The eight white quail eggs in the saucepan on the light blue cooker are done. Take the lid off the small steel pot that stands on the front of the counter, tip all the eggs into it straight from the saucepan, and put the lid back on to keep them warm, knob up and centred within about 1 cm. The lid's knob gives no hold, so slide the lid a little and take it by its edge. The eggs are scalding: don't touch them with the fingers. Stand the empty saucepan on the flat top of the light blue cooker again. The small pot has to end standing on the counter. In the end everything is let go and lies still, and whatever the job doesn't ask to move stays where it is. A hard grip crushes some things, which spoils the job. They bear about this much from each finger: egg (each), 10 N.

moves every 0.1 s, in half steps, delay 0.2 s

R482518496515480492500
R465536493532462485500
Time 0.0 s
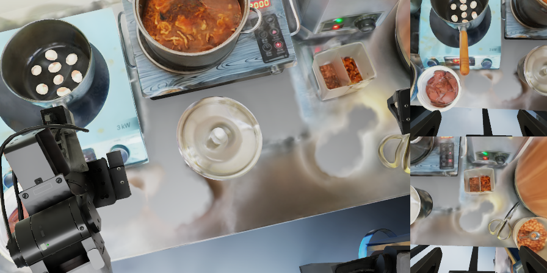C574 R585679317487588545597502525092 L451679287488589545597501523092

R451542488547444479500
R446520497564436477500
R446508512571434477500
R439510518571432477500
R437510519571430477500
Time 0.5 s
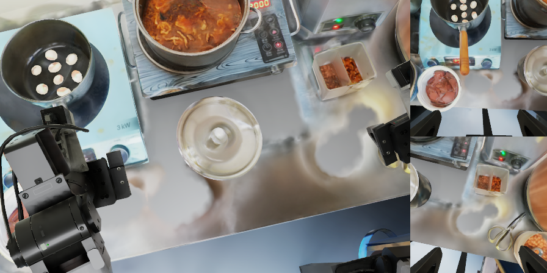C574 R579692311482583553587489547092 L451679287488589545597501523092

R433508518572428479500
R431504513574426480500
R425500509574424480500
R422498506574422480500
R421498504573422482500
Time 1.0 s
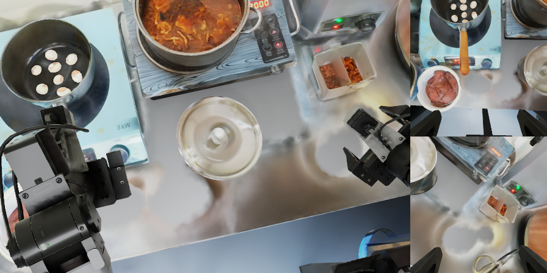C574 R570705310467567567559459570092 L451679287488589545597501523092

R422498500573422482500
R422498495575422482500
R418496492578420481500
R415498489580416482500
R411502488581412482500
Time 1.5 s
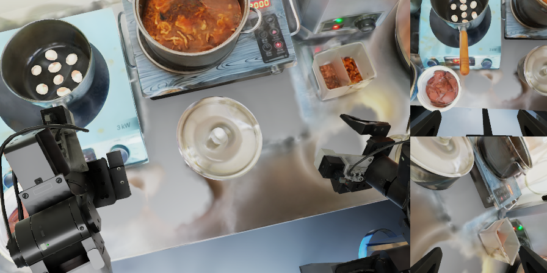C574 R559716309446552566520432570092 L451679287488589545597501523092

R408512487582410480500
R410512485576414485500
R411500488575420491500
R421488497568432499500
R426482501559442505500
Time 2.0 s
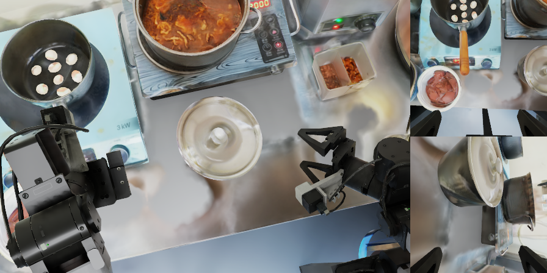C574 R545728307423543548480413545092 L451679287488589545597501523092

R424488509545450510500
R418490520536454514500
R421480523531462514500
R430468521529470516500
R452460512523478514500
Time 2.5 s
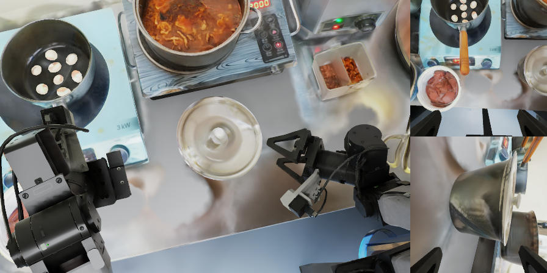C574 R531737309411537528468408521092 L451679287488589545597501523092

R469466505517484512500
R481472500512488508500
R484478497508490507500
R485482495506490506500
R485482495506490506500
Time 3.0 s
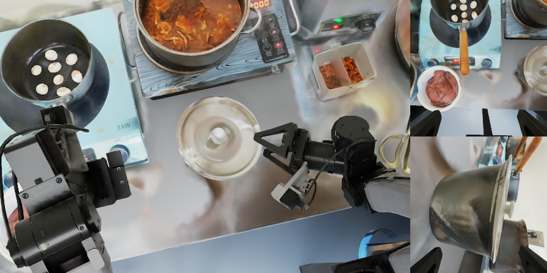C574 R527734311409532526470405512092 L451679287488589545597501523092

R488486498504492506500
R492490499503494503500
R496496499
hold
hold
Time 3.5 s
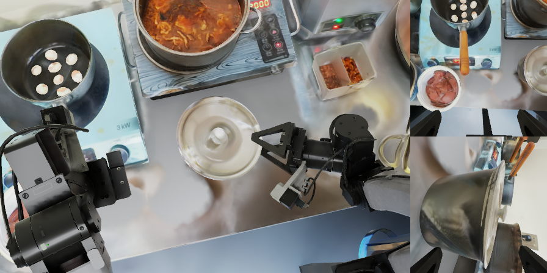C574 R525731311407528523473404508092 L451679287488589545597501523092

hold
hold
R497524497
R494544494
R496556494
R501554496
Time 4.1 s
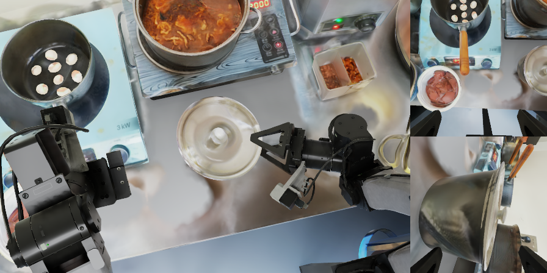C574 R525733310407529521472404508092 L451679287488589545597501523092

R506530500504504501500
R512524495498506499500
R525524489493506496500
R532524487491506495500
R538524485489506494500
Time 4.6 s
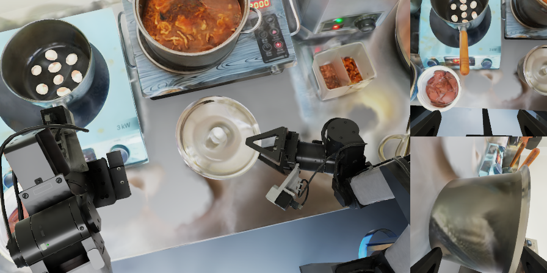C574 R523738311406525521475403503092 L451679287488589545597501523092

R541524484489506494500
R542522482489506494500
R540518481489504494500
R537514483489504494500
R533512481489504494500
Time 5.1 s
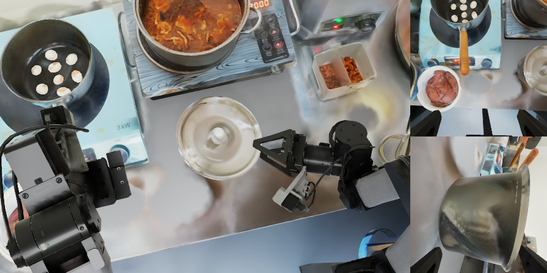C574 R528739310406525522475403503093 L451679287488589545597501523092

R527506481489502494500
R520502483490502497500
R515480486492502498500
R513464487490502497500
R507456492495502509500
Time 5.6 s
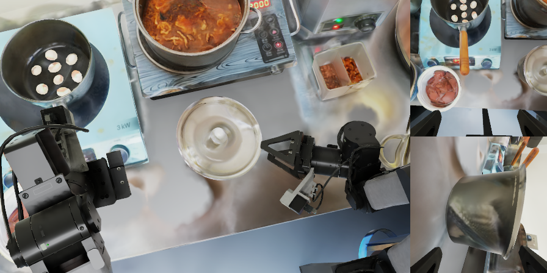C574 R531738309406527522474404504093 L451679287488589545597501523092

R501464496496502520500
R498484499491502522469
R498484499493502521469
R498474499498504520460
R499470502501504521471
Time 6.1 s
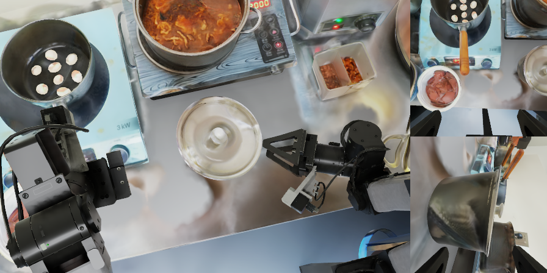C574 R530732309404520522481402503069 L451679287488589545597501523092

R501480498497504516483
R502488494497502510500
R504490493496502505500
R504498493495502503500
R505502491493502502500
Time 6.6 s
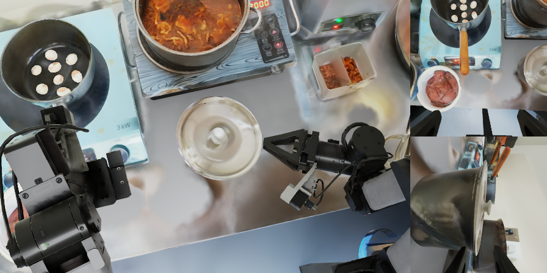C574 R529728310403510523490401501033 L451679287488589545597501523092

R504504493491502501500
R504506495494502500500
R503504497
R503502499
hold
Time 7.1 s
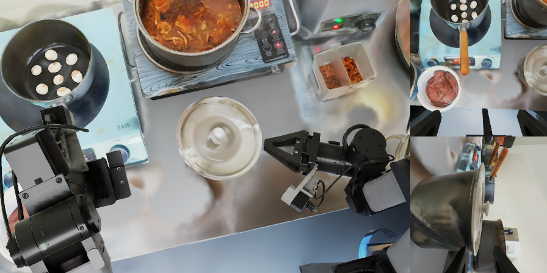C574 R529728309403509523491400503033 L451679287488589545597501523092

hold
hold
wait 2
R497500503498502493540
R492500504497502489540
R484508505496502480540
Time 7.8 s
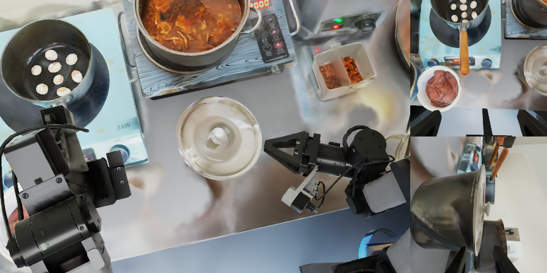C574 R529728309403510523491400504042 L451679287488589545597501523092

R479520508494502473521
R475536513493504470510
R477546513492504468500
R486556512494504475500
R494554513497504484500
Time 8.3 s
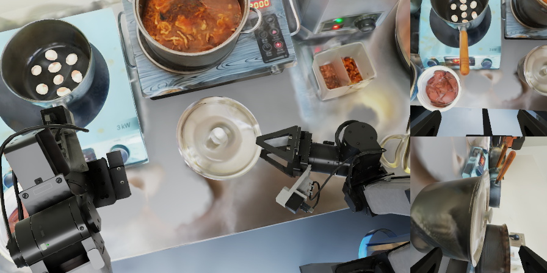C574 R526729308404520521481402506092 L451679287488589545597501523092

R498556512501504490500
R498556512502504494500
R496532511509502499500
R498522508507502498500
R501522503
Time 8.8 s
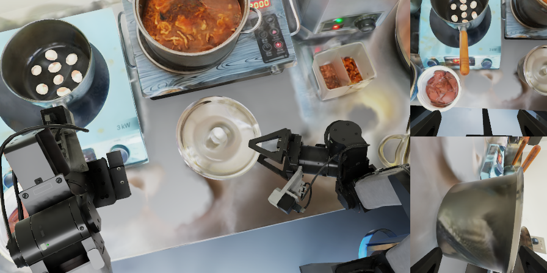C574 R524738309406528521474404510092 L451679287488589545597501523092

R504522501500502494500
R509522499498502493500
R514522496498502493500
R518522495498502493500
R523522493497502495500
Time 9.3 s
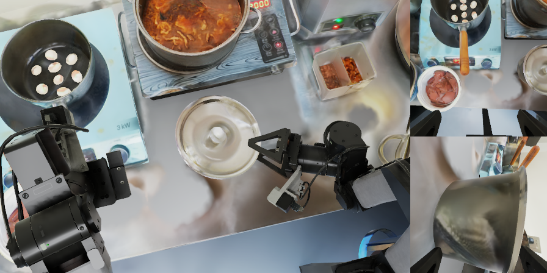C574 R524738310406526522475403507092 L451679287488589545597501523092

R524522491496500494500
R525520489494500494500
R518520489494498494500
R514518488494498494500
R510518489493498496500
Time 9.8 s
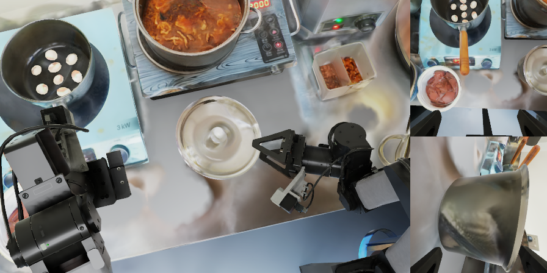C574 R527739310406526523475403505092 L451679287488589545597501523092

R508518488493498496500
R508518488493498496500
R508518488493498496500
R508516490491498495500
R505514491493498496500
R504514493493500496500
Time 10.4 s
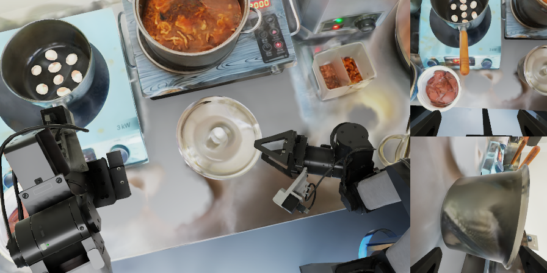C574 R527739309406526523475403504093 L451679287488589545597501523092

R502514494493500496500
R502514494492500498500
R502514494492500498500
R502512494492500498500
R502512494494500498500
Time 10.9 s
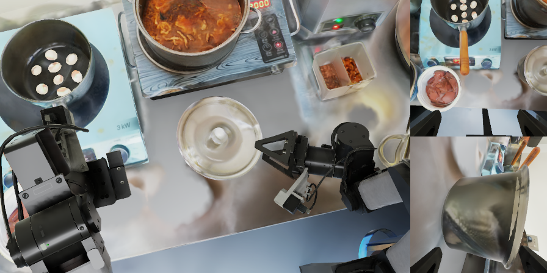C574 R528739309406526523474404504093 L451679287488589545597501523092

R502512494494500498500
R502512494494500498500
R501512496494500498500
R501510496
R501510496
R501512496
R501510496
R501510496
R501510496
R501510498
R501510498
R501510496
R501522496
R499532497
R499530497
R501528498493504496500
R507526498492506493500
R511526497490506492500
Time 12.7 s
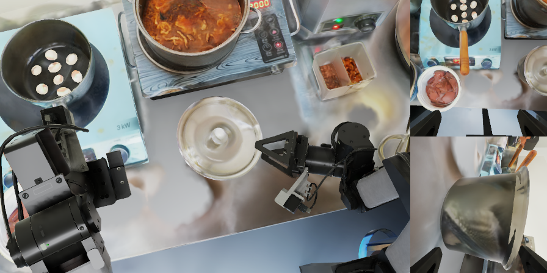C574 R527739309405523521476403502093 L451679287488589545597501523092

R516526497490506492500
R519526494490506492500
R522528490490504492500
R524526491490506492500
R520526492490506492500
R515526494490506492500
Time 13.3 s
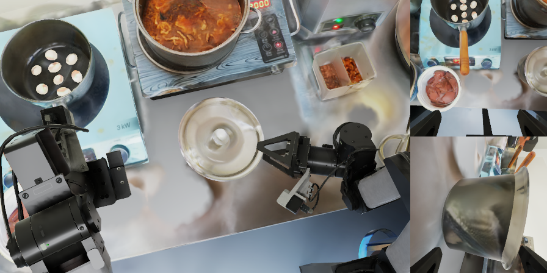C574 R529739309405523520477403501093 L451679287488589545597501523092

R511526497490506492500
R511526497490506492500
R511526497490508492500
R511526499490508492500
R511526499488508492500
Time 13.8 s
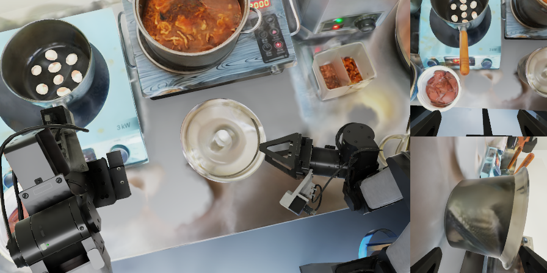C574 R530739308405523520477403501093 L451679287488589545597501523092

R511526499488508492500
R511526499490508492500
R511526499490508492500
R509526499490508492500
R511526499488508492500
R511526499488508492500
R509508499490508492500
R506490500490508492500
R504470501490508492500
R499452508496508494500
R495440515505506504500
R490430524516506516500
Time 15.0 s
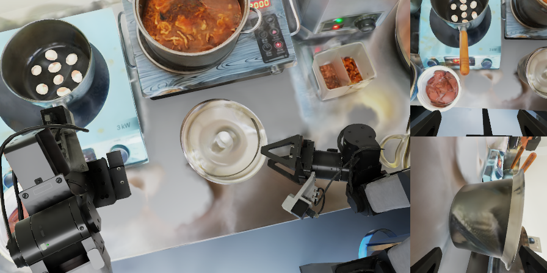C574 R531739306406528519473404510093 L451679287488589545597501523092

R482424530523506526469
R477416532529506535469
R476424530529504535462
R477436524526504531477
R481444521524504525477
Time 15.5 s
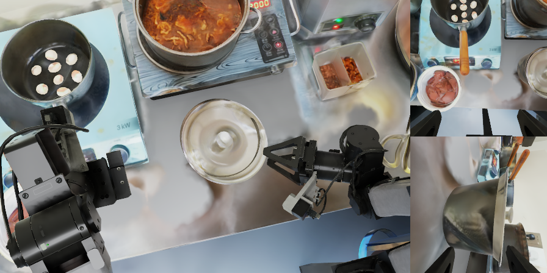C574 R530735305405524520479403513057 L451679287488589545597501523092

R486454517518506516488
R489460515515506511494
R491466514512504508500
R491466514514504509500
R491466514514504509500
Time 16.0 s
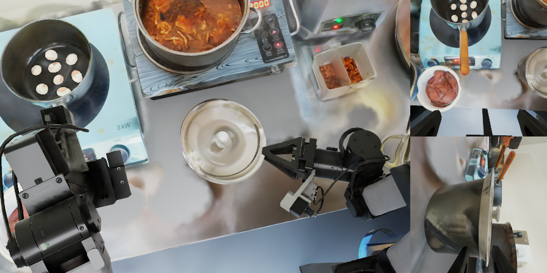C574 R529732306403515521487401509029 L451679287488589545597501523092

R491468514514504509500
R494468513515504507500
R496470513516502507500
R498470512517502506500
R499470510517500506500
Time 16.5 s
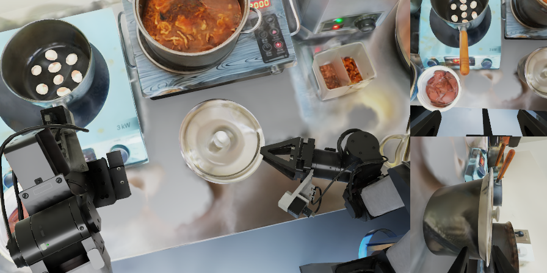C574 R528732307404515522487401511029 L451679287488589545597501523092

R498474508515500505500
R498476508513500504500
R498480506511498504500
R498486506508498502500
R499490502
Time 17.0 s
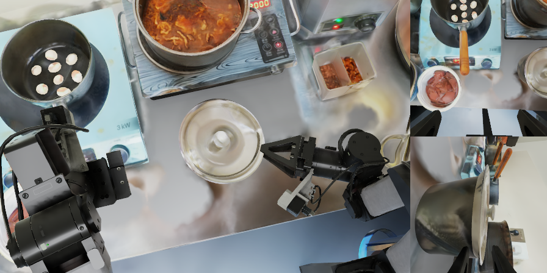C574 R528730308403512523489401507029 L451679287488589545597501523092

R502494501
hold
hold
hold
hold
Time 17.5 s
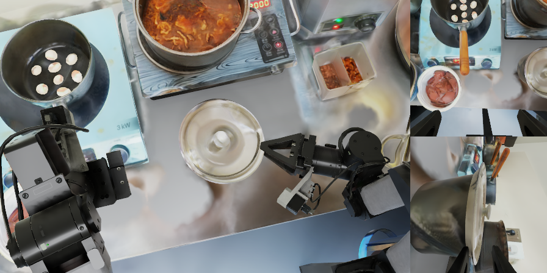C574 R527728308403511523490401504029 L451679287488589545597501523092

R499502496
R499504496
R495504496
R490506497
R492506498
R494506500
R494506500
R496506501
R496508499
R496508499498500499491
R496508499498500499491
R497508501498502499495
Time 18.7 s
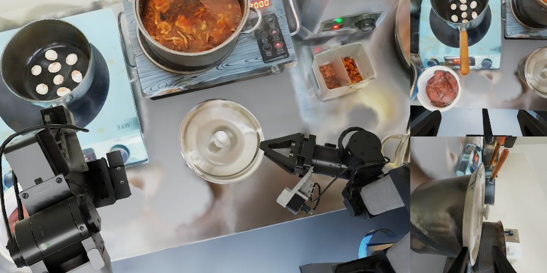C574 R527727308403510523490401503027 L451679287488589545597501523092

R499506502
R501502504
hold
R501502503498502499494 L499508510520480498500
R501502503498502499494 L498516520537460495500
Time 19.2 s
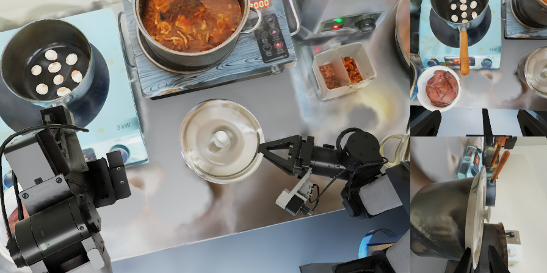C574 R526728308403510522490401503020 L451679287488589545597501523092

R501502503498502499484 L493518527555444493494
R500502500498500499486 L491498541569436495494
R500502500498500499494 L481486553578430498494
R500504500496500499494 L477482558581426497500
R503480499496500499494 L473480558582424495495
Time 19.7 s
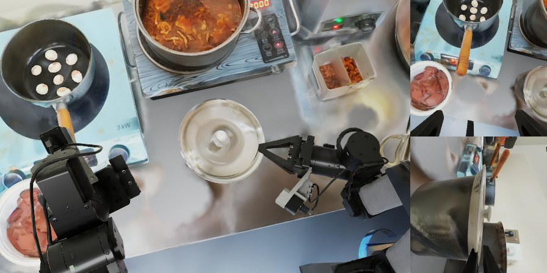C574 R526728308403510523490401502007 L453688287480581556589491545086

R504458499 L467474555583422496500
R509438499 L465472550585420496495
R513434500 L465470543588418495500
R537450510496506501495 L465466537590416496500
R559460519499510502495 L464464532592416494500
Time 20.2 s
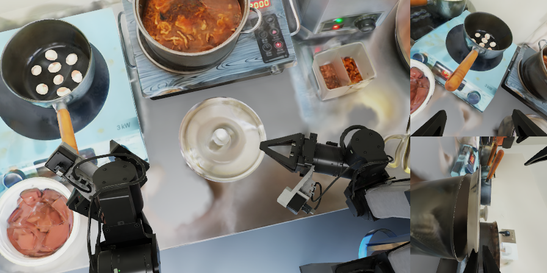C574 R527722308403510523490401503007 L453695295456559568565468569079

R586476526499514502495 L465470531592414494494
R599480520503512503495 L467480525593412492494
R604482511507510504495 L469486519593412492494
R604486504510508503495 L470490513595410491500
R599488499510504503495 L473498504589420493495
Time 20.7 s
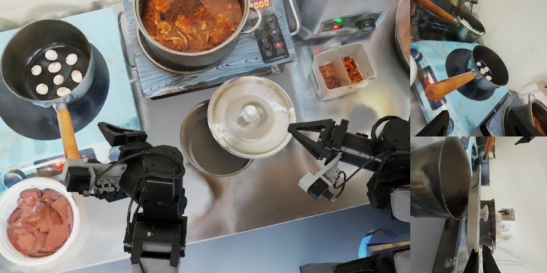C574 R543717316409512539491401509007 L450698303427531561532437571072

R595484499512502502495 L479496501582430495500
R577482498512498502495 L484488497568448497500
R561476499515494501495 L489494496554460501500
R530474493515488501495 L489520490533474502500
R509480486512484502495 L489544490518482504500
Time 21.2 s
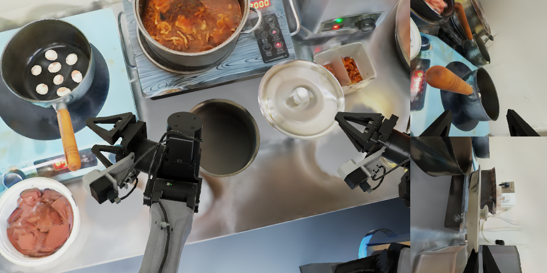C574 R565718322416512553494401512006 L447704307408515536503411546067

R494484481510484503495 L490532491511490504500
R492484480508484502495 L492520487507492504500
R493484483508486502495 L495502488504492506500
R494484485508486502495 L497498491503494505500
R494482487510488501495 L495500488498494506500
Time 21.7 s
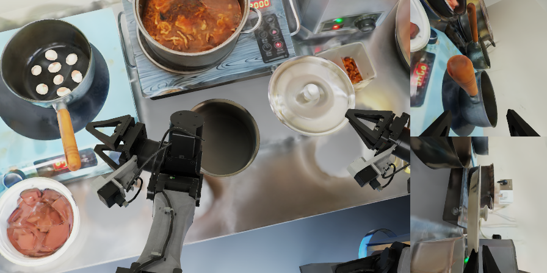C574 R568718323416511553493401510006 L446709307406513532500407536067

R495484490508492501495 L495502488498494506500
R498490493504494501495 L495504488496494505500
R501492496 L497506491494496504500
R501494498 L497504495495498503500
L499502496
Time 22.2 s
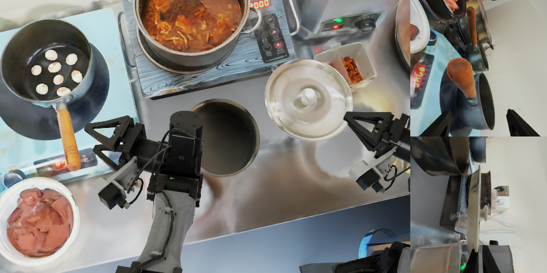C574 R567716321413508549494400507006 L446709306405511530500406534067

hold
hold
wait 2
L473516506
L444530511
L424532521
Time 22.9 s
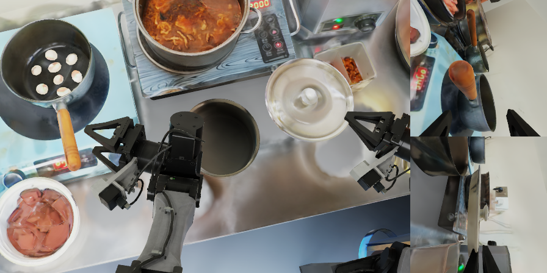C574 R567715321413508548494400506006 L445709305405510529501407536067

L422518538505506497500
L450496545512512495488
L469488543514514496488
L488486536513514498460
L496488532511512497460
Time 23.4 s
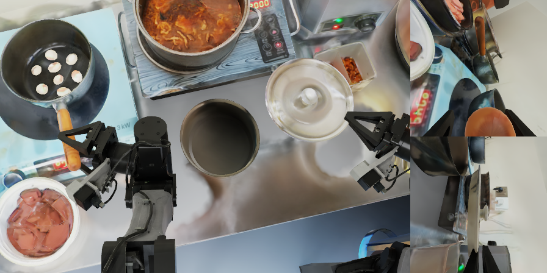C574 R567715321413508548494400506006 L431716305403511523499409541058

L500490527509512497462
L500500521501510496475
L500500521501510496475
L500500521501510496475
L502490520501508498490
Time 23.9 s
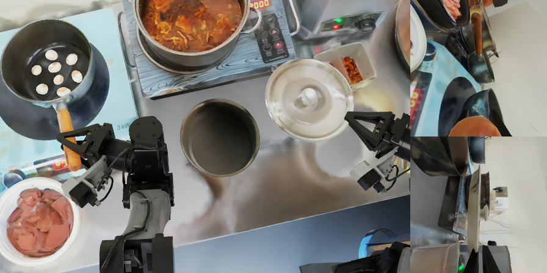C574 R567715321413508548494400506006 L430715307404509525500407537026

L505480518501508498490
L505462518501508498490
L505446518501508498490
L505428518503508497490
L506420515505508497490
L508430513509508499490
L508440509513506500490
L508446509517504499490
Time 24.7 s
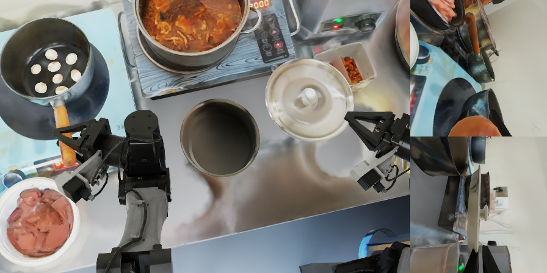C574 R567715321413508548494400506006 L430711308404512525500410543026

L508448509517504499490
L508448509517504499490
L508450509519504500490
L508454509519502500490
L505460510521500500490
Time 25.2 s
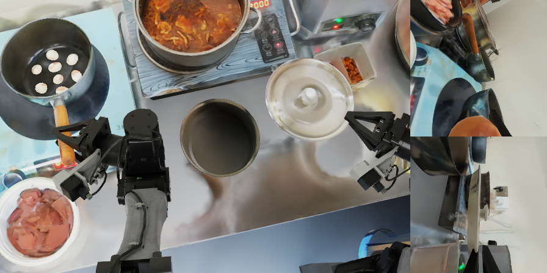C574 R568715321413508549494400506006 L430709308404513526500411545026

L505464510523500499490
L506468508523500499490
L504468508523500499490
L502470507523498499490
L499474504521498500490
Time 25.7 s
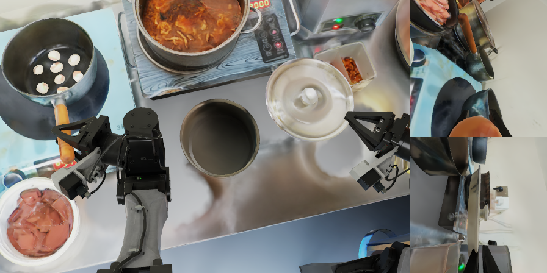C574 R568715321413508549494400506006 L431707308405514528501411546026

L497478501521496500490
L496480499519494500490
L496480499517494499490
L494482498516496501490
L496484499512496502490
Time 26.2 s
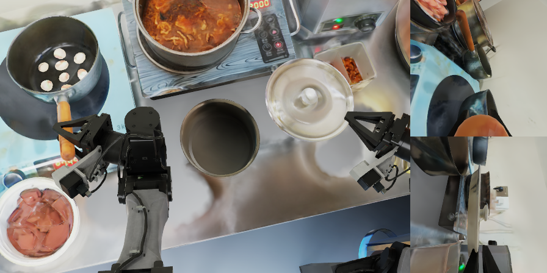C574 R568715321413508549494400506006 L431706309405513529501410544026

L495488496510496501490
L496494494504496501490
L496498492
L496498492
L496500494
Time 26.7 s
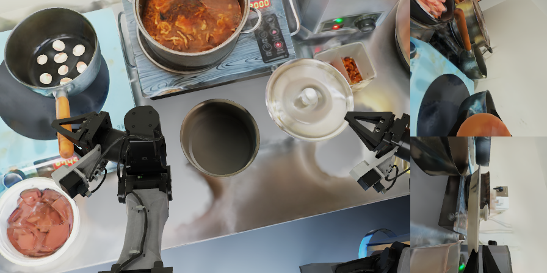C574 R568715321413508549494400506006 L431704310405512530501407538026

L497500495
hold
hold
hold
hold
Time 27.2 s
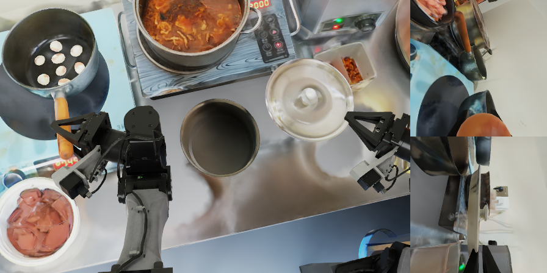C574 R568715321413508549494400506006 L431704309405511529501407538026

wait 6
L495488490500506500490
L491472482501512498490
L483442467496526499490
L473428455488538498490
L464416455469554498490
L464416463452570499490
L475440492438586503490
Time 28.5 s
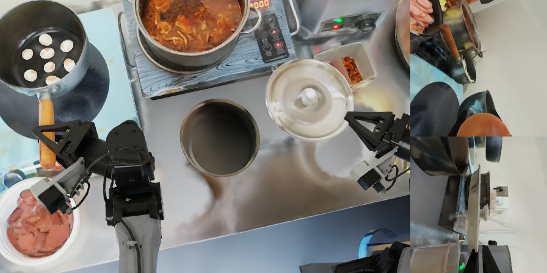C574 R568715321413508549494400506006 L426688301407508536504405532026

L491458522431600505490
L516468560428614508490
L538468582429628512490
L573462604433636518490
L594460617439640524490
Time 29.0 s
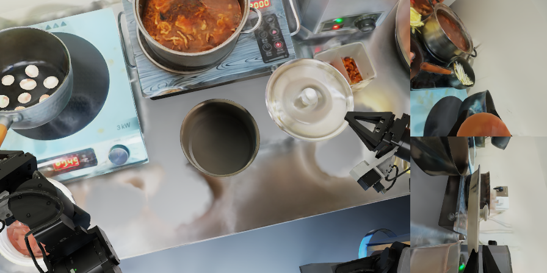C574 R568715321413508549494400506006 L413669289421519558520418554026

L631472621446638531490
L656488614449634534490
L678510598453624535490
L690524587457616534490
L695540568462604534490
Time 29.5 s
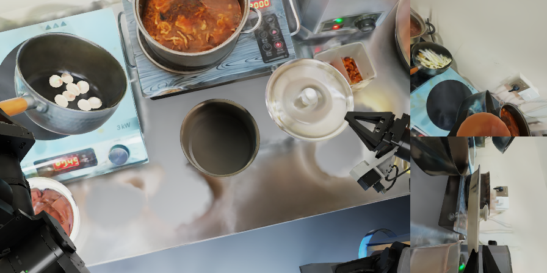C574 R568715321413508549494400506006 L424651305463530588569445548026

L689546551465594535490
L669550536470580534490
L651552526474570534490
L624552519477556531490
L603552515480544529490
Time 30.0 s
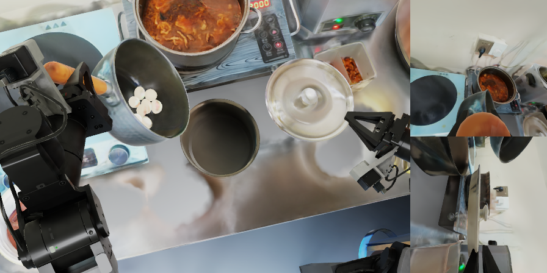C574 R568715321413508549494400506006 L457647316500538592595471512026

L566546511482532522490
L539540509484524516490
L521534507486520510490
L521532507489522509490
L525532508489522507490
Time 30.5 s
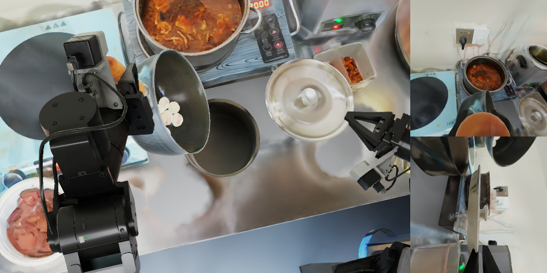C574 R568715321413508549494400506006 L470650317507543590598482501026

L527532509488524505490
L527532509488522505490
L527528509489520501490
L523520506494518500490
L521510500496514499490
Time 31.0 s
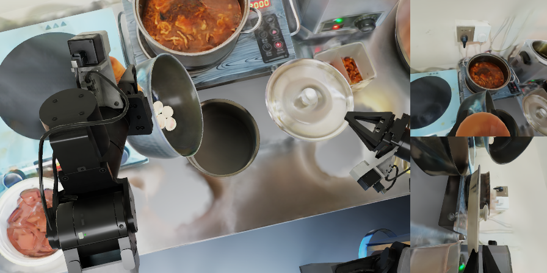C574 R568715321413508549494400506006 L470652318508546588599486499026

L515500499501510498490
L508498501
L504498501
hold
hold
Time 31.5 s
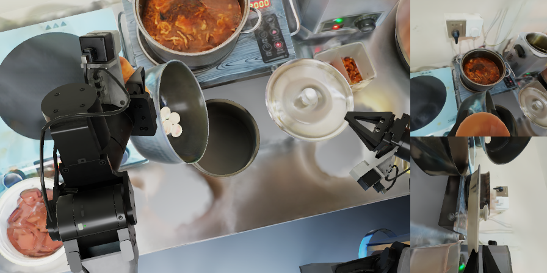C574 R568715321413508549494400506006 L473654318515548586599485492026

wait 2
L535502495502498520490
L571504489502498540490
L597506485503496556490
L589504479505490563490
L566504477507480568490
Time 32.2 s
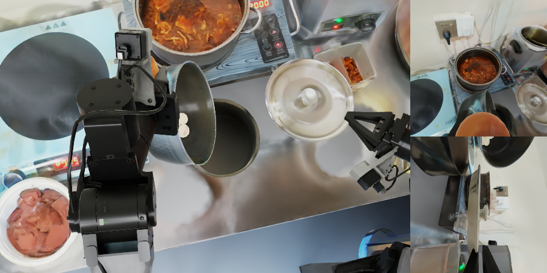C574 R568715321413508549494400506006 L489655319517550585598497482026

L547504484509472575490
L537512491509468575490
L533518502509466576490
L523524507509466575490
L517522506509466575490
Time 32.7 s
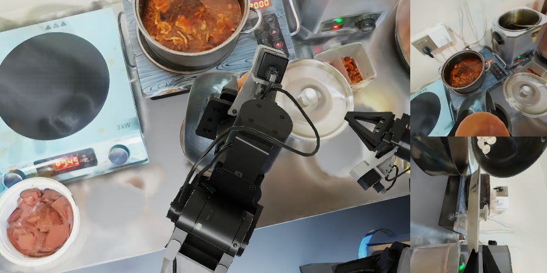C574 R568715321413508549494400506006 L517657314507550586593529476026

L506520502510468573490
L502520501512470573490
L499528497511472575490
L499534497510472579490
L500538500511472582490
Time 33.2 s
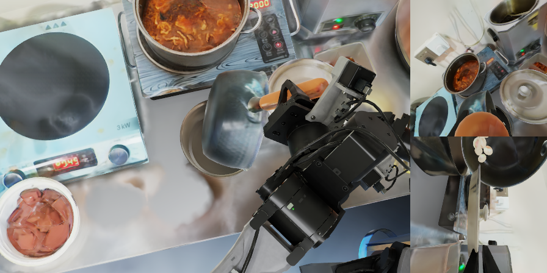C574 R568715321413508549494400506006 L534663315495547588584549479026

L501538498513474584490
L474522496511474575490
L448502498511476564490
L433492499510476554490
L431490499509478551490
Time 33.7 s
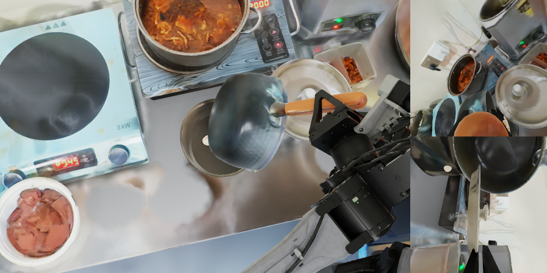C574 R568715321413508549494400506006 L547672315484542589572566481026

L432492497507478551490
L432494497504478552490
L434496495505478550490
L439498493504480546490
L446498493503482541490
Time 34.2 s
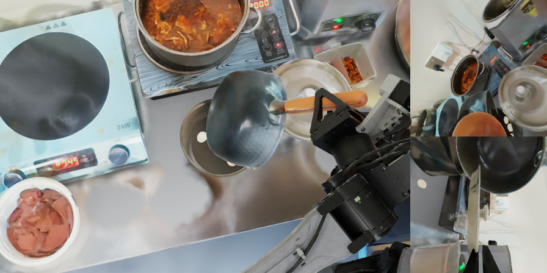C574 R568715321413508549494400506006 L546671315482540590570569484026

L454500493503484535490
L462500494503484528490
L468502496504486520490
L476500496503490516490
L482494496504492508490
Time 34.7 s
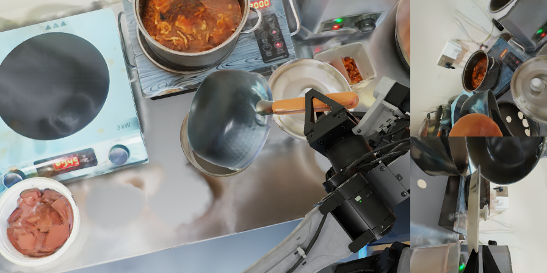C574 R568715321413508549494400506006 L542670315473536589561578487026

L488494498503494503490
L492498498
hold
hold
hold
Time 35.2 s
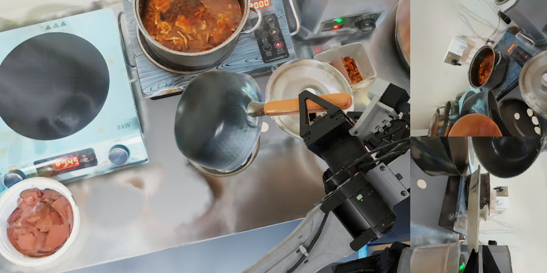C574 R568715321413508549494400506006 L539670314467533588556582490026

hold
hold
hold
hold
L477476501500502487490
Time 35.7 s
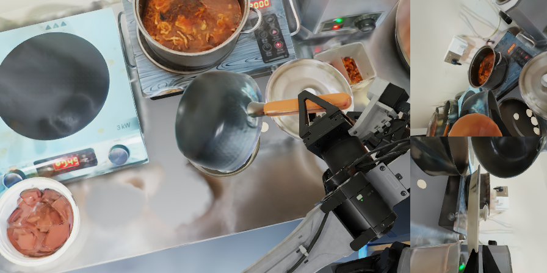C574 R568715321413508549494400506006 L539670314467533588557581491026

L451452503499502472490
L413426503498502453490
L387400497500504437490
L363388489502504423490
L357394487505508415490
L358414490505512407490
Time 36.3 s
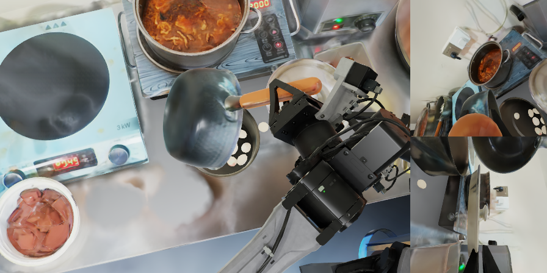C574 R568715321413508549494400506006 L524663317468540586570571493026

L369428495508516399490
L367436503514516393490
L367436509522514387490
L363432508537508381490
L365418507553502383490
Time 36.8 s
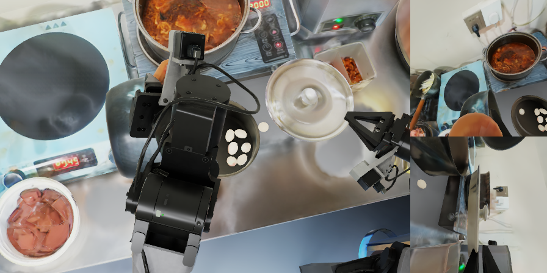C574 R568715321413508549494400506006 L477655315473556578594532509026

L365418500570488388490
L356424495581474394490
L373444488593458408490
L397458487600452425490
L442462485612442442490
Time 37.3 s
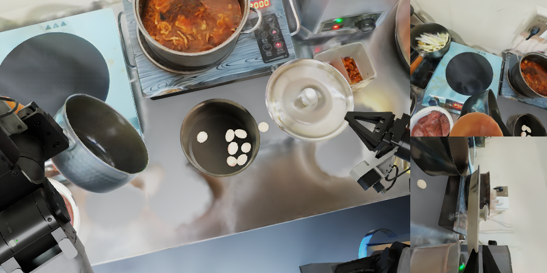C574 R568715321413508549494400506006 L429662303473562573583476550026

L468446481623432458490
L499430502631424480490
L515440520630420490490
L529476558626426495490
L545510586626436493490
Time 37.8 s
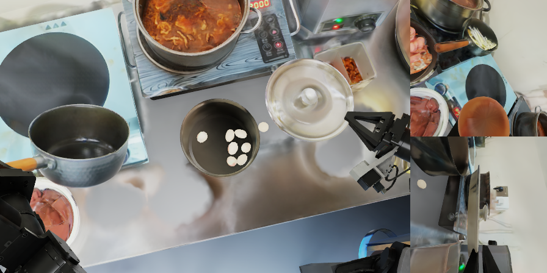C574 R568715321413508549494400506006 L414683286440549564532442575026

L555536602620444495490
L554552600610446498490
L551540595596456502490
L551532590582470501490
L540508572568488499490
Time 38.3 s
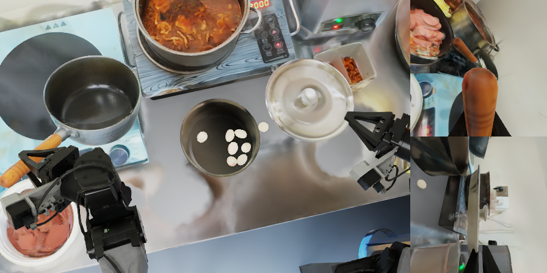C574 R568715321413508549494400506006 L422702297407517533504417555025

L530494562556502497490
L521480557548514495490
L519476557544520493490
L517474558542524493490
L517474558542524493490
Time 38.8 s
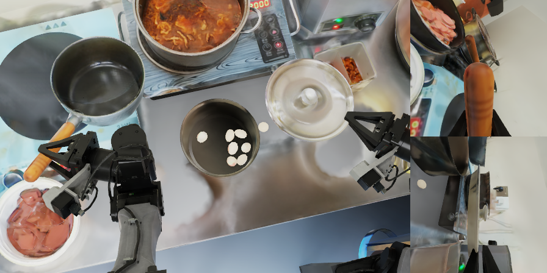C574 R568715321413508549494400506006 L425708299402509520501411547025

L516474560542524493490
L517474558542524493490
L517472556540526492490
L517472552540526492490
L514470549538524493490
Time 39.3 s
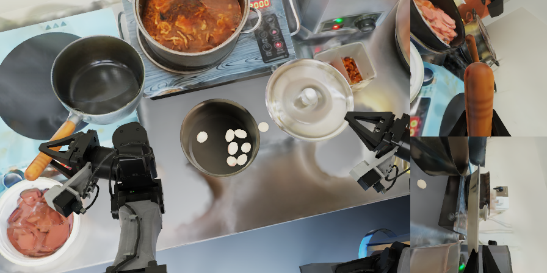C574 R568715321413508549494400506006 L425708300402509519501411546025

L510470541538520493490
L506468533535516495490
L501468521532510498490
L498468514528504499490
L496470505523500501490
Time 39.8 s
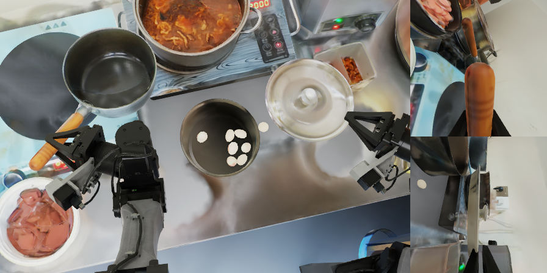C574 R568715321413508549494400506006 L427709305405511529502409541025

L497474503521500500490
L497474503519500500490
L499476504519500500490
L499478504516500501490
L499484502510500501490
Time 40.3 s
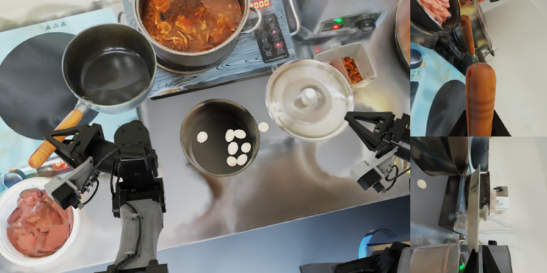C574 R568715321413508549494400506006 L427707306405510531502406535025

L501496498
L499506496491500501490
L500508494489500501490
L500508494489500501490
L500508494489498501490
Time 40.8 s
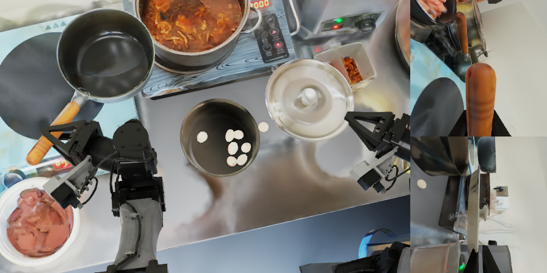C574 R568715321413508549494400506006 L427704307405507532502403526025

L500508494489498501490
L499508496489500501490
L501508496489500501490
L501506496492500499490
L501504496
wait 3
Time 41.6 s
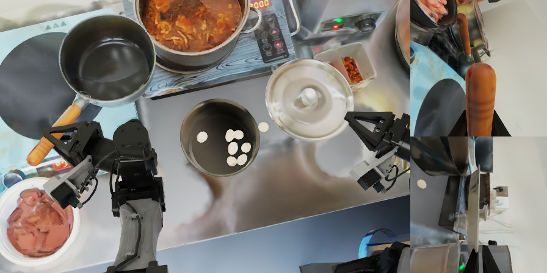C574 R568715321413508549494400506006 L427705307405508531502405531025

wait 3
R490490497496510492495 L492500498
R482480492492520485495 L483498494
R475474488488532479495 L473498491
R471486486478538478495 L470498490
R475506492463546479495 L461500489
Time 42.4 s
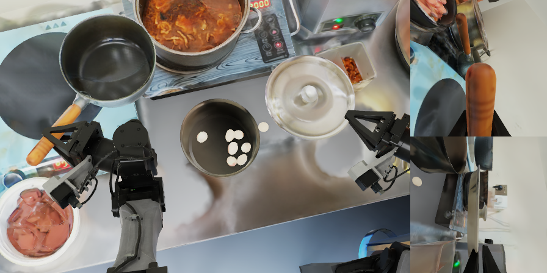C574 R566710320416510553489401503006 L427705307406509532502405531025

R481516500454554479495 L461502491499498502490
R487510508451560476495 L458504495497496501490
R493494515456566473495 L454504500
R498486518457570471495 L448506504497496503490
R504484520459574470495 L444506509497496503490
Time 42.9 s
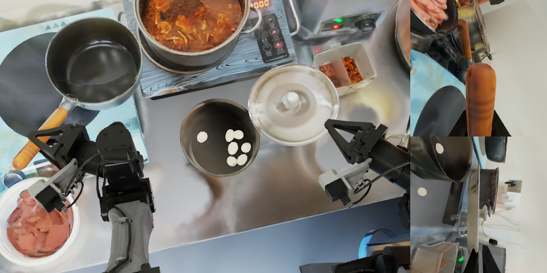C574 R554706314428531563477405520006 L420705305405510530500405532025

R508480526457578471495 L444508516497496503490
R512478533454580472495 L445508520497496503490
R515474538453582476495 L447508521
R514470536452582480495 L448510519497498503490
R514470534452580486495 L455516517
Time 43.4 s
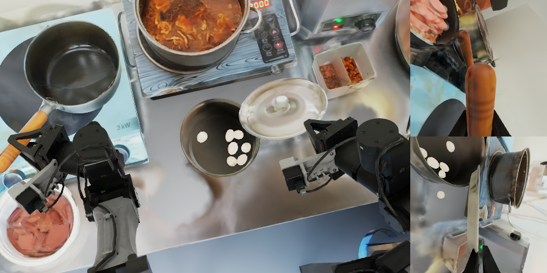C574 R545703314456562565470422555006 L411706304404511526499406535025

R514474528450578492495 L463522517
R518482523448576498495 L474530517
R519488519445574501495 L482534515
R522496516444574509495 L487530515
R525502512443574515495 L489530509
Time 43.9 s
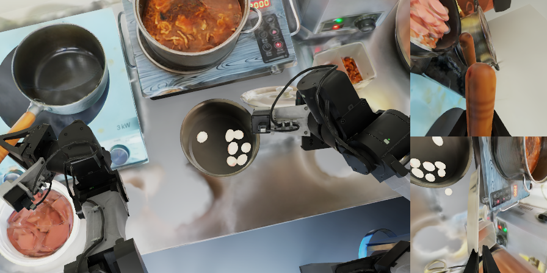C574 R541697321484584551497448585006 L405709304404511524498407537025

R532510506442574523495 L489530507
R527514500443572528495 L489534503
R522516497446566531495 L489532501
R515516494448562529495 L490530499
R508518494452558531495 L490526497497498501533
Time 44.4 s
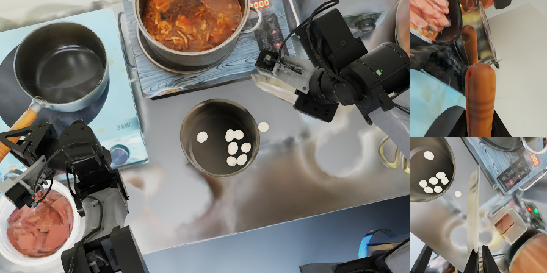C574 R545696327488595528542479588006 L405711306404510525500406535025

R503520497455556529495 L490526497496498501533
R501522498455552529495 L497538510489504496526
R497522501457550530495 L505564523469510492500
R496524501461546529495 L510576535462516488500
R494524498463542528495 L515584545458522486500
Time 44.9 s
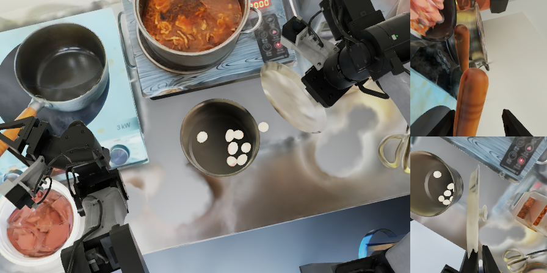C574 R548699329476597510573511568006 L404707307404504526502402520056

R491526495469534524495 L519596552453526483500
R489532494472526520495 L524610556447528481500
R486528498480518515495 L525612546445524482500
R485522499487512513495 L522610535446520485500
R487518500491508510495 L520606523447516487500
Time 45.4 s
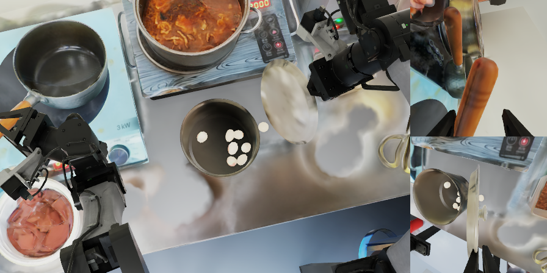C574 R548703328464593502583531546006 L404705312405504532501401516056

R490516499494506506495 L517602518449516490500
R492510499494504504495 L517598518451514490500
R494506498496502505495 L517598518451514490500
R494502498 L515588511454510491500
R495502496 L510564503462508494500
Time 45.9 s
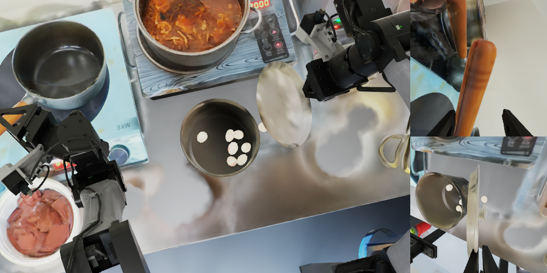C574 R547705329461592501584535540006 L406711316407510537499403523057

R497502495 L501544490470500496500
R497502495 L495538484476496496500
R497502495 L493530483482494498500
L494522485488494498500
L495512488494496498500
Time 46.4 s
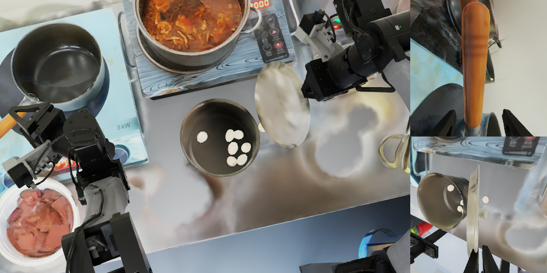C574 R546706328460592500584537540006 L408716318410516540499406535057

L495504490
L496500492
L497498495
L499498496
L497496495
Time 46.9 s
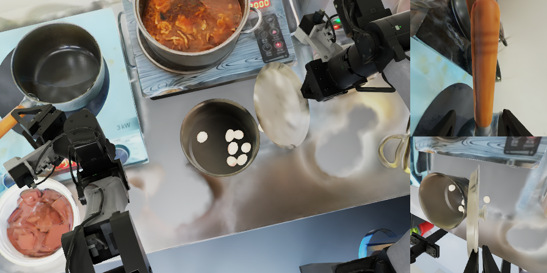C574 R546706328459591499584538540006 L408719317410519540498408539057

L499498496
L499498496
L499498496
L499498496
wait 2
R497506501 L495498503502502501500
R493510502500498500495 L489500509502506501500
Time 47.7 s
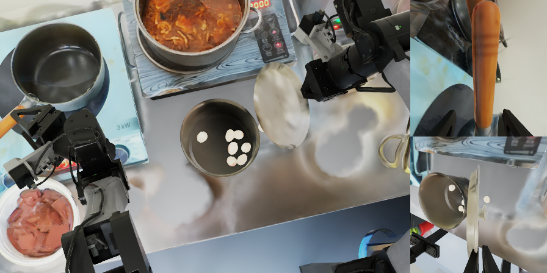C574 R546706328459591499584538540006 L408719317410519539498408539057

R489516503 L485500514502508501500
R485516506502496501495 L481500521502512501500
R485518508 L482500530502516501500
R484516510 L484496537501518503500
R485518508 L485488539503518503500
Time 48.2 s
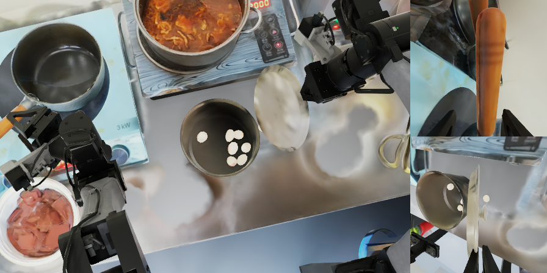C574 R546708328459591498584538539006 L406720316410520538497408539057

R485518508 L484482541505518504500
R485514506 L488478536505516504500
R485508506 L492480531505514504500
R485504506 L497482528505512504500
R486504504 L498482527505510504500
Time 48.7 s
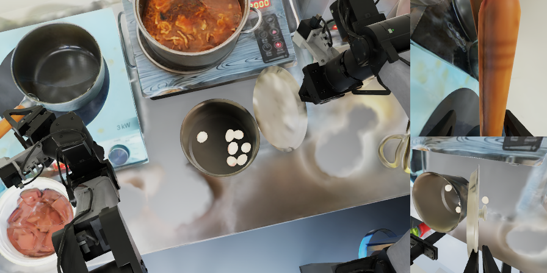C574 R546710328459591498584538539006 L403721318412521542498409540057

R486504504 L496482526504510506500
R487504502 L496482526504510506500
R489504503 L498484520505508504500
R495504503 L500488513503504503500
R499504504 L500492506
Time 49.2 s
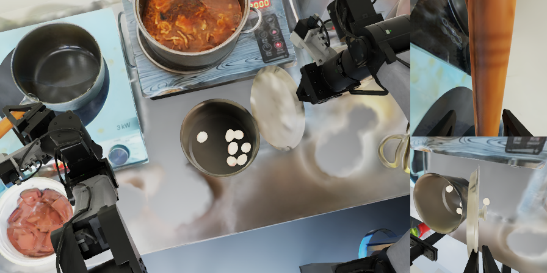C574 R544710328459591499583538540006 L403720320413520545500408540057

R499504502 L499496504
R499504502
R499504502
R499504502
hold
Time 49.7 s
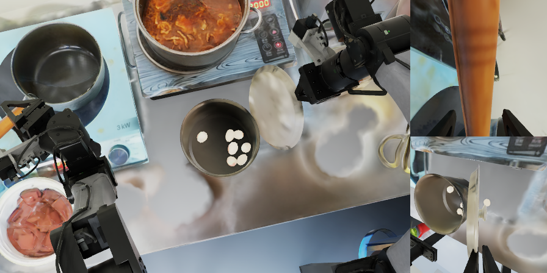C574 R544710329459591499583538541006 L403719322413518547501408538057

hold
hold
hold
R500504500 L500502500500500500485
R498510499 L502502501500500500485
R499518497501502498495 L502502501500500500478
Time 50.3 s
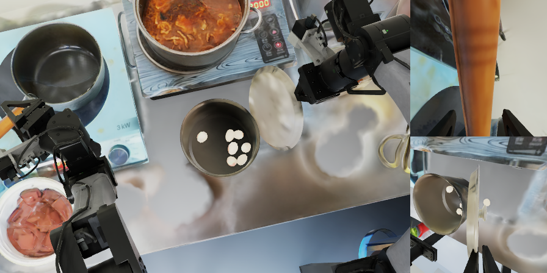C574 R544711329459591499583538540006 L403719322413518547501408538053

R499522496 L500500500500500500485
R501520496 L500500500500500500483
R503514499 L500500500500500500490
R504510499 L502500501500500500476
R504510499 L500498500500500500476
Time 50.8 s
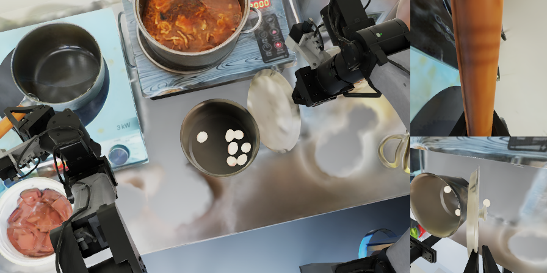C574 R543715329459591498584538540006 L403719322414518547501408539024

R505506497503508499495 L500498500500500500477
R508502496503514499495 L500500500
R509496490505530497495 L500500500
R511486485508542496495
R515484480509554492495 L500500500
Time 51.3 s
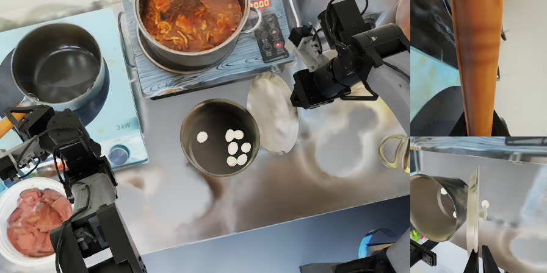C574 R543718328459591498585539535006 L403719322414518547501408539024

R516484482509562490495
R519484487510566489495
R519484494513568487495
R521486499513566487495
R521486500513564487495
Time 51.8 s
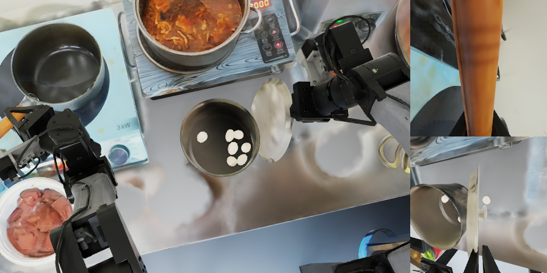C574 R542718322462592510593537509006 L403719322414518547501408539024

R523486506513560487495
R523488506513558487495
R525488506513550487495
R527490509513544487495
R528490511513534487495
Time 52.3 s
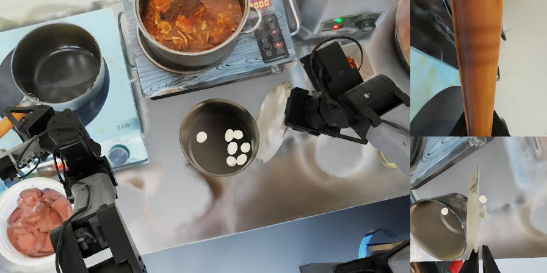C574 R541717319472594520593532481006 L403719322414518547501408539024

R530490512513526487495
R530490512512520489495
R530490512512516489495
R530490512512512489495
R528490511512510489495
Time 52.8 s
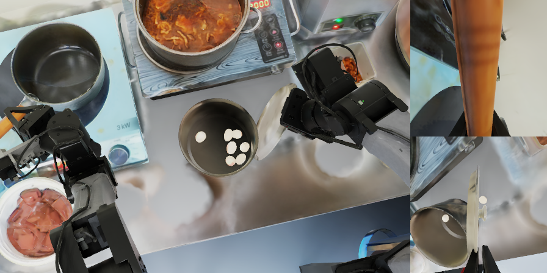C574 R541717318477594523590530468006 L403719322414518547501408539024

R526492511512506489495
R520492509511504491495
R513492506508502494495
R504492506
R499494504
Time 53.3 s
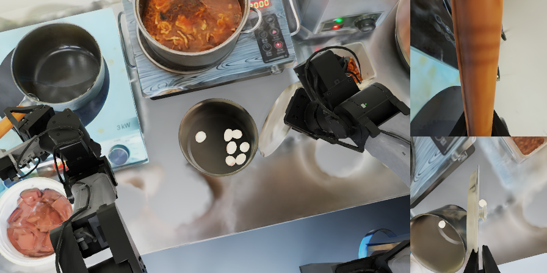C574 R544716319482594528590527465006 L403719322414518547501408539024

R497496503
R495496503
R495496503
R495496503
R495496503
R496496501
R496496501
R496496501
R497498501
R498498499
hold
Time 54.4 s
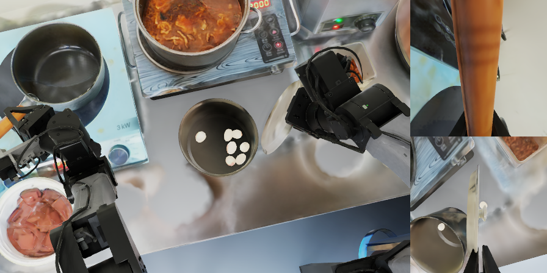C574 R545716320483594530590527465006 L403719322414518547501408539024

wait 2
R497498501498502499495
R497496501499504497495
R499496497498514493495
R500498494497526491495
R508504490495536488495
R519512487495542484495
R528516486493544483495
R530518485493544483495
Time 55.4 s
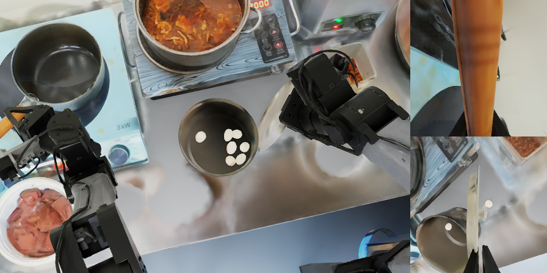C574 R542713319484593533587529460006 L403719322414518547501408539024

R534518486492542485495
R536518486492538485495
R537516485494534485495
R538516481494532485495
R537514478494528485495
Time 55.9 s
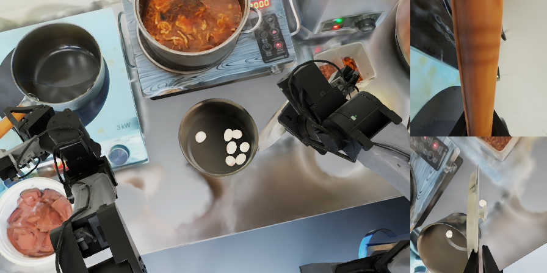C574 R543713316493594534577527443006 L403719322414518547501408539024

R539514477492526485495
R541512478491524482495
R541510478490522480495
R541510478488520477495
R539508477487518477495
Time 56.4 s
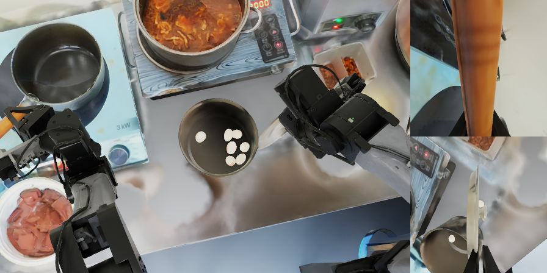C574 R544713315496594534569527433006 L403719322414518547501408539024

R538512481487516475495
R532514485485514474495
R529518488485512474495
R528520490487510477495
R529522488488508477495
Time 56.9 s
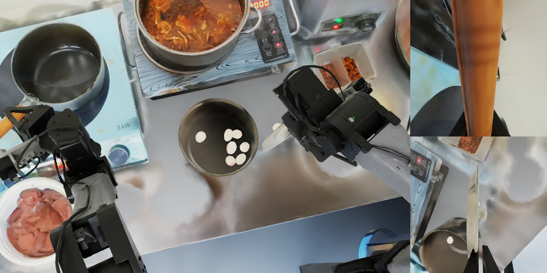C574 R545711313501595531566523428006 L403719322414518547501408539024

R530520491490506478495
R528518492490506478495
R527518494492506480495
R523516493493504483495
R520510492495504488495
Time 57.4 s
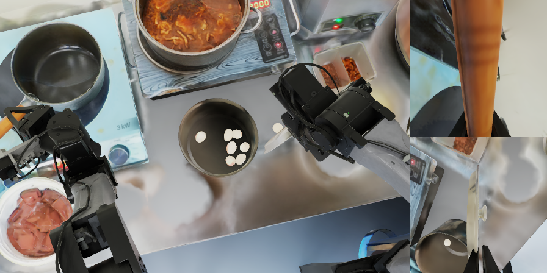C574 R546712313505596528565518426006 L403719322414518547501408539024

R513506494496502492495
R508504496
R503504499
hold
hold
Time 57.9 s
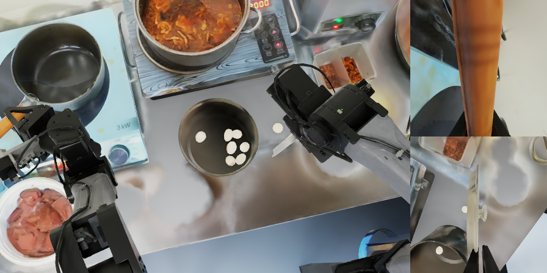C574 R549714312512596526565512425006 L403719322414518547501408539024

hold
R496484501503500499495
R494468500504498495495
R491458501509496492495
R491458501509494490495
R492464499511488485495
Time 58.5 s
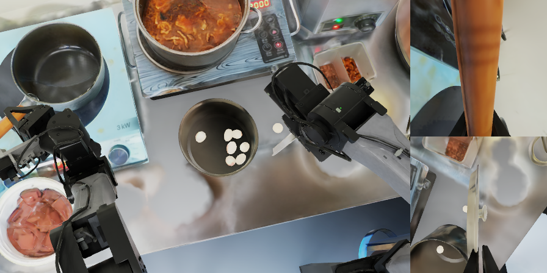C574 R548711312513595527565512425006 L403719322414518547501408539024

R489468501514480482495
R487476502519468479495
R485482506524458478495
R479490514526446473495
R469496519526436471495
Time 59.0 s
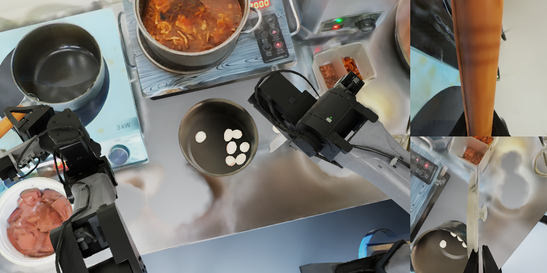C574 R544705312516592536575513435006 L403719322414518547501408539024

R455494521525430468495
R446492522526430466495
R444498522524436466495
R448514519522444465495
R456530517516458470495
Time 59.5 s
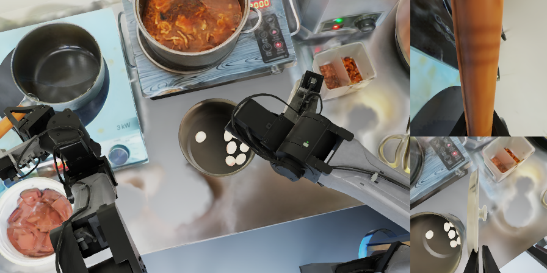C574 R537706312517584551595500470006 L403719322414518547501408539024

R463540515515466473495
R476536515513478485495
R485530514513488494495
R489524513511494497495
R491522514511496499495
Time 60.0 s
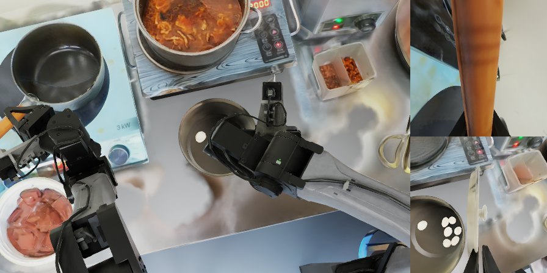C574 R531712312517579558599484493006 L403719322414518547501408539024

R492522512510496501495
R492524512508498501495
R492518512508498501495
R492514512508498501495
R494512511508498501495
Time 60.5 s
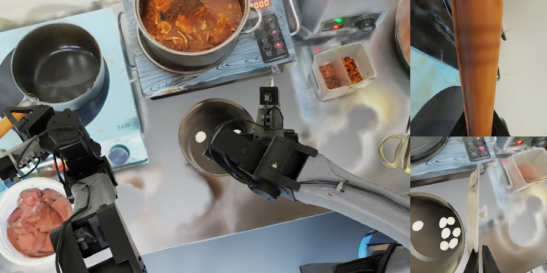C574 R531717312517579559598484494006 L403719322414518547501408539024

R497510510508498501495
R497506510508498501495
R497504510508498501495
R497502510508498501495
R497502510506498500495
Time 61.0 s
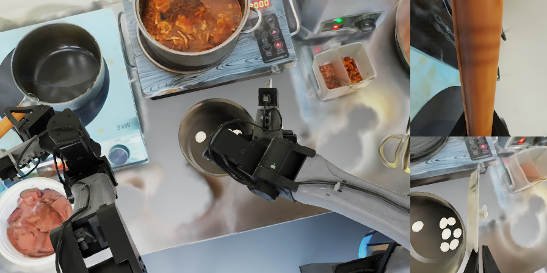C574 R531718312516579560599484494006 L403719322414518547501408539024

R498500508506498500495
R496496507
R499498504
hold
hold
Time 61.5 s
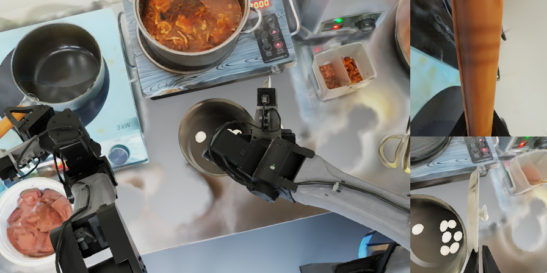C574 R530719313516577562599484494006 L403719322414518547501408539024

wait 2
R503500497
R508500496
R508502496502508501495
R507498498504514499495
R506500500504524499495
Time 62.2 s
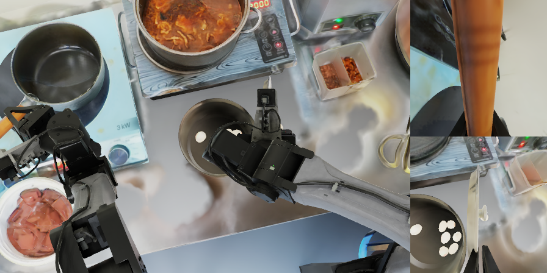C574 R531719313516576562598483494006 L403719322414518547501408539024

R506502502505532497495
R508504502506538496495
R513502500506540494495
R518504495505540491495
R523504495503538490495
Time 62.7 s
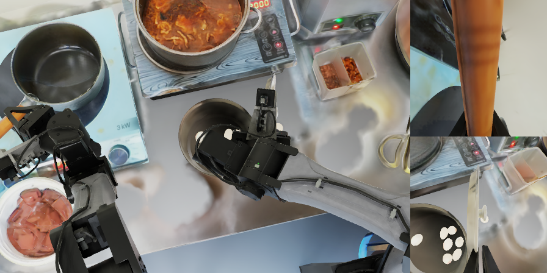C574 R529720314525573563597485479006 L403719322414518547501408539024

R528506490503534490495
R533508488502532488495
R535508484500528487495
R533508483499524485495
R532508479497522484495
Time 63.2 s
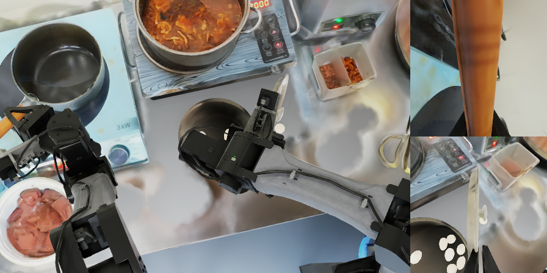C574 R530720315536570562592487462006 L403719322414518547501408539024

R533508477495520484495
R533508477495518484495
R535508476493516483495
R535506478492514485495
R532506479490512484495
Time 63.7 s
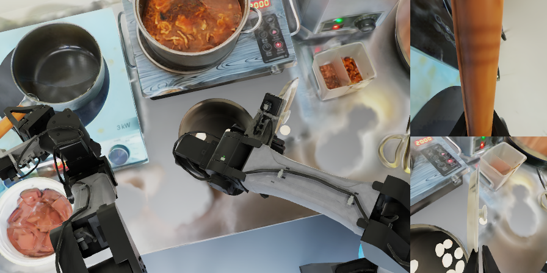C574 R531721314543567561587487453006 L403719322414518547501408539024

R530506480490510484495
R527506481490510486495
R525506483490508486495
R523506482488506486495
R522506484488506486495
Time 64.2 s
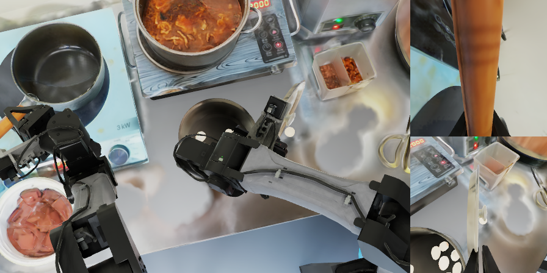C574 R533721313546566560585487449006 L403719322414518547501408539024

R522506484488506486495
R520506483490504486495
R520504485489504488495
R517504487490502491495
R510502489491502495495
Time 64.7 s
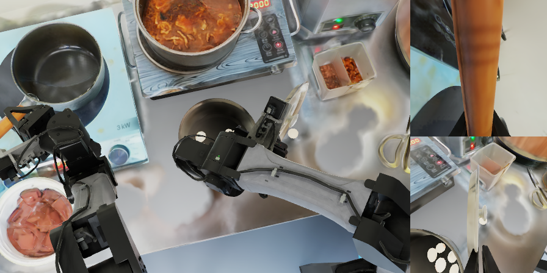C574 R534721312549565558584484448006 L403719322414518547501408539024

R507502492
R503502497
hold
hold
hold
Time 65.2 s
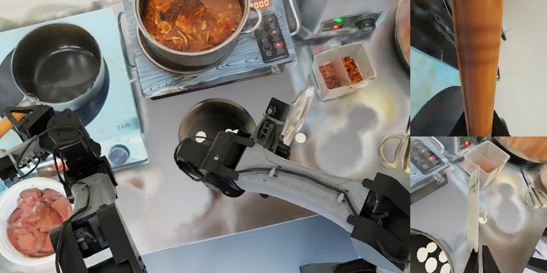C574 R536721311552565555583479448006 L403719322414518547501408539024

R498502499
R501502498499502502495
R503502497499506502495
R508502496499508502495
R513502494499512502495
R517502493497512501495
R520502492495514503495
R523502493494514504495
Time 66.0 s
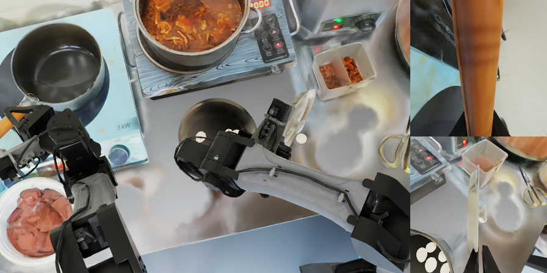C574 R536721310552566554581480446006 L403719322414518547501408539024

R525500494492516506495
R526500492492518506495
R526498490491520510495
R527496488488520511495
R527494488487522515495
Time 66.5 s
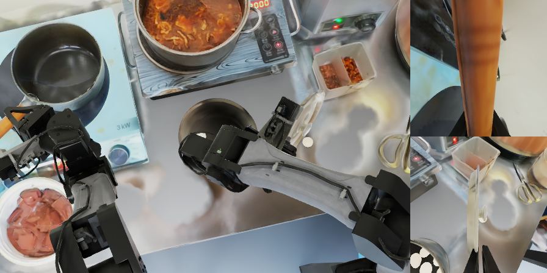C574 R539721310556567549578479440006 L403719322414518547501408539024

R530492487486524518495
R532488485484526524495
R535486484482526528495
R533486481482522528495
R532486479483518526495
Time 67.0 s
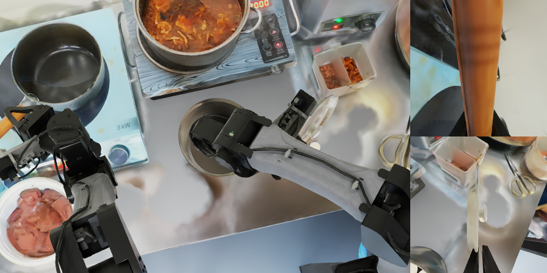C574 R544720310557573538571480432006 L403719322414518547501408539024

R526488477487512519495
R526490477491506514495
R525492476492504510495
R524492478494504511495
R522492484497504510495
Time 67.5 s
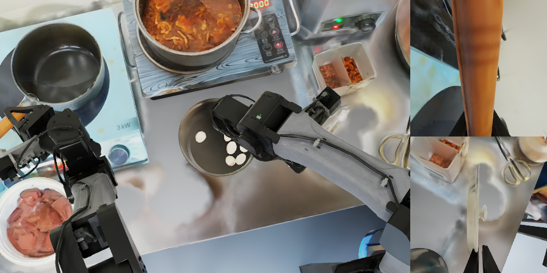C574 R549719308551582525564483425006 L403719322414518547501408539024

R520492485497502510495
R516492489498500508495
R514492490499500508495
R511494493500500506495
R510494495
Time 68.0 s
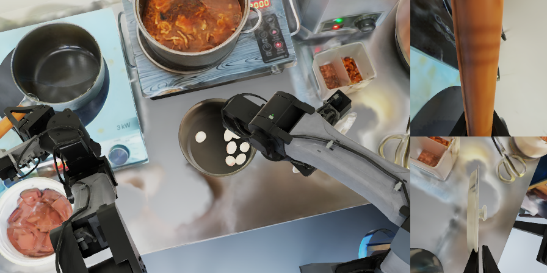C574 R552718306549584521563482424006 L403719322414518547501408539024

R508494496
R508494496
R508494496
R505494497
R501494503
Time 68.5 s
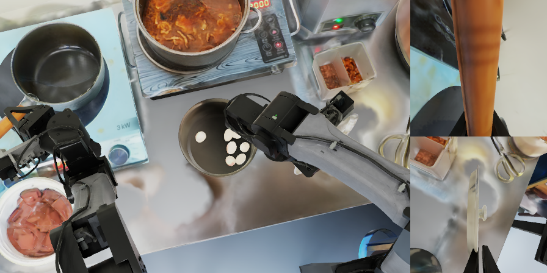C574 R553718305549585520563482424006 L403719322414518547501408539024

R498496506
R498496506
R500498506
R500498506
R501498504
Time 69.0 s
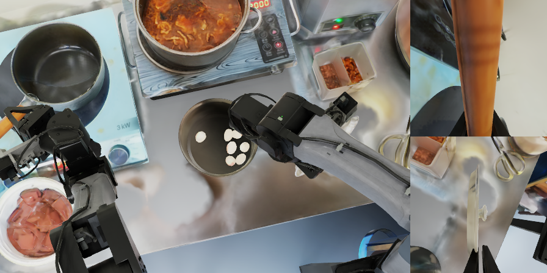C574 R553718304547586520563483424006 L403719322414518547501408539024

R501498504
R501498504
R501498504
R501498504
R501486504504498499495
R501474503506496502495
R502464501508492502495
R503456497508488502495
R504452493506478502495
R506450489502472501495
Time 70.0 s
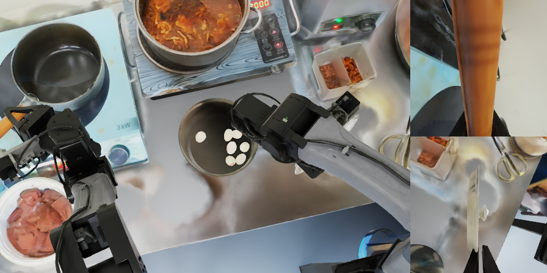C574 R553716305545586523564486425006 L403719322414518547501408539024

R506450481498458499495
R508452475497448497495
R513462473496438494495
R515472473494432494495
R511484478494428494495
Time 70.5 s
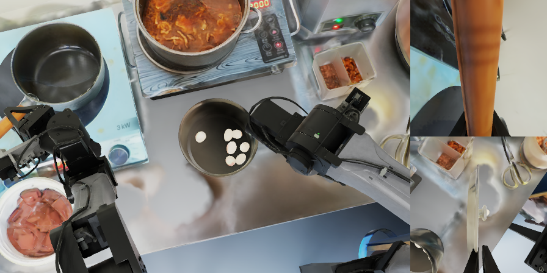C574 R555706302535588533578492438006 L403719322414518547501408539024

R501490485494424494495
R491496489492416491495
R485498489492412491495
R480502485491406489495
R476502482491404489495
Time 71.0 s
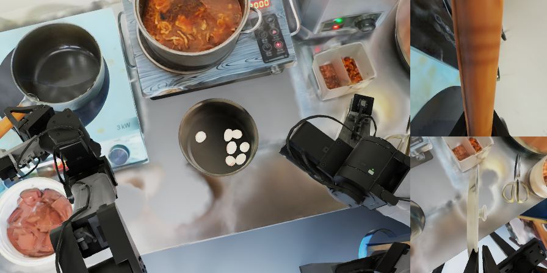C574 R561703297524588541596485477006 L403719322414518547501408539024

R475504479495402488495
R473504479497404491495
R476504477499404491495
R476502477500406494495
R480504477504406495495
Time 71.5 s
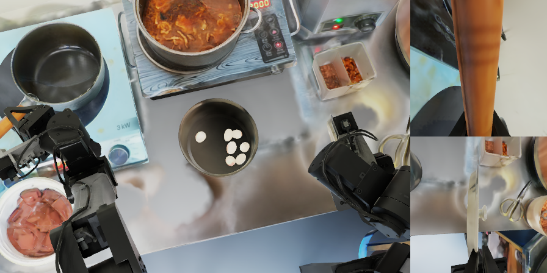C574 R565703292511588546591473531006 L403719322414518547501408539024

R483504475506406496495
R487502477509408499495
R486500479508410501495
R483500482512412502495
R478498484513414504495
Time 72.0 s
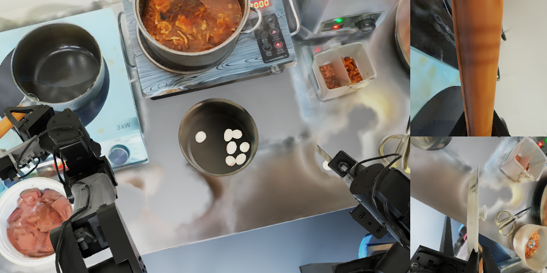C574 R571705285495588547561466571006 L403719322414518547501408539024

R473506485515416507495 L500492500
R470508488518416510495 L500484500
R467512491520422515495 L501468498
R461514498522424518495 L501452498
R451506503522434518495 L501438498
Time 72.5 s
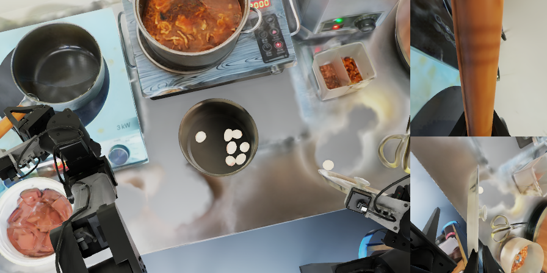C574 R579710279483587546531461586006 L403719322414518547501408539024

R444500505519442519495 L503426499
R441494506517450518495 L501422498508500502490
R452492512515466520495 L501418498512500502490
R460486514515476520495 L500424500516500503490
R461480517514482521495 L499428502518500504490
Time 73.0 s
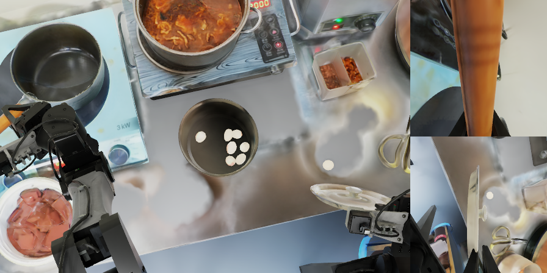C574 R579717277473586543510459590006 L403716322414523546500411545024

R462474519514484521495 L499432504522500505490
R462474519512486521495 L499432504522500505490
R462474519512486521495 L499432504522500505490
R462474519510488520495 L499432504522500505490
R466474520510490520495 L499436504522500505490
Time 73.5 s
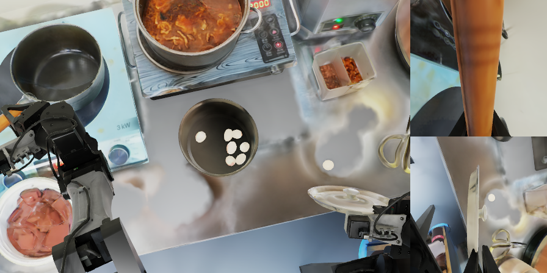C574 R578718276471586543507458590006 L403715321414525545499412548024

R471478518509490518495 L498440506524500504490
R477482513506492515495 L497444510526498504490
R483488507503494511495 L495448509526498504490
R491492503502496507495 L495452509524498504490
R496494501 L496460507522498503490
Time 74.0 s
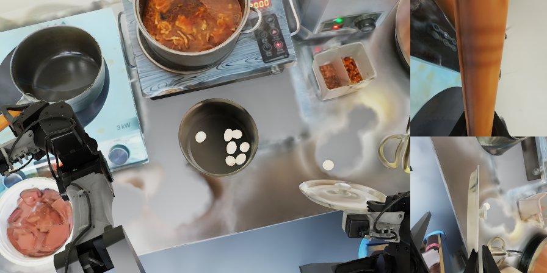C574 R575716278464582544506455589006 L403713321415525545500413549024

R498496499 L496468505520498504490
L496476505516498503490
L497484503510500503490
L499492502
hold
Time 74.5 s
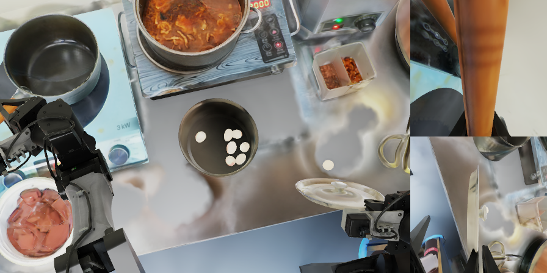C574 R573715279461581544506454589006 L403708322414520547501409541024

hold
hold
L500504500
L500504500
L500504500
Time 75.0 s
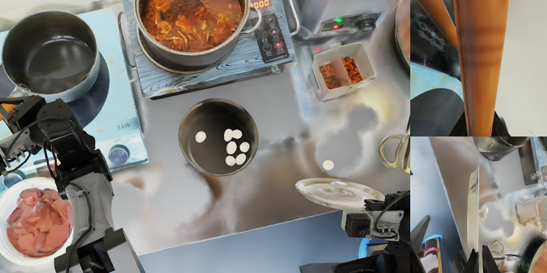C574 R573715279461581545506454589006 L403707322414519547501408539024

L500504500
L501504498
L501504498
L500504500
L497502495
L496500492501502503490
L498494487499504504490
L499490483499508504490
L506486481494512504490
L511488478492516504490
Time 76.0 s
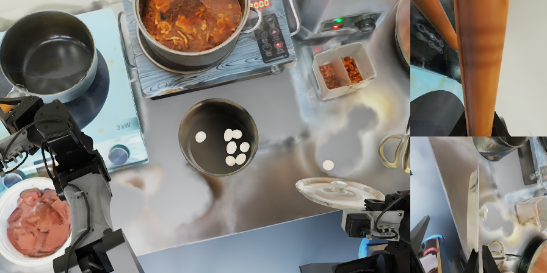C574 R573715279461580545506454588006 L402706321414518547502408538024

L517488480488520505490
L521492480484524505490
L525496481479528506490
L529502482475530506490
L532510485470532507490
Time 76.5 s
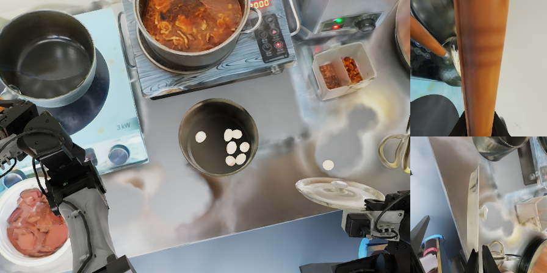C574 R573715279461580545506454588006 L402696318417512555511407536024

L535518488468534508490
L541522490463538511490
L547522492462540515490
L554518495460542519490
L561516499460542520490
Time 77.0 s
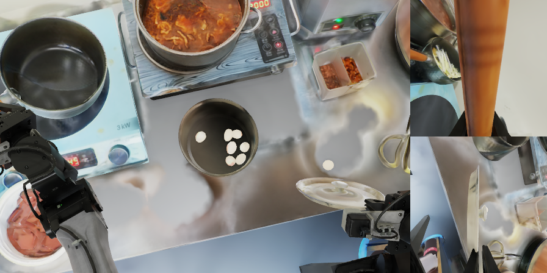C574 R574715279461581545506454589006 L406685314427507568527412539024

L571516508460544525490
L577520515460546527490
L591520523458548531490
L603518532460550533490
L624512540462552538490
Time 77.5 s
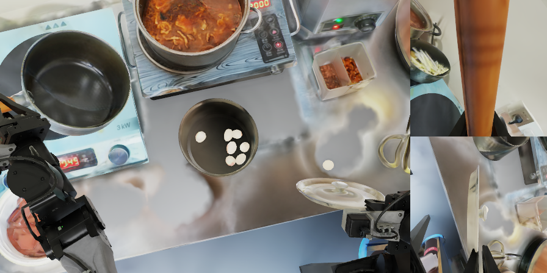C574 R574715279461581545506454589006 L416674314443502582553425539024

L648502550467556544490
L668494553471558550490
L677486551478558554490
L682488542484558556490
L684492537488556557490
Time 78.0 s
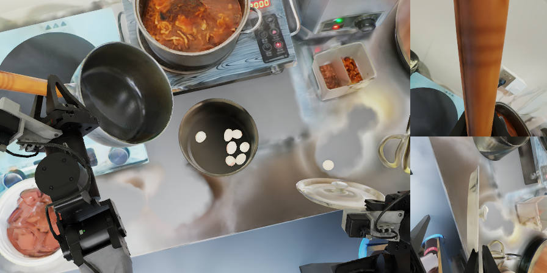C574 R574715279461581545506454589006 L441668321471502596580446526024

L687502527491556554490
L689508522495556553490
L694512513500558552490
L697512508506560552490
L697516501511562550490
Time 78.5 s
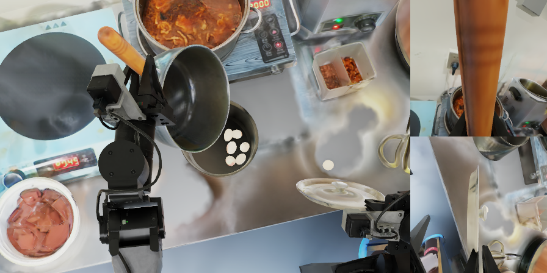C574 R574715279461581545506454589006 L479662327509497600596472490024

L698520499516564547490
L688530498519562544490
L681536494520562540490
L670536488524562535490
L666534482527564532490
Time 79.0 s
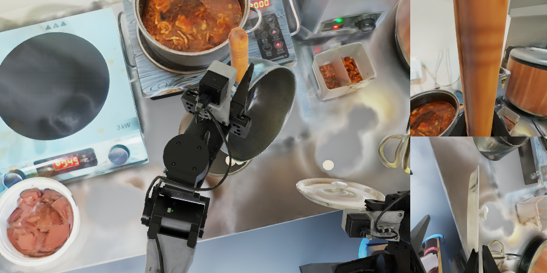C574 R574715279461581545506454589006 L517662324550496587586494450024

L659534476531566527490
L655536471532568523490
L641540468531568521490
L631546465530566518490
L609550468529558516490
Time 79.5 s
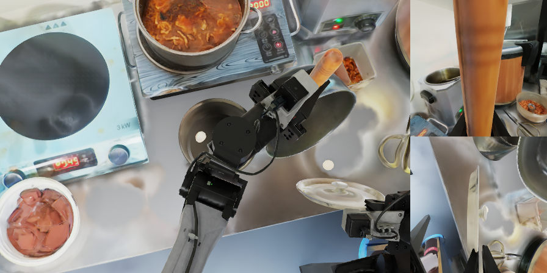C574 R574715279461581545506454589006 L546666320580493559560509420024

L596556470527552513490
L576562479524544510490
L564568485520538509490
L552574490518532510490
L547576492516528509490
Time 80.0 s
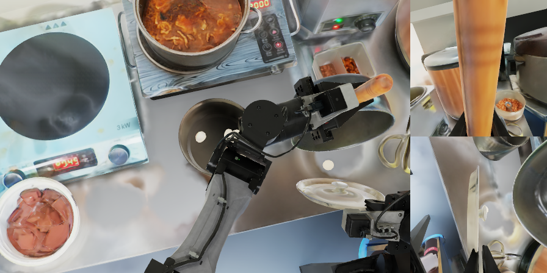C574 R574715279461581545506454589006 L563670315595490529530520407024

L540576492514524509490
L537578495512520508490
L533578496510514508490
L530578499508510507490
L527576500508506509490
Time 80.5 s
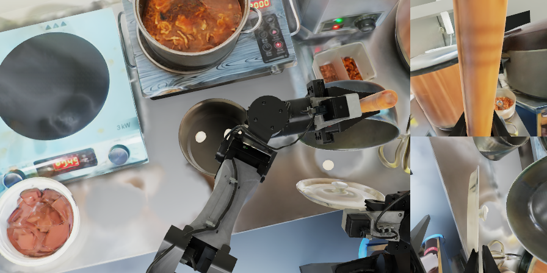C574 R574715279461581545506454589006 L568677313599489513515526405024

L525578500506504508490
L522574503503502509490
L520572504501500511490
L519572506498500512490
L519572506498498512490
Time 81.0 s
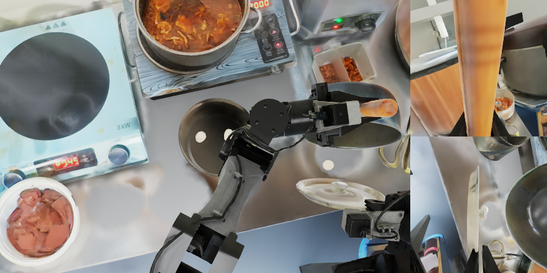C574 R574715279461581545506454589006 L570679312599487508512531406024

L518572508496498511490
L518572508496498511490
L516568509496498511490
L508552507499496510490
L503532505500496506490
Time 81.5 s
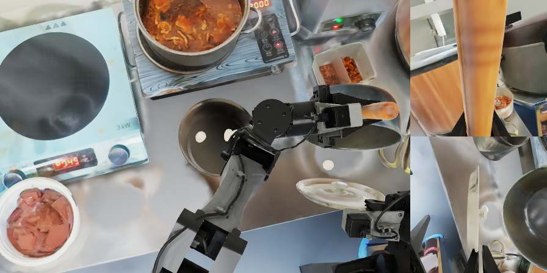C574 R574715279461581545506454589006 L571683312599488507510531405024

L499516504
L498508506
L499504504
L499504504
hold
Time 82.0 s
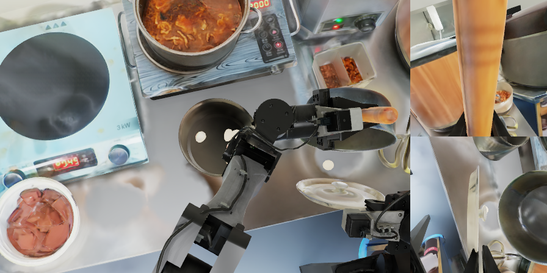C574 R574715279461581545506454589006 L572687312599491507510532406024

hold
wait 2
R501504504 L501508498
R499510508 L499518497
R499514510 L499528497
R500520513 L501530496
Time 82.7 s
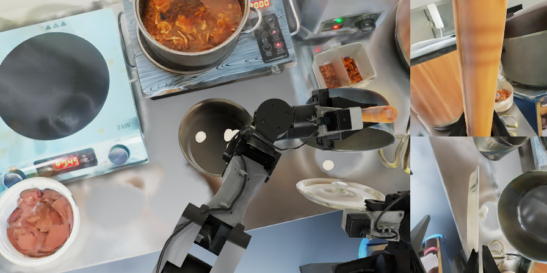C574 R574715279461581545506454589006 L572689312599492508510531405024

R499524515 L501526496
R499526515 L500516494506500496490
R500526513 L501508492508502494490
R500526513 L501504492511502493490
R501526511 L502500492511502493490
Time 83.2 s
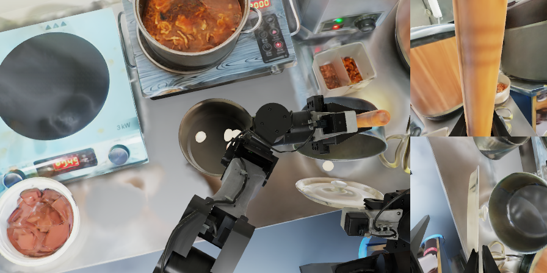C574 R574716280461581545506454589006 L572697313599495510510526404024

R499526510 L501502492510502495490
R499522510 L502504492508502496490
R499520510 L502508494506502496490
R501516509 L502508494505502497490
R501514509 L502508494
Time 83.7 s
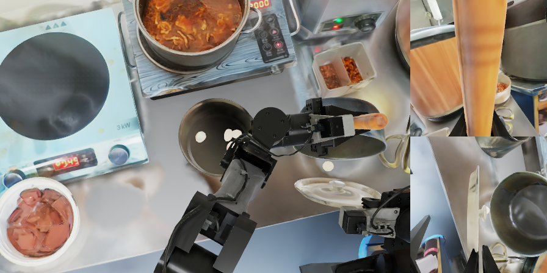C574 R574719280461581544506455589006 L572698312599493509511529405024

R500514506 L502508494
R498514506 L502508494
R498514506 L502508494
R499510504 L503508497
R501510498 L503508497
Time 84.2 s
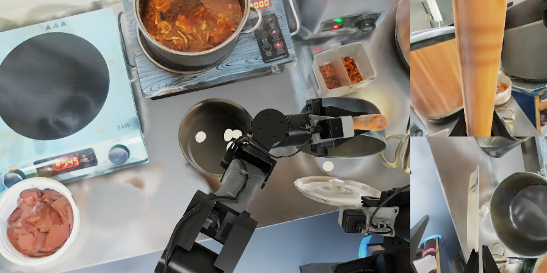C574 R574720281461581545506454588006 L572698312599492509511530405024

R499508496 L503510499
R500508494 L501508498
R500508494 L500508500
R501508492 L500508500
R501506492 L500508500
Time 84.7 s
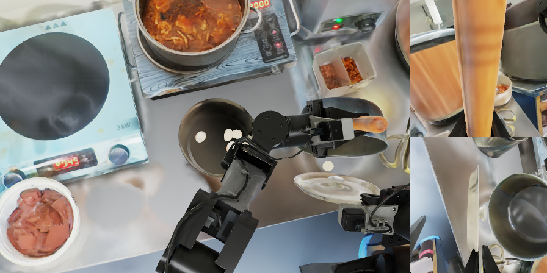C574 R574720282461580546506452588006 L572698312599491509511532406024

R501506492 L500508500
R501506492 L500508500
R501506492 L500508500
R501506492 L500508500
R501502496 L500508500
R500498500 L500508500
R500494506 L500508500
R501490511 L500508500
R502490513 L500508500
R501490515 L500508500
R501492515 L500508500
R503492518 L500508500
R503492518 L500506500
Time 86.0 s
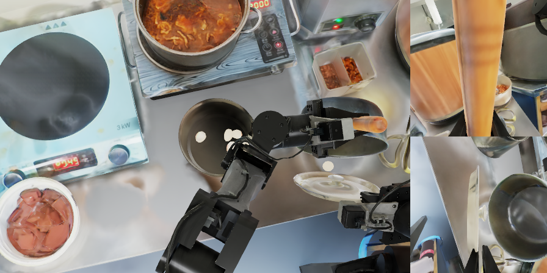C574 R573720283461580545506453588006 L572698312599491509511532406024

R504492520 L500506500
R504492520 L500506500
R506492521 L500506500
R506492519 L500506500
R507492517 L500506500
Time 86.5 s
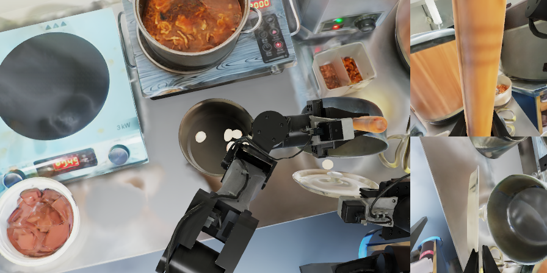C574 R573720285460580544506454589006 L572698312599491509511532406024

R506492515 L500506500
R506492515 L500506500
R506494513 L500506500
R506494513 L500506500
R506494513 L500506500
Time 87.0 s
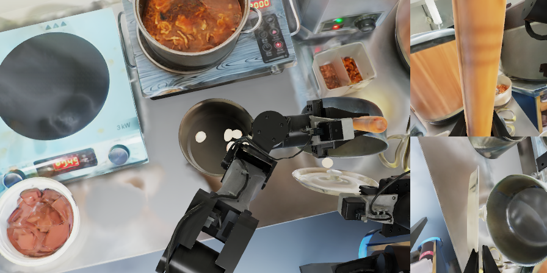C574 R573720286459580544506455589006 L572698312599491509511532406024

R507492511 L500506500
R506494508 L500506500
R506494506504502495495 L500506500
R506494506503502497495 L500506500
R504494506 L500506500
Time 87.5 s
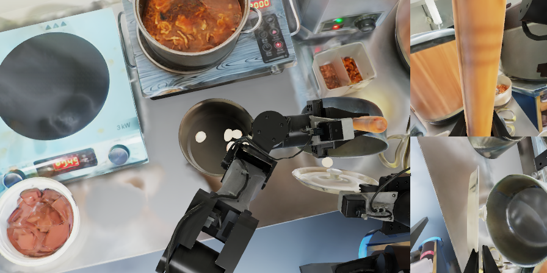C574 R573720287459581543506456589006 L572698312599491509511532406024

R504494506 L500506500
R503494505 L500506500
R501494504 L500504500
R499496502 L500504500
R497496501 L500504500
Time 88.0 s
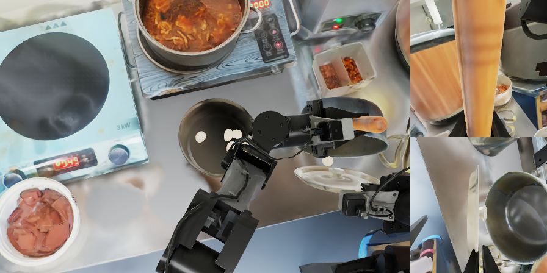C574 R574719287461581544506455589006 L572698312599491509511532406024

R497496501 L500504500
R497496501 L500504500
R497496501 L500504500
R496496501 L500504500
R496496501 L500504500
R496496501 L500504500
R496496501 L500504500
R497496503 L500504500
R498496508 L500504500
R497496510 L500504500
R496496511 L500504500
R498492514 L500504500
R499490516
R499488516
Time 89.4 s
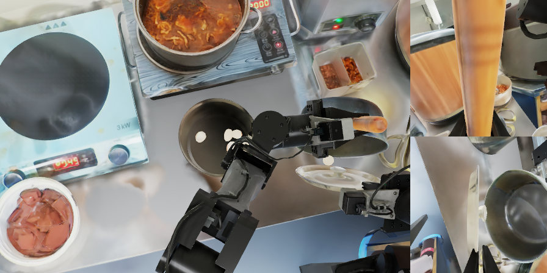C574 R575719288462582543506456589006 L572698312599491509511532406024

R499486516
R498484518508500501495
R498482518508500501495
R498482520508500501495
R501482523508500501495
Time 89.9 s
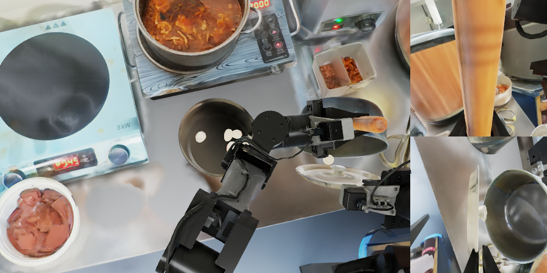C574 R575719289462582542506457590006 L572698312599491509511532406024

R500484525506500500495
R500488525506500502495
R498488525508500501495
R498490525508500501495
R498490520508498501495
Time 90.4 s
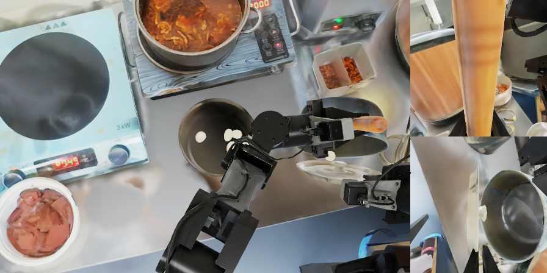C574 R575717291462583542506457590006 L572698312599491509511532406024

R500490519508500502495
R499490515508500502495
R498488514508498501495
R496490511508498502495
R496490511508498502495
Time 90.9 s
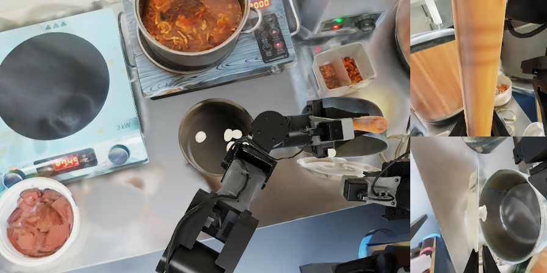C574 R575717292462582542507457590006 L572698312599491509511532406024

R497490510506498502495
R496492507
R496494505
R497498501
hold
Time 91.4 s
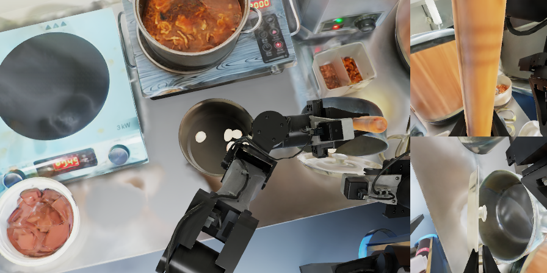C574 R575716294462581544506454589006 L572698312599491509511532406024

hold
R496500499
hold
hold
hold
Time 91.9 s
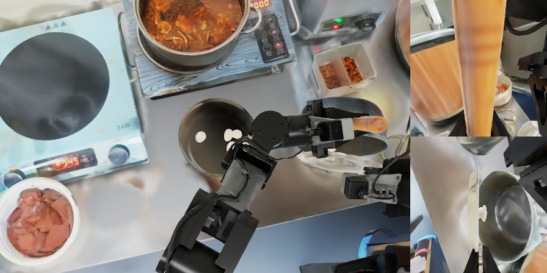C574 R575716294462581545506454589006 L572698312599491509511532406024

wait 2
L501502509496500501490
L501502517491500501490
L503500524487500500490
L503500530483500501490
L505498535481500500490
L505498535479502501490
R501500498 L503496535479502501490
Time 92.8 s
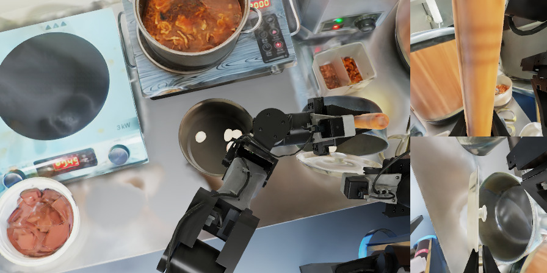C574 R575716294461581544506454589006 L573698313599491509511530405024

R501498498 L501494534479502501490
R499496496 L499490529481502500490
R500492494 L498486527481502500490
R500490487 L494480523482504498490
R500488481 L493474523482504498490
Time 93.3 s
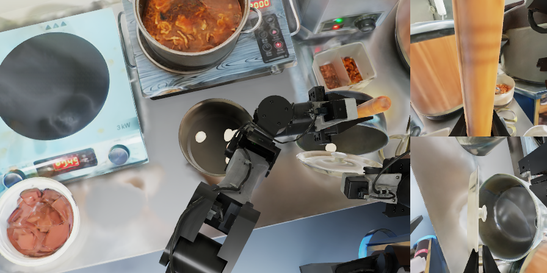C574 R575715294461581545506454588006 L573698318599493510512522403024

R497488470 L488468523482502498490
R497488463 L486460523480502498490
R498488455 L484452524480500498490
R497486451494502500495 L482442524478500497490
R497490451492502499495 L479432525478500495490
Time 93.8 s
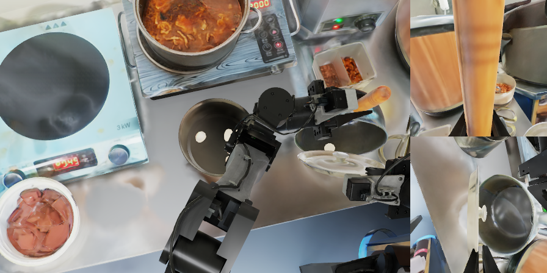C574 R575712293461580546506453588006 L573699321599496511512516402024

R497492451492502499495 L477420524478498495490
R500496456490502499495 L475408525481496494490
R502498456492504499495 L473394525482496492490
R502500463490504499495 L467378525484494491490
R501500465492504499495 L462364526487492487490
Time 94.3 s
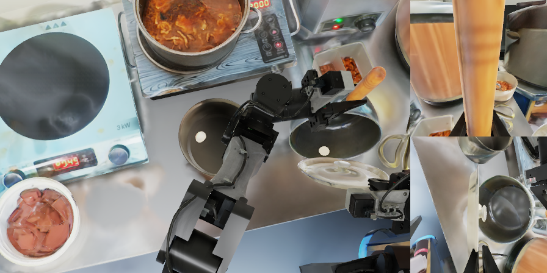C574 R574708287461579547505451587006 L571699326599501514514503401024

R502502469492504498495 L458350524492488487490
R505502472492504498495 L457334524499486485490
R506504477492504498495 L458324520506486483490
R508504482493506496495 L458310518513484479490
R507508484495506496495 L469306511524486478490
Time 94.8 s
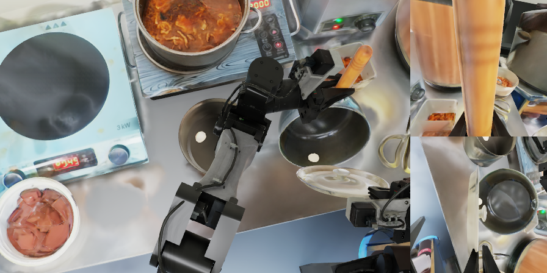C574 R573706283459579546505452587006 L566701332598510519521484403024

R509508486495506496495 L477304505531490476490
R511508487495506496495 L485302501536494474490
R510510489495506496495 L488300498538496473490
R509508490495506496495 L488298498538496473490
R506506494 L488298498540496473490
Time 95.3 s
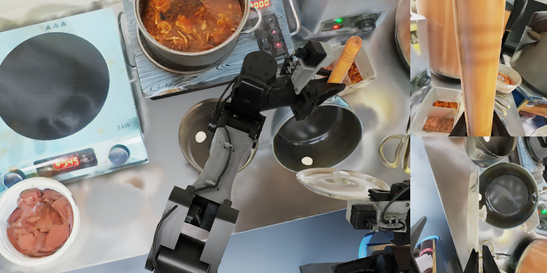C574 R573706282459579545505453588006 L562702334596515523526477406024

R506504496 L489304496540498473490
R504502499 L490326492539498477490
L493364489533500481490
L497412491526500485490
L502456494518500491490
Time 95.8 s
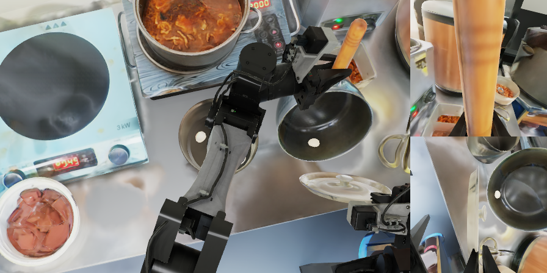C574 R574707281462581544507454589006 L561686335596506526527482405024

L503486499510500495490
L502498501507500498490
L502500501506500500490
L502504501
L502508501
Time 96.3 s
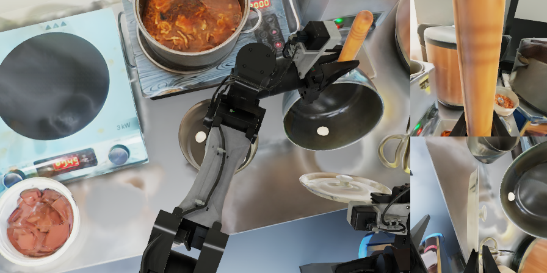C574 R574707281462581544507455589006 L561676334596499526526488404024

L502508501
L502510501
L502510501
L501510503
L501510503
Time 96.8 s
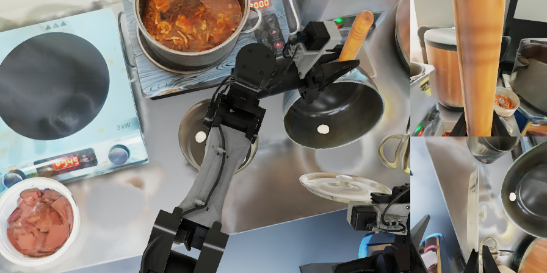C574 R574707281462581544507455589006 L561676334596498526526490404024

L501510503
L501510503
L501508503
L499508502
L486498504494496500490
L472488508492490499490
L457480509490484499490
L440472510488478498490
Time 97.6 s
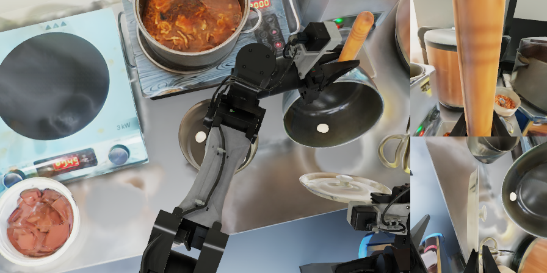C574 R574707281462581544507454589006 L561676334596498526526491404024

L425466503488470498490
L419458497488466498490
L413454490490462497490
L409458489492458498490
R495496503507498498495 L396468489492452498490
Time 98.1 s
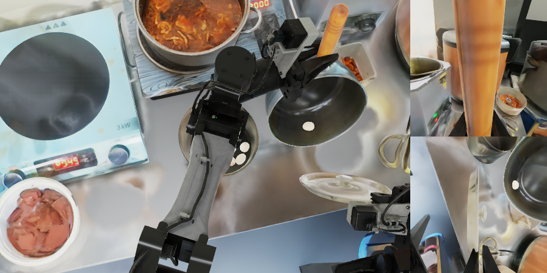C574 R574707281462581544507454589006 L550673335592499538538488408024

R490494505512496495495 L387476491492446498490
R488490511518496491495 L379482490492440498490
R492490518522500490495 L375484491492438498490
R498492531526504490495 L376486487494436498490
R502492539528508490495 L374488486497438497490
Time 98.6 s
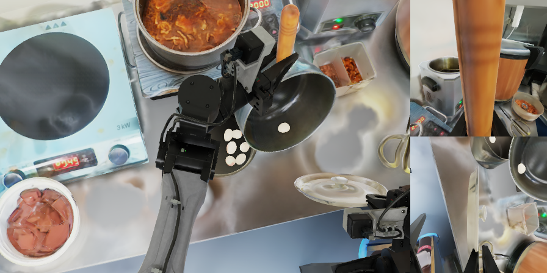C574 R571706280460580545499451587006 L531668332578500563562488423024

R501496542530506491495 L377492483499438497490
R498496544530506491495 L380496482498440499490
R497496549537504491495 L383498479499440502490
R493492553539502492495 L387498474501440503490
R495490561544502495495 L391496473503440505490
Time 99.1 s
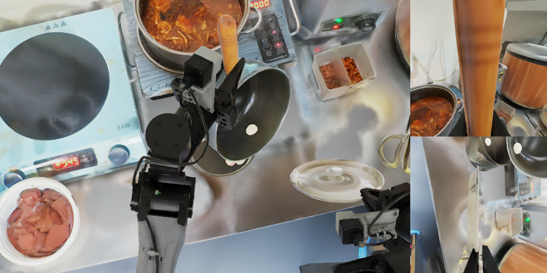C574 R568705283461575553490439579006 L509666328551500586585487449024

R493484567547498497495 L393496473504442506490
R491482573552494496495 L402496477504444506490
R490480575555490499495 L409496477506448508490
R490482577556484502495 L419500478506452508490
R487482572555478505495 L423500479506454508490
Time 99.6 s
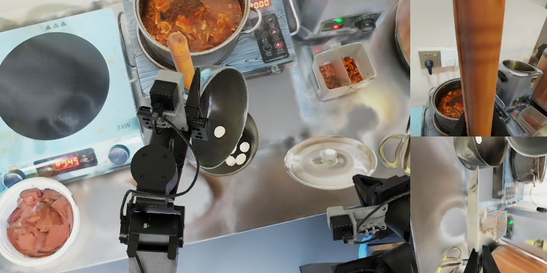C574 R567707290461566564483427566006 L492667324521501598597491479024

R482482568556468510495 L428502481506456508490
R477480564556460514495 L435502481507458511490
R475480563558452517495 L447500483507464511490
R473482563557444519495 L459494484509470511490
R471484562555440520496 L472484489511478510490
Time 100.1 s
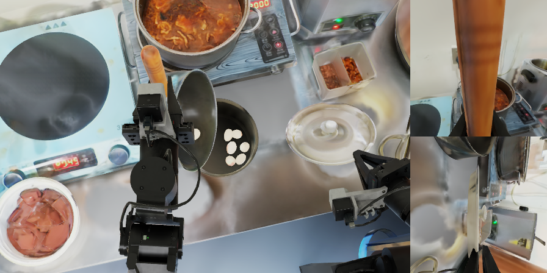C574 R569711302455550574483414548006 L481671321498503600600497502024

R475484557555440520495 L484476491514484509490
R474476546555442520496 L494470492516488507490
R477472537555446518496 L502468492516492507490
R481472525549454516496 L500468494517494506490
R482472515546458515496 L497468495516494503490
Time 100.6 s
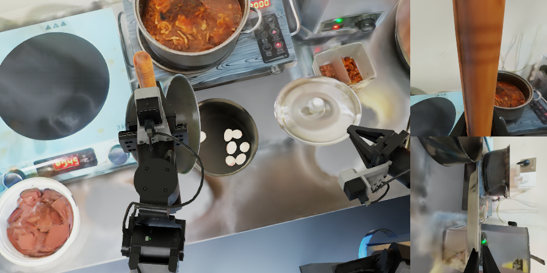C574 R569717316431530565487406531006 L477674320487505599599503513024

R484478505538464512496 L496470494516496503490
R487484502530470512496 L497472495515496501490
R489482494521478507496 L499472496515496501490
R490482491515486505496 L497472495515496501490
R493482489510490503496 L499474496513498500490
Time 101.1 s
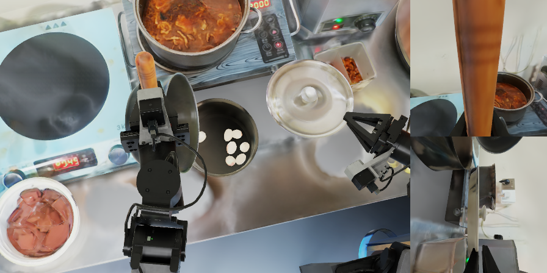C574 R567717321417513554492401511006 L477673320486503599599505514024

R494490492505494504496 L499478496510498501490
R494496492499494504496 L499484496506500500490
R496498492496496505496 L501490496
R496502492494498504496 L501496498
R497504495 L501498498
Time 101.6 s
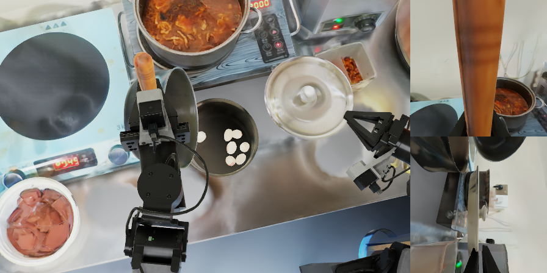C574 R567714321415509551492400504006 L477670320484498599599505516024

R499506496
R499506496
R499508496
R499508497
R499506497
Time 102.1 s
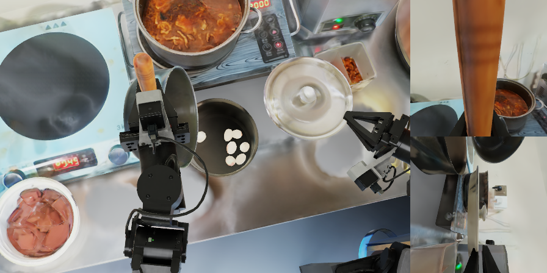C574 R566714321414508551494400505006 L477669320484497599599504516024

R501504498
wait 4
L513500500500500506490
L525498500499500515490
L538496500500500521490
L540494498501498523490
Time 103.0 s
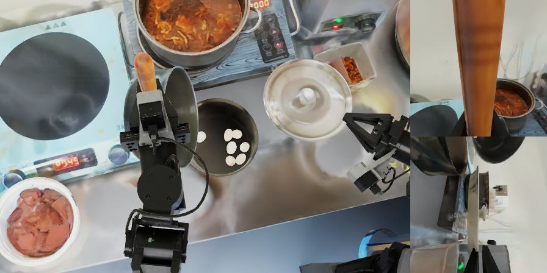C574 R566714320414508551494400506006 L478669320485497599599505515024

L536496499502494526490
L532496500503492528490
L530498504503492530490
L530504506502490532490
L531510508500490532490
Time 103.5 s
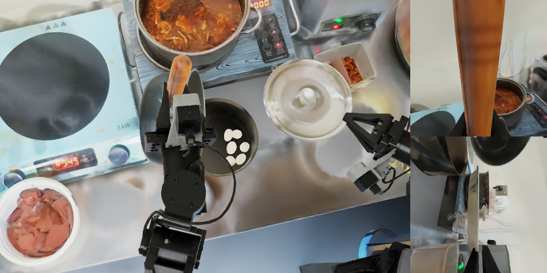C574 R566714320414508551494400506006 L488668318489495599598518511024

L533516509498492531490
L532518511496492530490
L532516511497492528490
L532518511497492528490
L533518509497494528490
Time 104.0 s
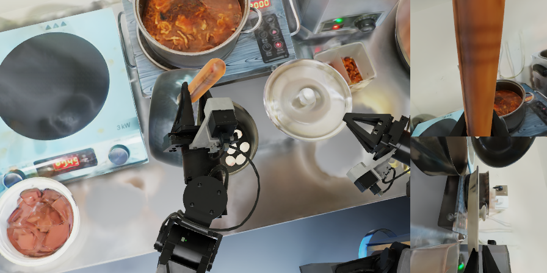C574 R566715320414508551494400506006 L495667318490491599594532513024

L531518508497494528490
L531520508497494528490
L532524511494494530490
L534528511494494532490
L537530510494494532490
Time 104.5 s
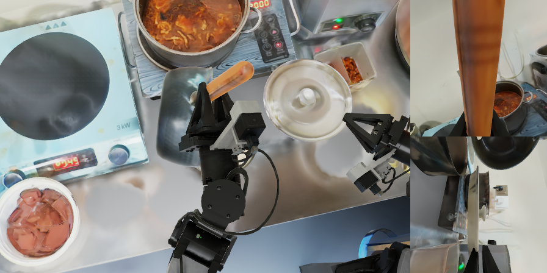C574 R566715320414508551494400506006 L502667318490488599590542514024

L537530510494494532490
L535530509494496532490
L535532509494496532490
L530534510492496531490
L530536510492496531490
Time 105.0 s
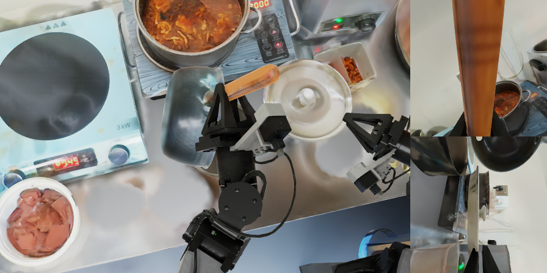C574 R566715320414508551494400506006 L508667318491486599584552516024

L526538511491496529490
L524538510491496527490
L520538511490498524490
L515536511489498522490
L513538511489498520490
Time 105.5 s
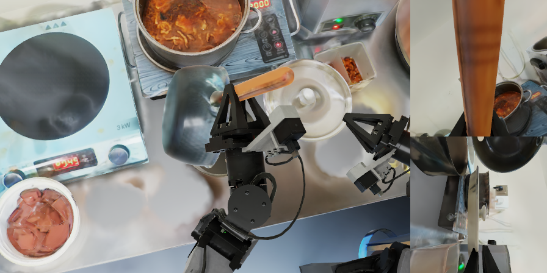C574 R566715320414508551494400506006 L512668317490483598580557518024

L515540511487498519490
L515540511487500519490
L517542514487500519490
L515538511488500517490
L510528508491502514490
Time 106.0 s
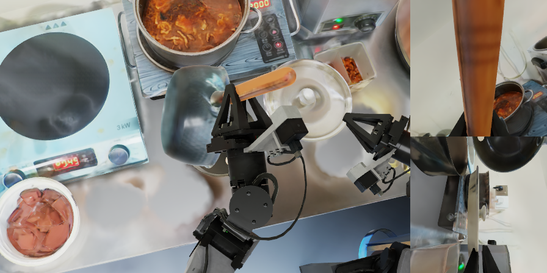C574 R566715320414508551494400506006 L512668318489483598579559519024

L506514502495502509490
L502508501496500505490
L502506501
L502506501
L502506501
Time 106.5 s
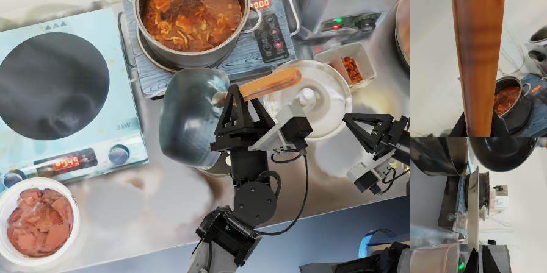C574 R566715320414508551494400506006 L513672319490486598575564517024

L502504501
hold
hold
hold
hold
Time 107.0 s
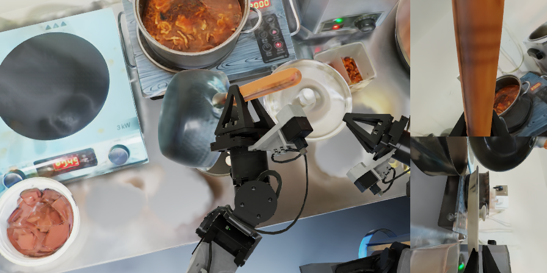C574 R566715320414508551494400506006 L513673319490487599574565516024

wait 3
L481486500501502490490
L464476501500502481490
L442462502501502471490
L425446499504500461490
L410434498507498454490
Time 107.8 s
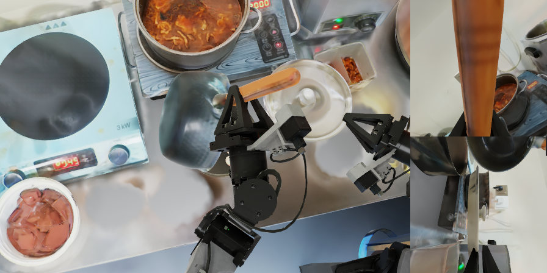C574 R566715320414508551494400506006 L512674319491490599576564513024

L406428499507500447490
L398426498508500442490
L390426496510500436490
L384432494512498432490
L382438493512498430490
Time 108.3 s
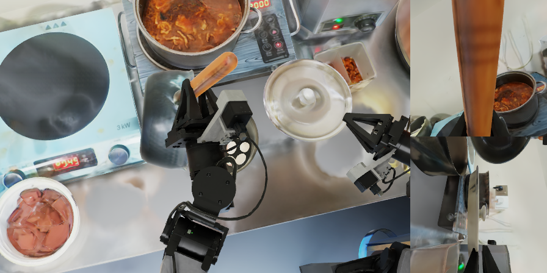C574 R566715320414508551494400506006 L492669320484495599588544517024

L379442490515498429490
L375444489520496427490
L370446485525494424490
L366444486529492423490
L369450489533490425490
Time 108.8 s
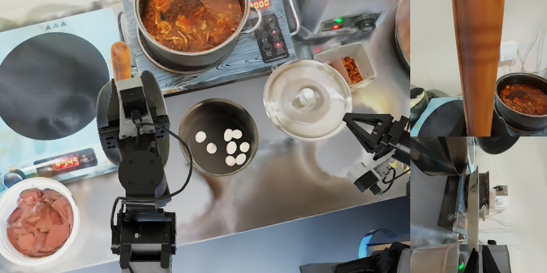C574 R566715320414508551494400506006 L464669320473506596596511526024

L372460494534488427490
L379478496534484427490
L382486495536480430490
L385488492543472434490
L385484490548466438490
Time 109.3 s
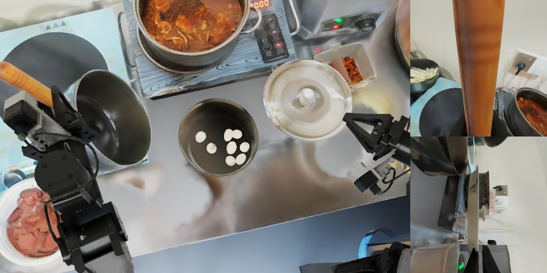C574 R566715320414508551494400506006 L434674317461515591587471541024

L392482488552458443490
L397482485557454449490
L404486484559446454490
L406494478560440457490
L416506475559434460490
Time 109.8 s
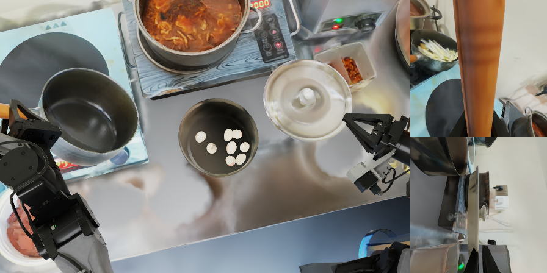C574 R566715320414508551494400506006 L416686315449524583561442554024

L425516473559430462490
L438514478559428469490
L451506482561430476490
L465496491563434483490
L469490492563434487490
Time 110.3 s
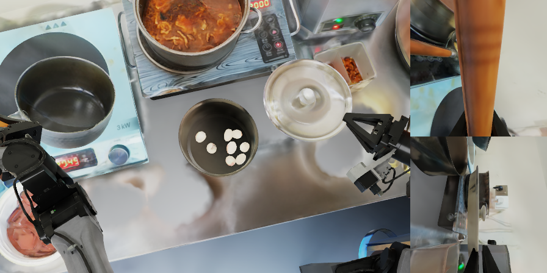C574 R566715320414508551494400506006 L404699312428527564528427562024

L471488493562436491490
L472484495563436493490
L477474499559442498490
L482472503555446499490
L488470498550452502490
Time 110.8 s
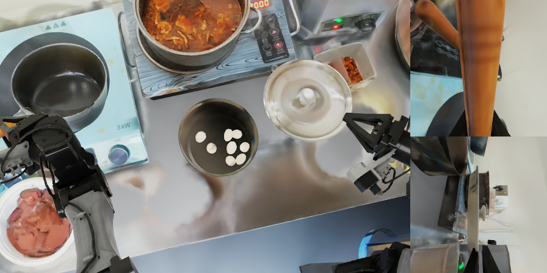C574 R566715320414508551494400506006 L404709313414526544505419558024

L492468493546456502490
L493468489543462504490
L493468489541466505490
L489466490539470504490
L486464491537474504490
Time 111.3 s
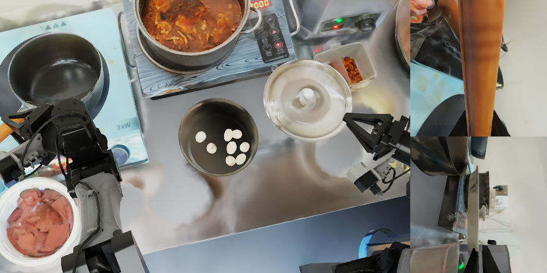C574 R566715320414508551494400506006 L406711315408523531496415553024

L484464491537478504490
L484462491537478504490
L484462493535480503490
L485464493535480503490
L487464494535484503490
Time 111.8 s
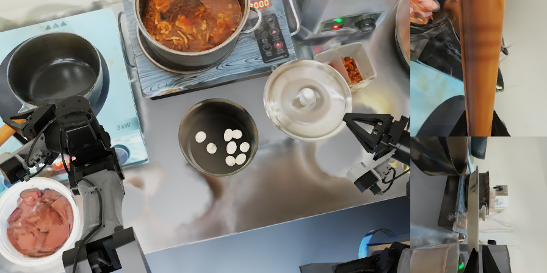C574 R566715320414508551494400506006 L406711314406522528495415552024

L489470494531486502490
L492478498527492500490
L496482501521494500490
L497490501515498499490
L497494501509500499490
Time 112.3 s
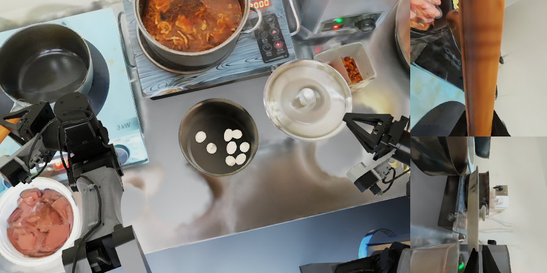C574 R566715320414508551494400506006 L405708313404518523493410542024

hold
hold
hold
hold
R470502496502488501496 L501514503
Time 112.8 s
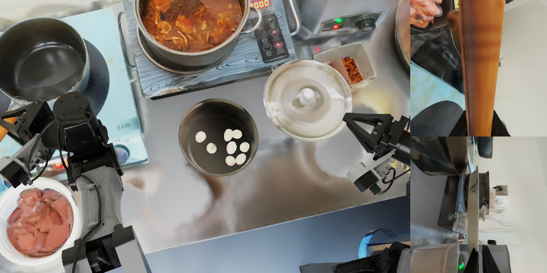C574 R566715320414508551494400506006 L404707314404517523493407537024

R440506491501476503496 L501526503
R416508487501466503496 L501540503
R409510487499462504496 L502556501
R413504490503464503496 L503564497494502498490
R413496497505464504496 L505566491492502498490
R412492499508464502496 L506560489492502498490
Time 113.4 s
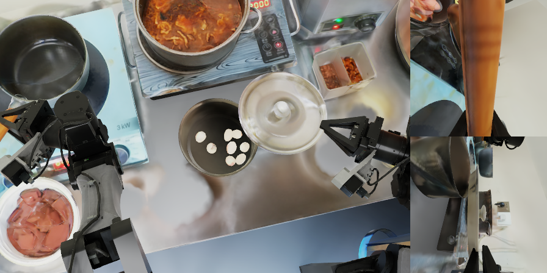C574 R554717317406508535494400507006 L404709315404515523494406534024

R412492499507466504496 L506552489492502498490
R418496499507468504496 L506546489494502498490
R425500499504472506496 L506544489494502498490
R439498501505480504496 L506540489492502498490
R447498502505486504496 L506538489492502498490
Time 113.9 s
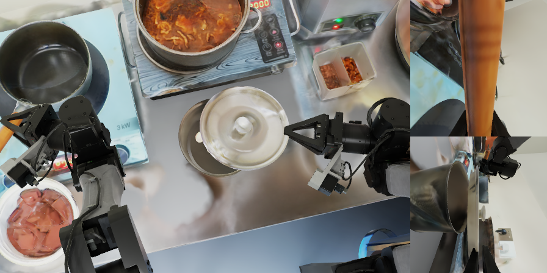C574 R536718314401506511494400505006 L404715315404515523494406534024

R467496504505492504496 L504534487490502497490
R480498510 L504534487490502497490
R490498511 L506534487490502497490
R490498511 L506534487490502497490
R490500511 L506532489490502497490
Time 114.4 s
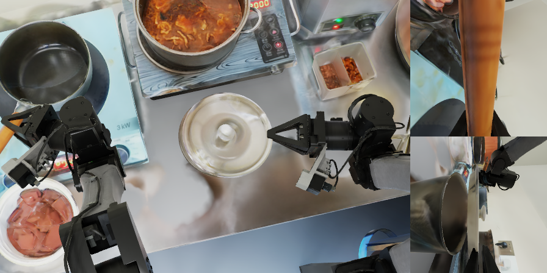C574 R530719313400504503496400503006 L404716315404515523494406534024

R490500511 L504522495492502498490
R493500508 L503510499
R496500505 L502510501
L502510501
L500508500
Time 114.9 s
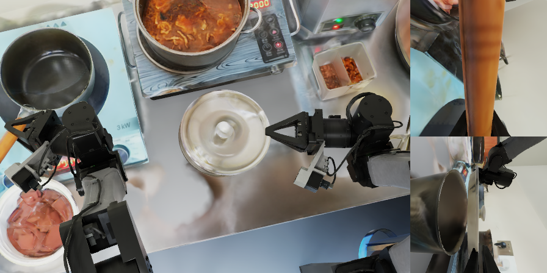C574 R529718314400504503496400502006 L404718314404516523493407535024

L500508500
L502508501
L502508501
L502508501
L501508498
L501508498
L501508498
R496516499 L503506499496500501518
R490532499499500497496 L503504499496500501518
R490544499 L501504498494500500540
R492544498 L500514494488500498526
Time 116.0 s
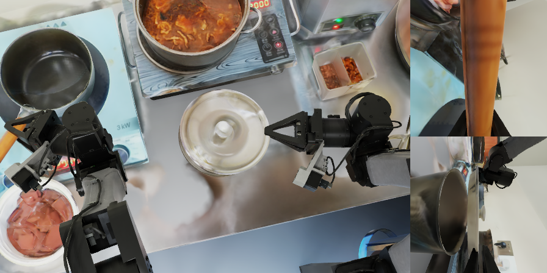C574 R528720314400504503496400502006 L404718314404515524494406533032

R498534499506502500496 L500518494484500497513
R501530498 L501522492482498496500
R501528496 L523520487480498496500
R501526496 L544516481480498496500
R502524494492500498496 L561506474481498494500
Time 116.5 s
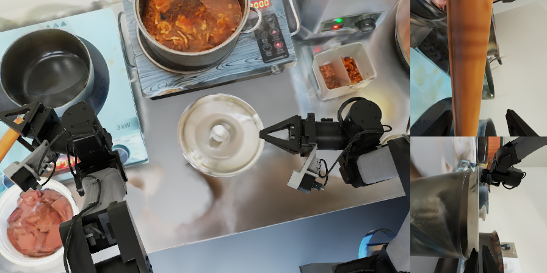C574 R527725314400503502497400500006 L404716315404512525495404529065

R500522494492500498496 L567492467483496494500
R500522494490500497523 L552466464484492493500
R502520494490502497523 L535454463481490487500
R502518494490502497540 L524448464476490484500
R502522494487502496529 L523436469476490482500
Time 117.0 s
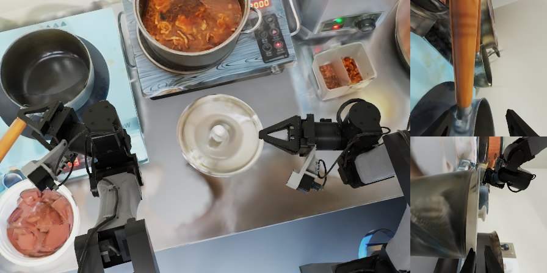C574 R527726314400502502498400496027 L415711314406516529493405530065

R521532494480504491517 L524434470475492481500
R542530493480506489500 L528440467471494478500
R570508500487518489500 L522470465470494484500
R588482508495526490500 L516498465470496488500
R577466508499524491500 L512520468471496493500
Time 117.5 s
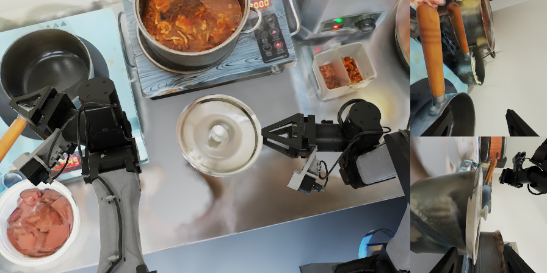C574 R531729315400506506494400502055 L418694314407525527483406529065

R561470507496522492500 L509518473476498496500
R547482503490518492500 L509508480482498498500
R545486504487520494500 L508504482484498499500
R533492502491516495500 L506502483485498499500
R520500496492510498500 L503498484489498501500
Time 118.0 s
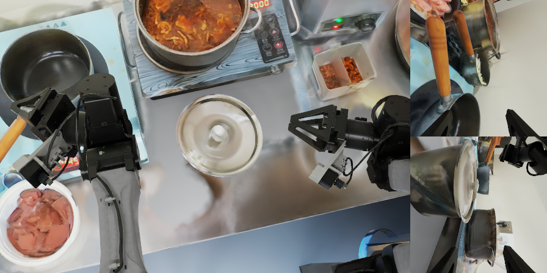C574 R542721319403509521491400501055 L419697312408530524480409535065

R511508493494504498500 L500494487493498502500
R509506492 L499494489
R509504492 L498494493
R509502492 L499496497
R507500492
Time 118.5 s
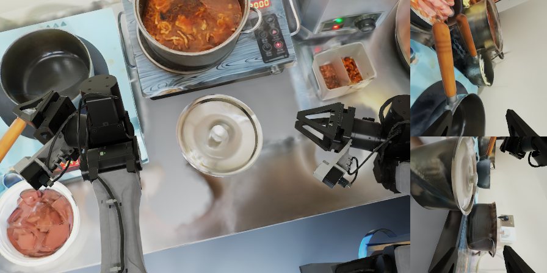C574 R544720320404511525490401504055 L420697310408532523479410539065

R504498495
R501498496
hold
hold
hold
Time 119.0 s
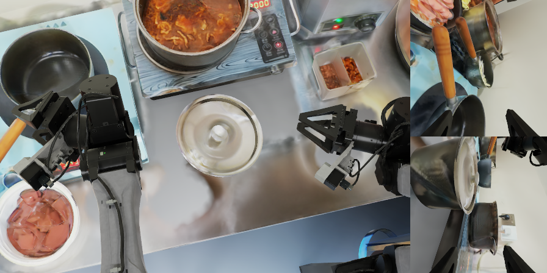C574 R545721319404512526489401505055 L420696310408531522479411540065

hold
hold
hold
hold
hold
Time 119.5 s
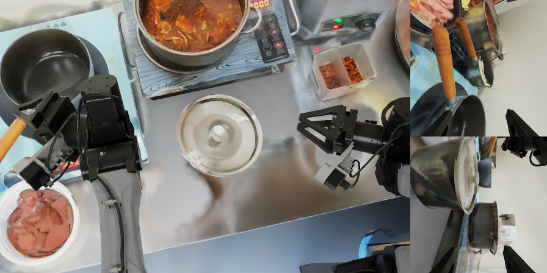C574 R545720319404512526489401505055 L420696310408531522479411540065

hold
hold
hold
hold
hold
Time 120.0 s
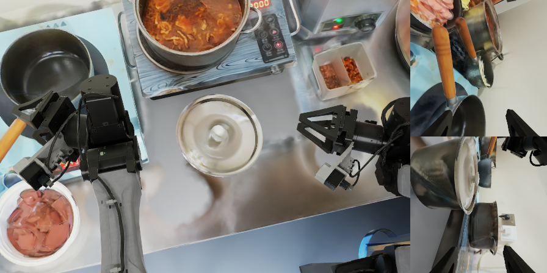C574 R545721319404512526489401505055 L420696310408531522479411540065

hold
hold
hold
hold
hold
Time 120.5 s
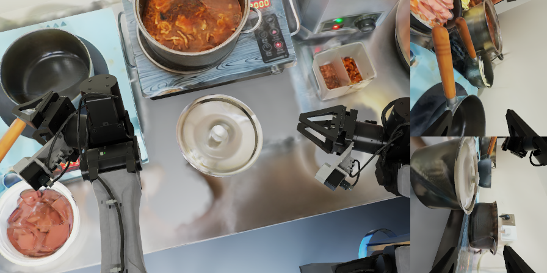C574 R545721319404512526489401505055 L420696310408531522479411540065

done
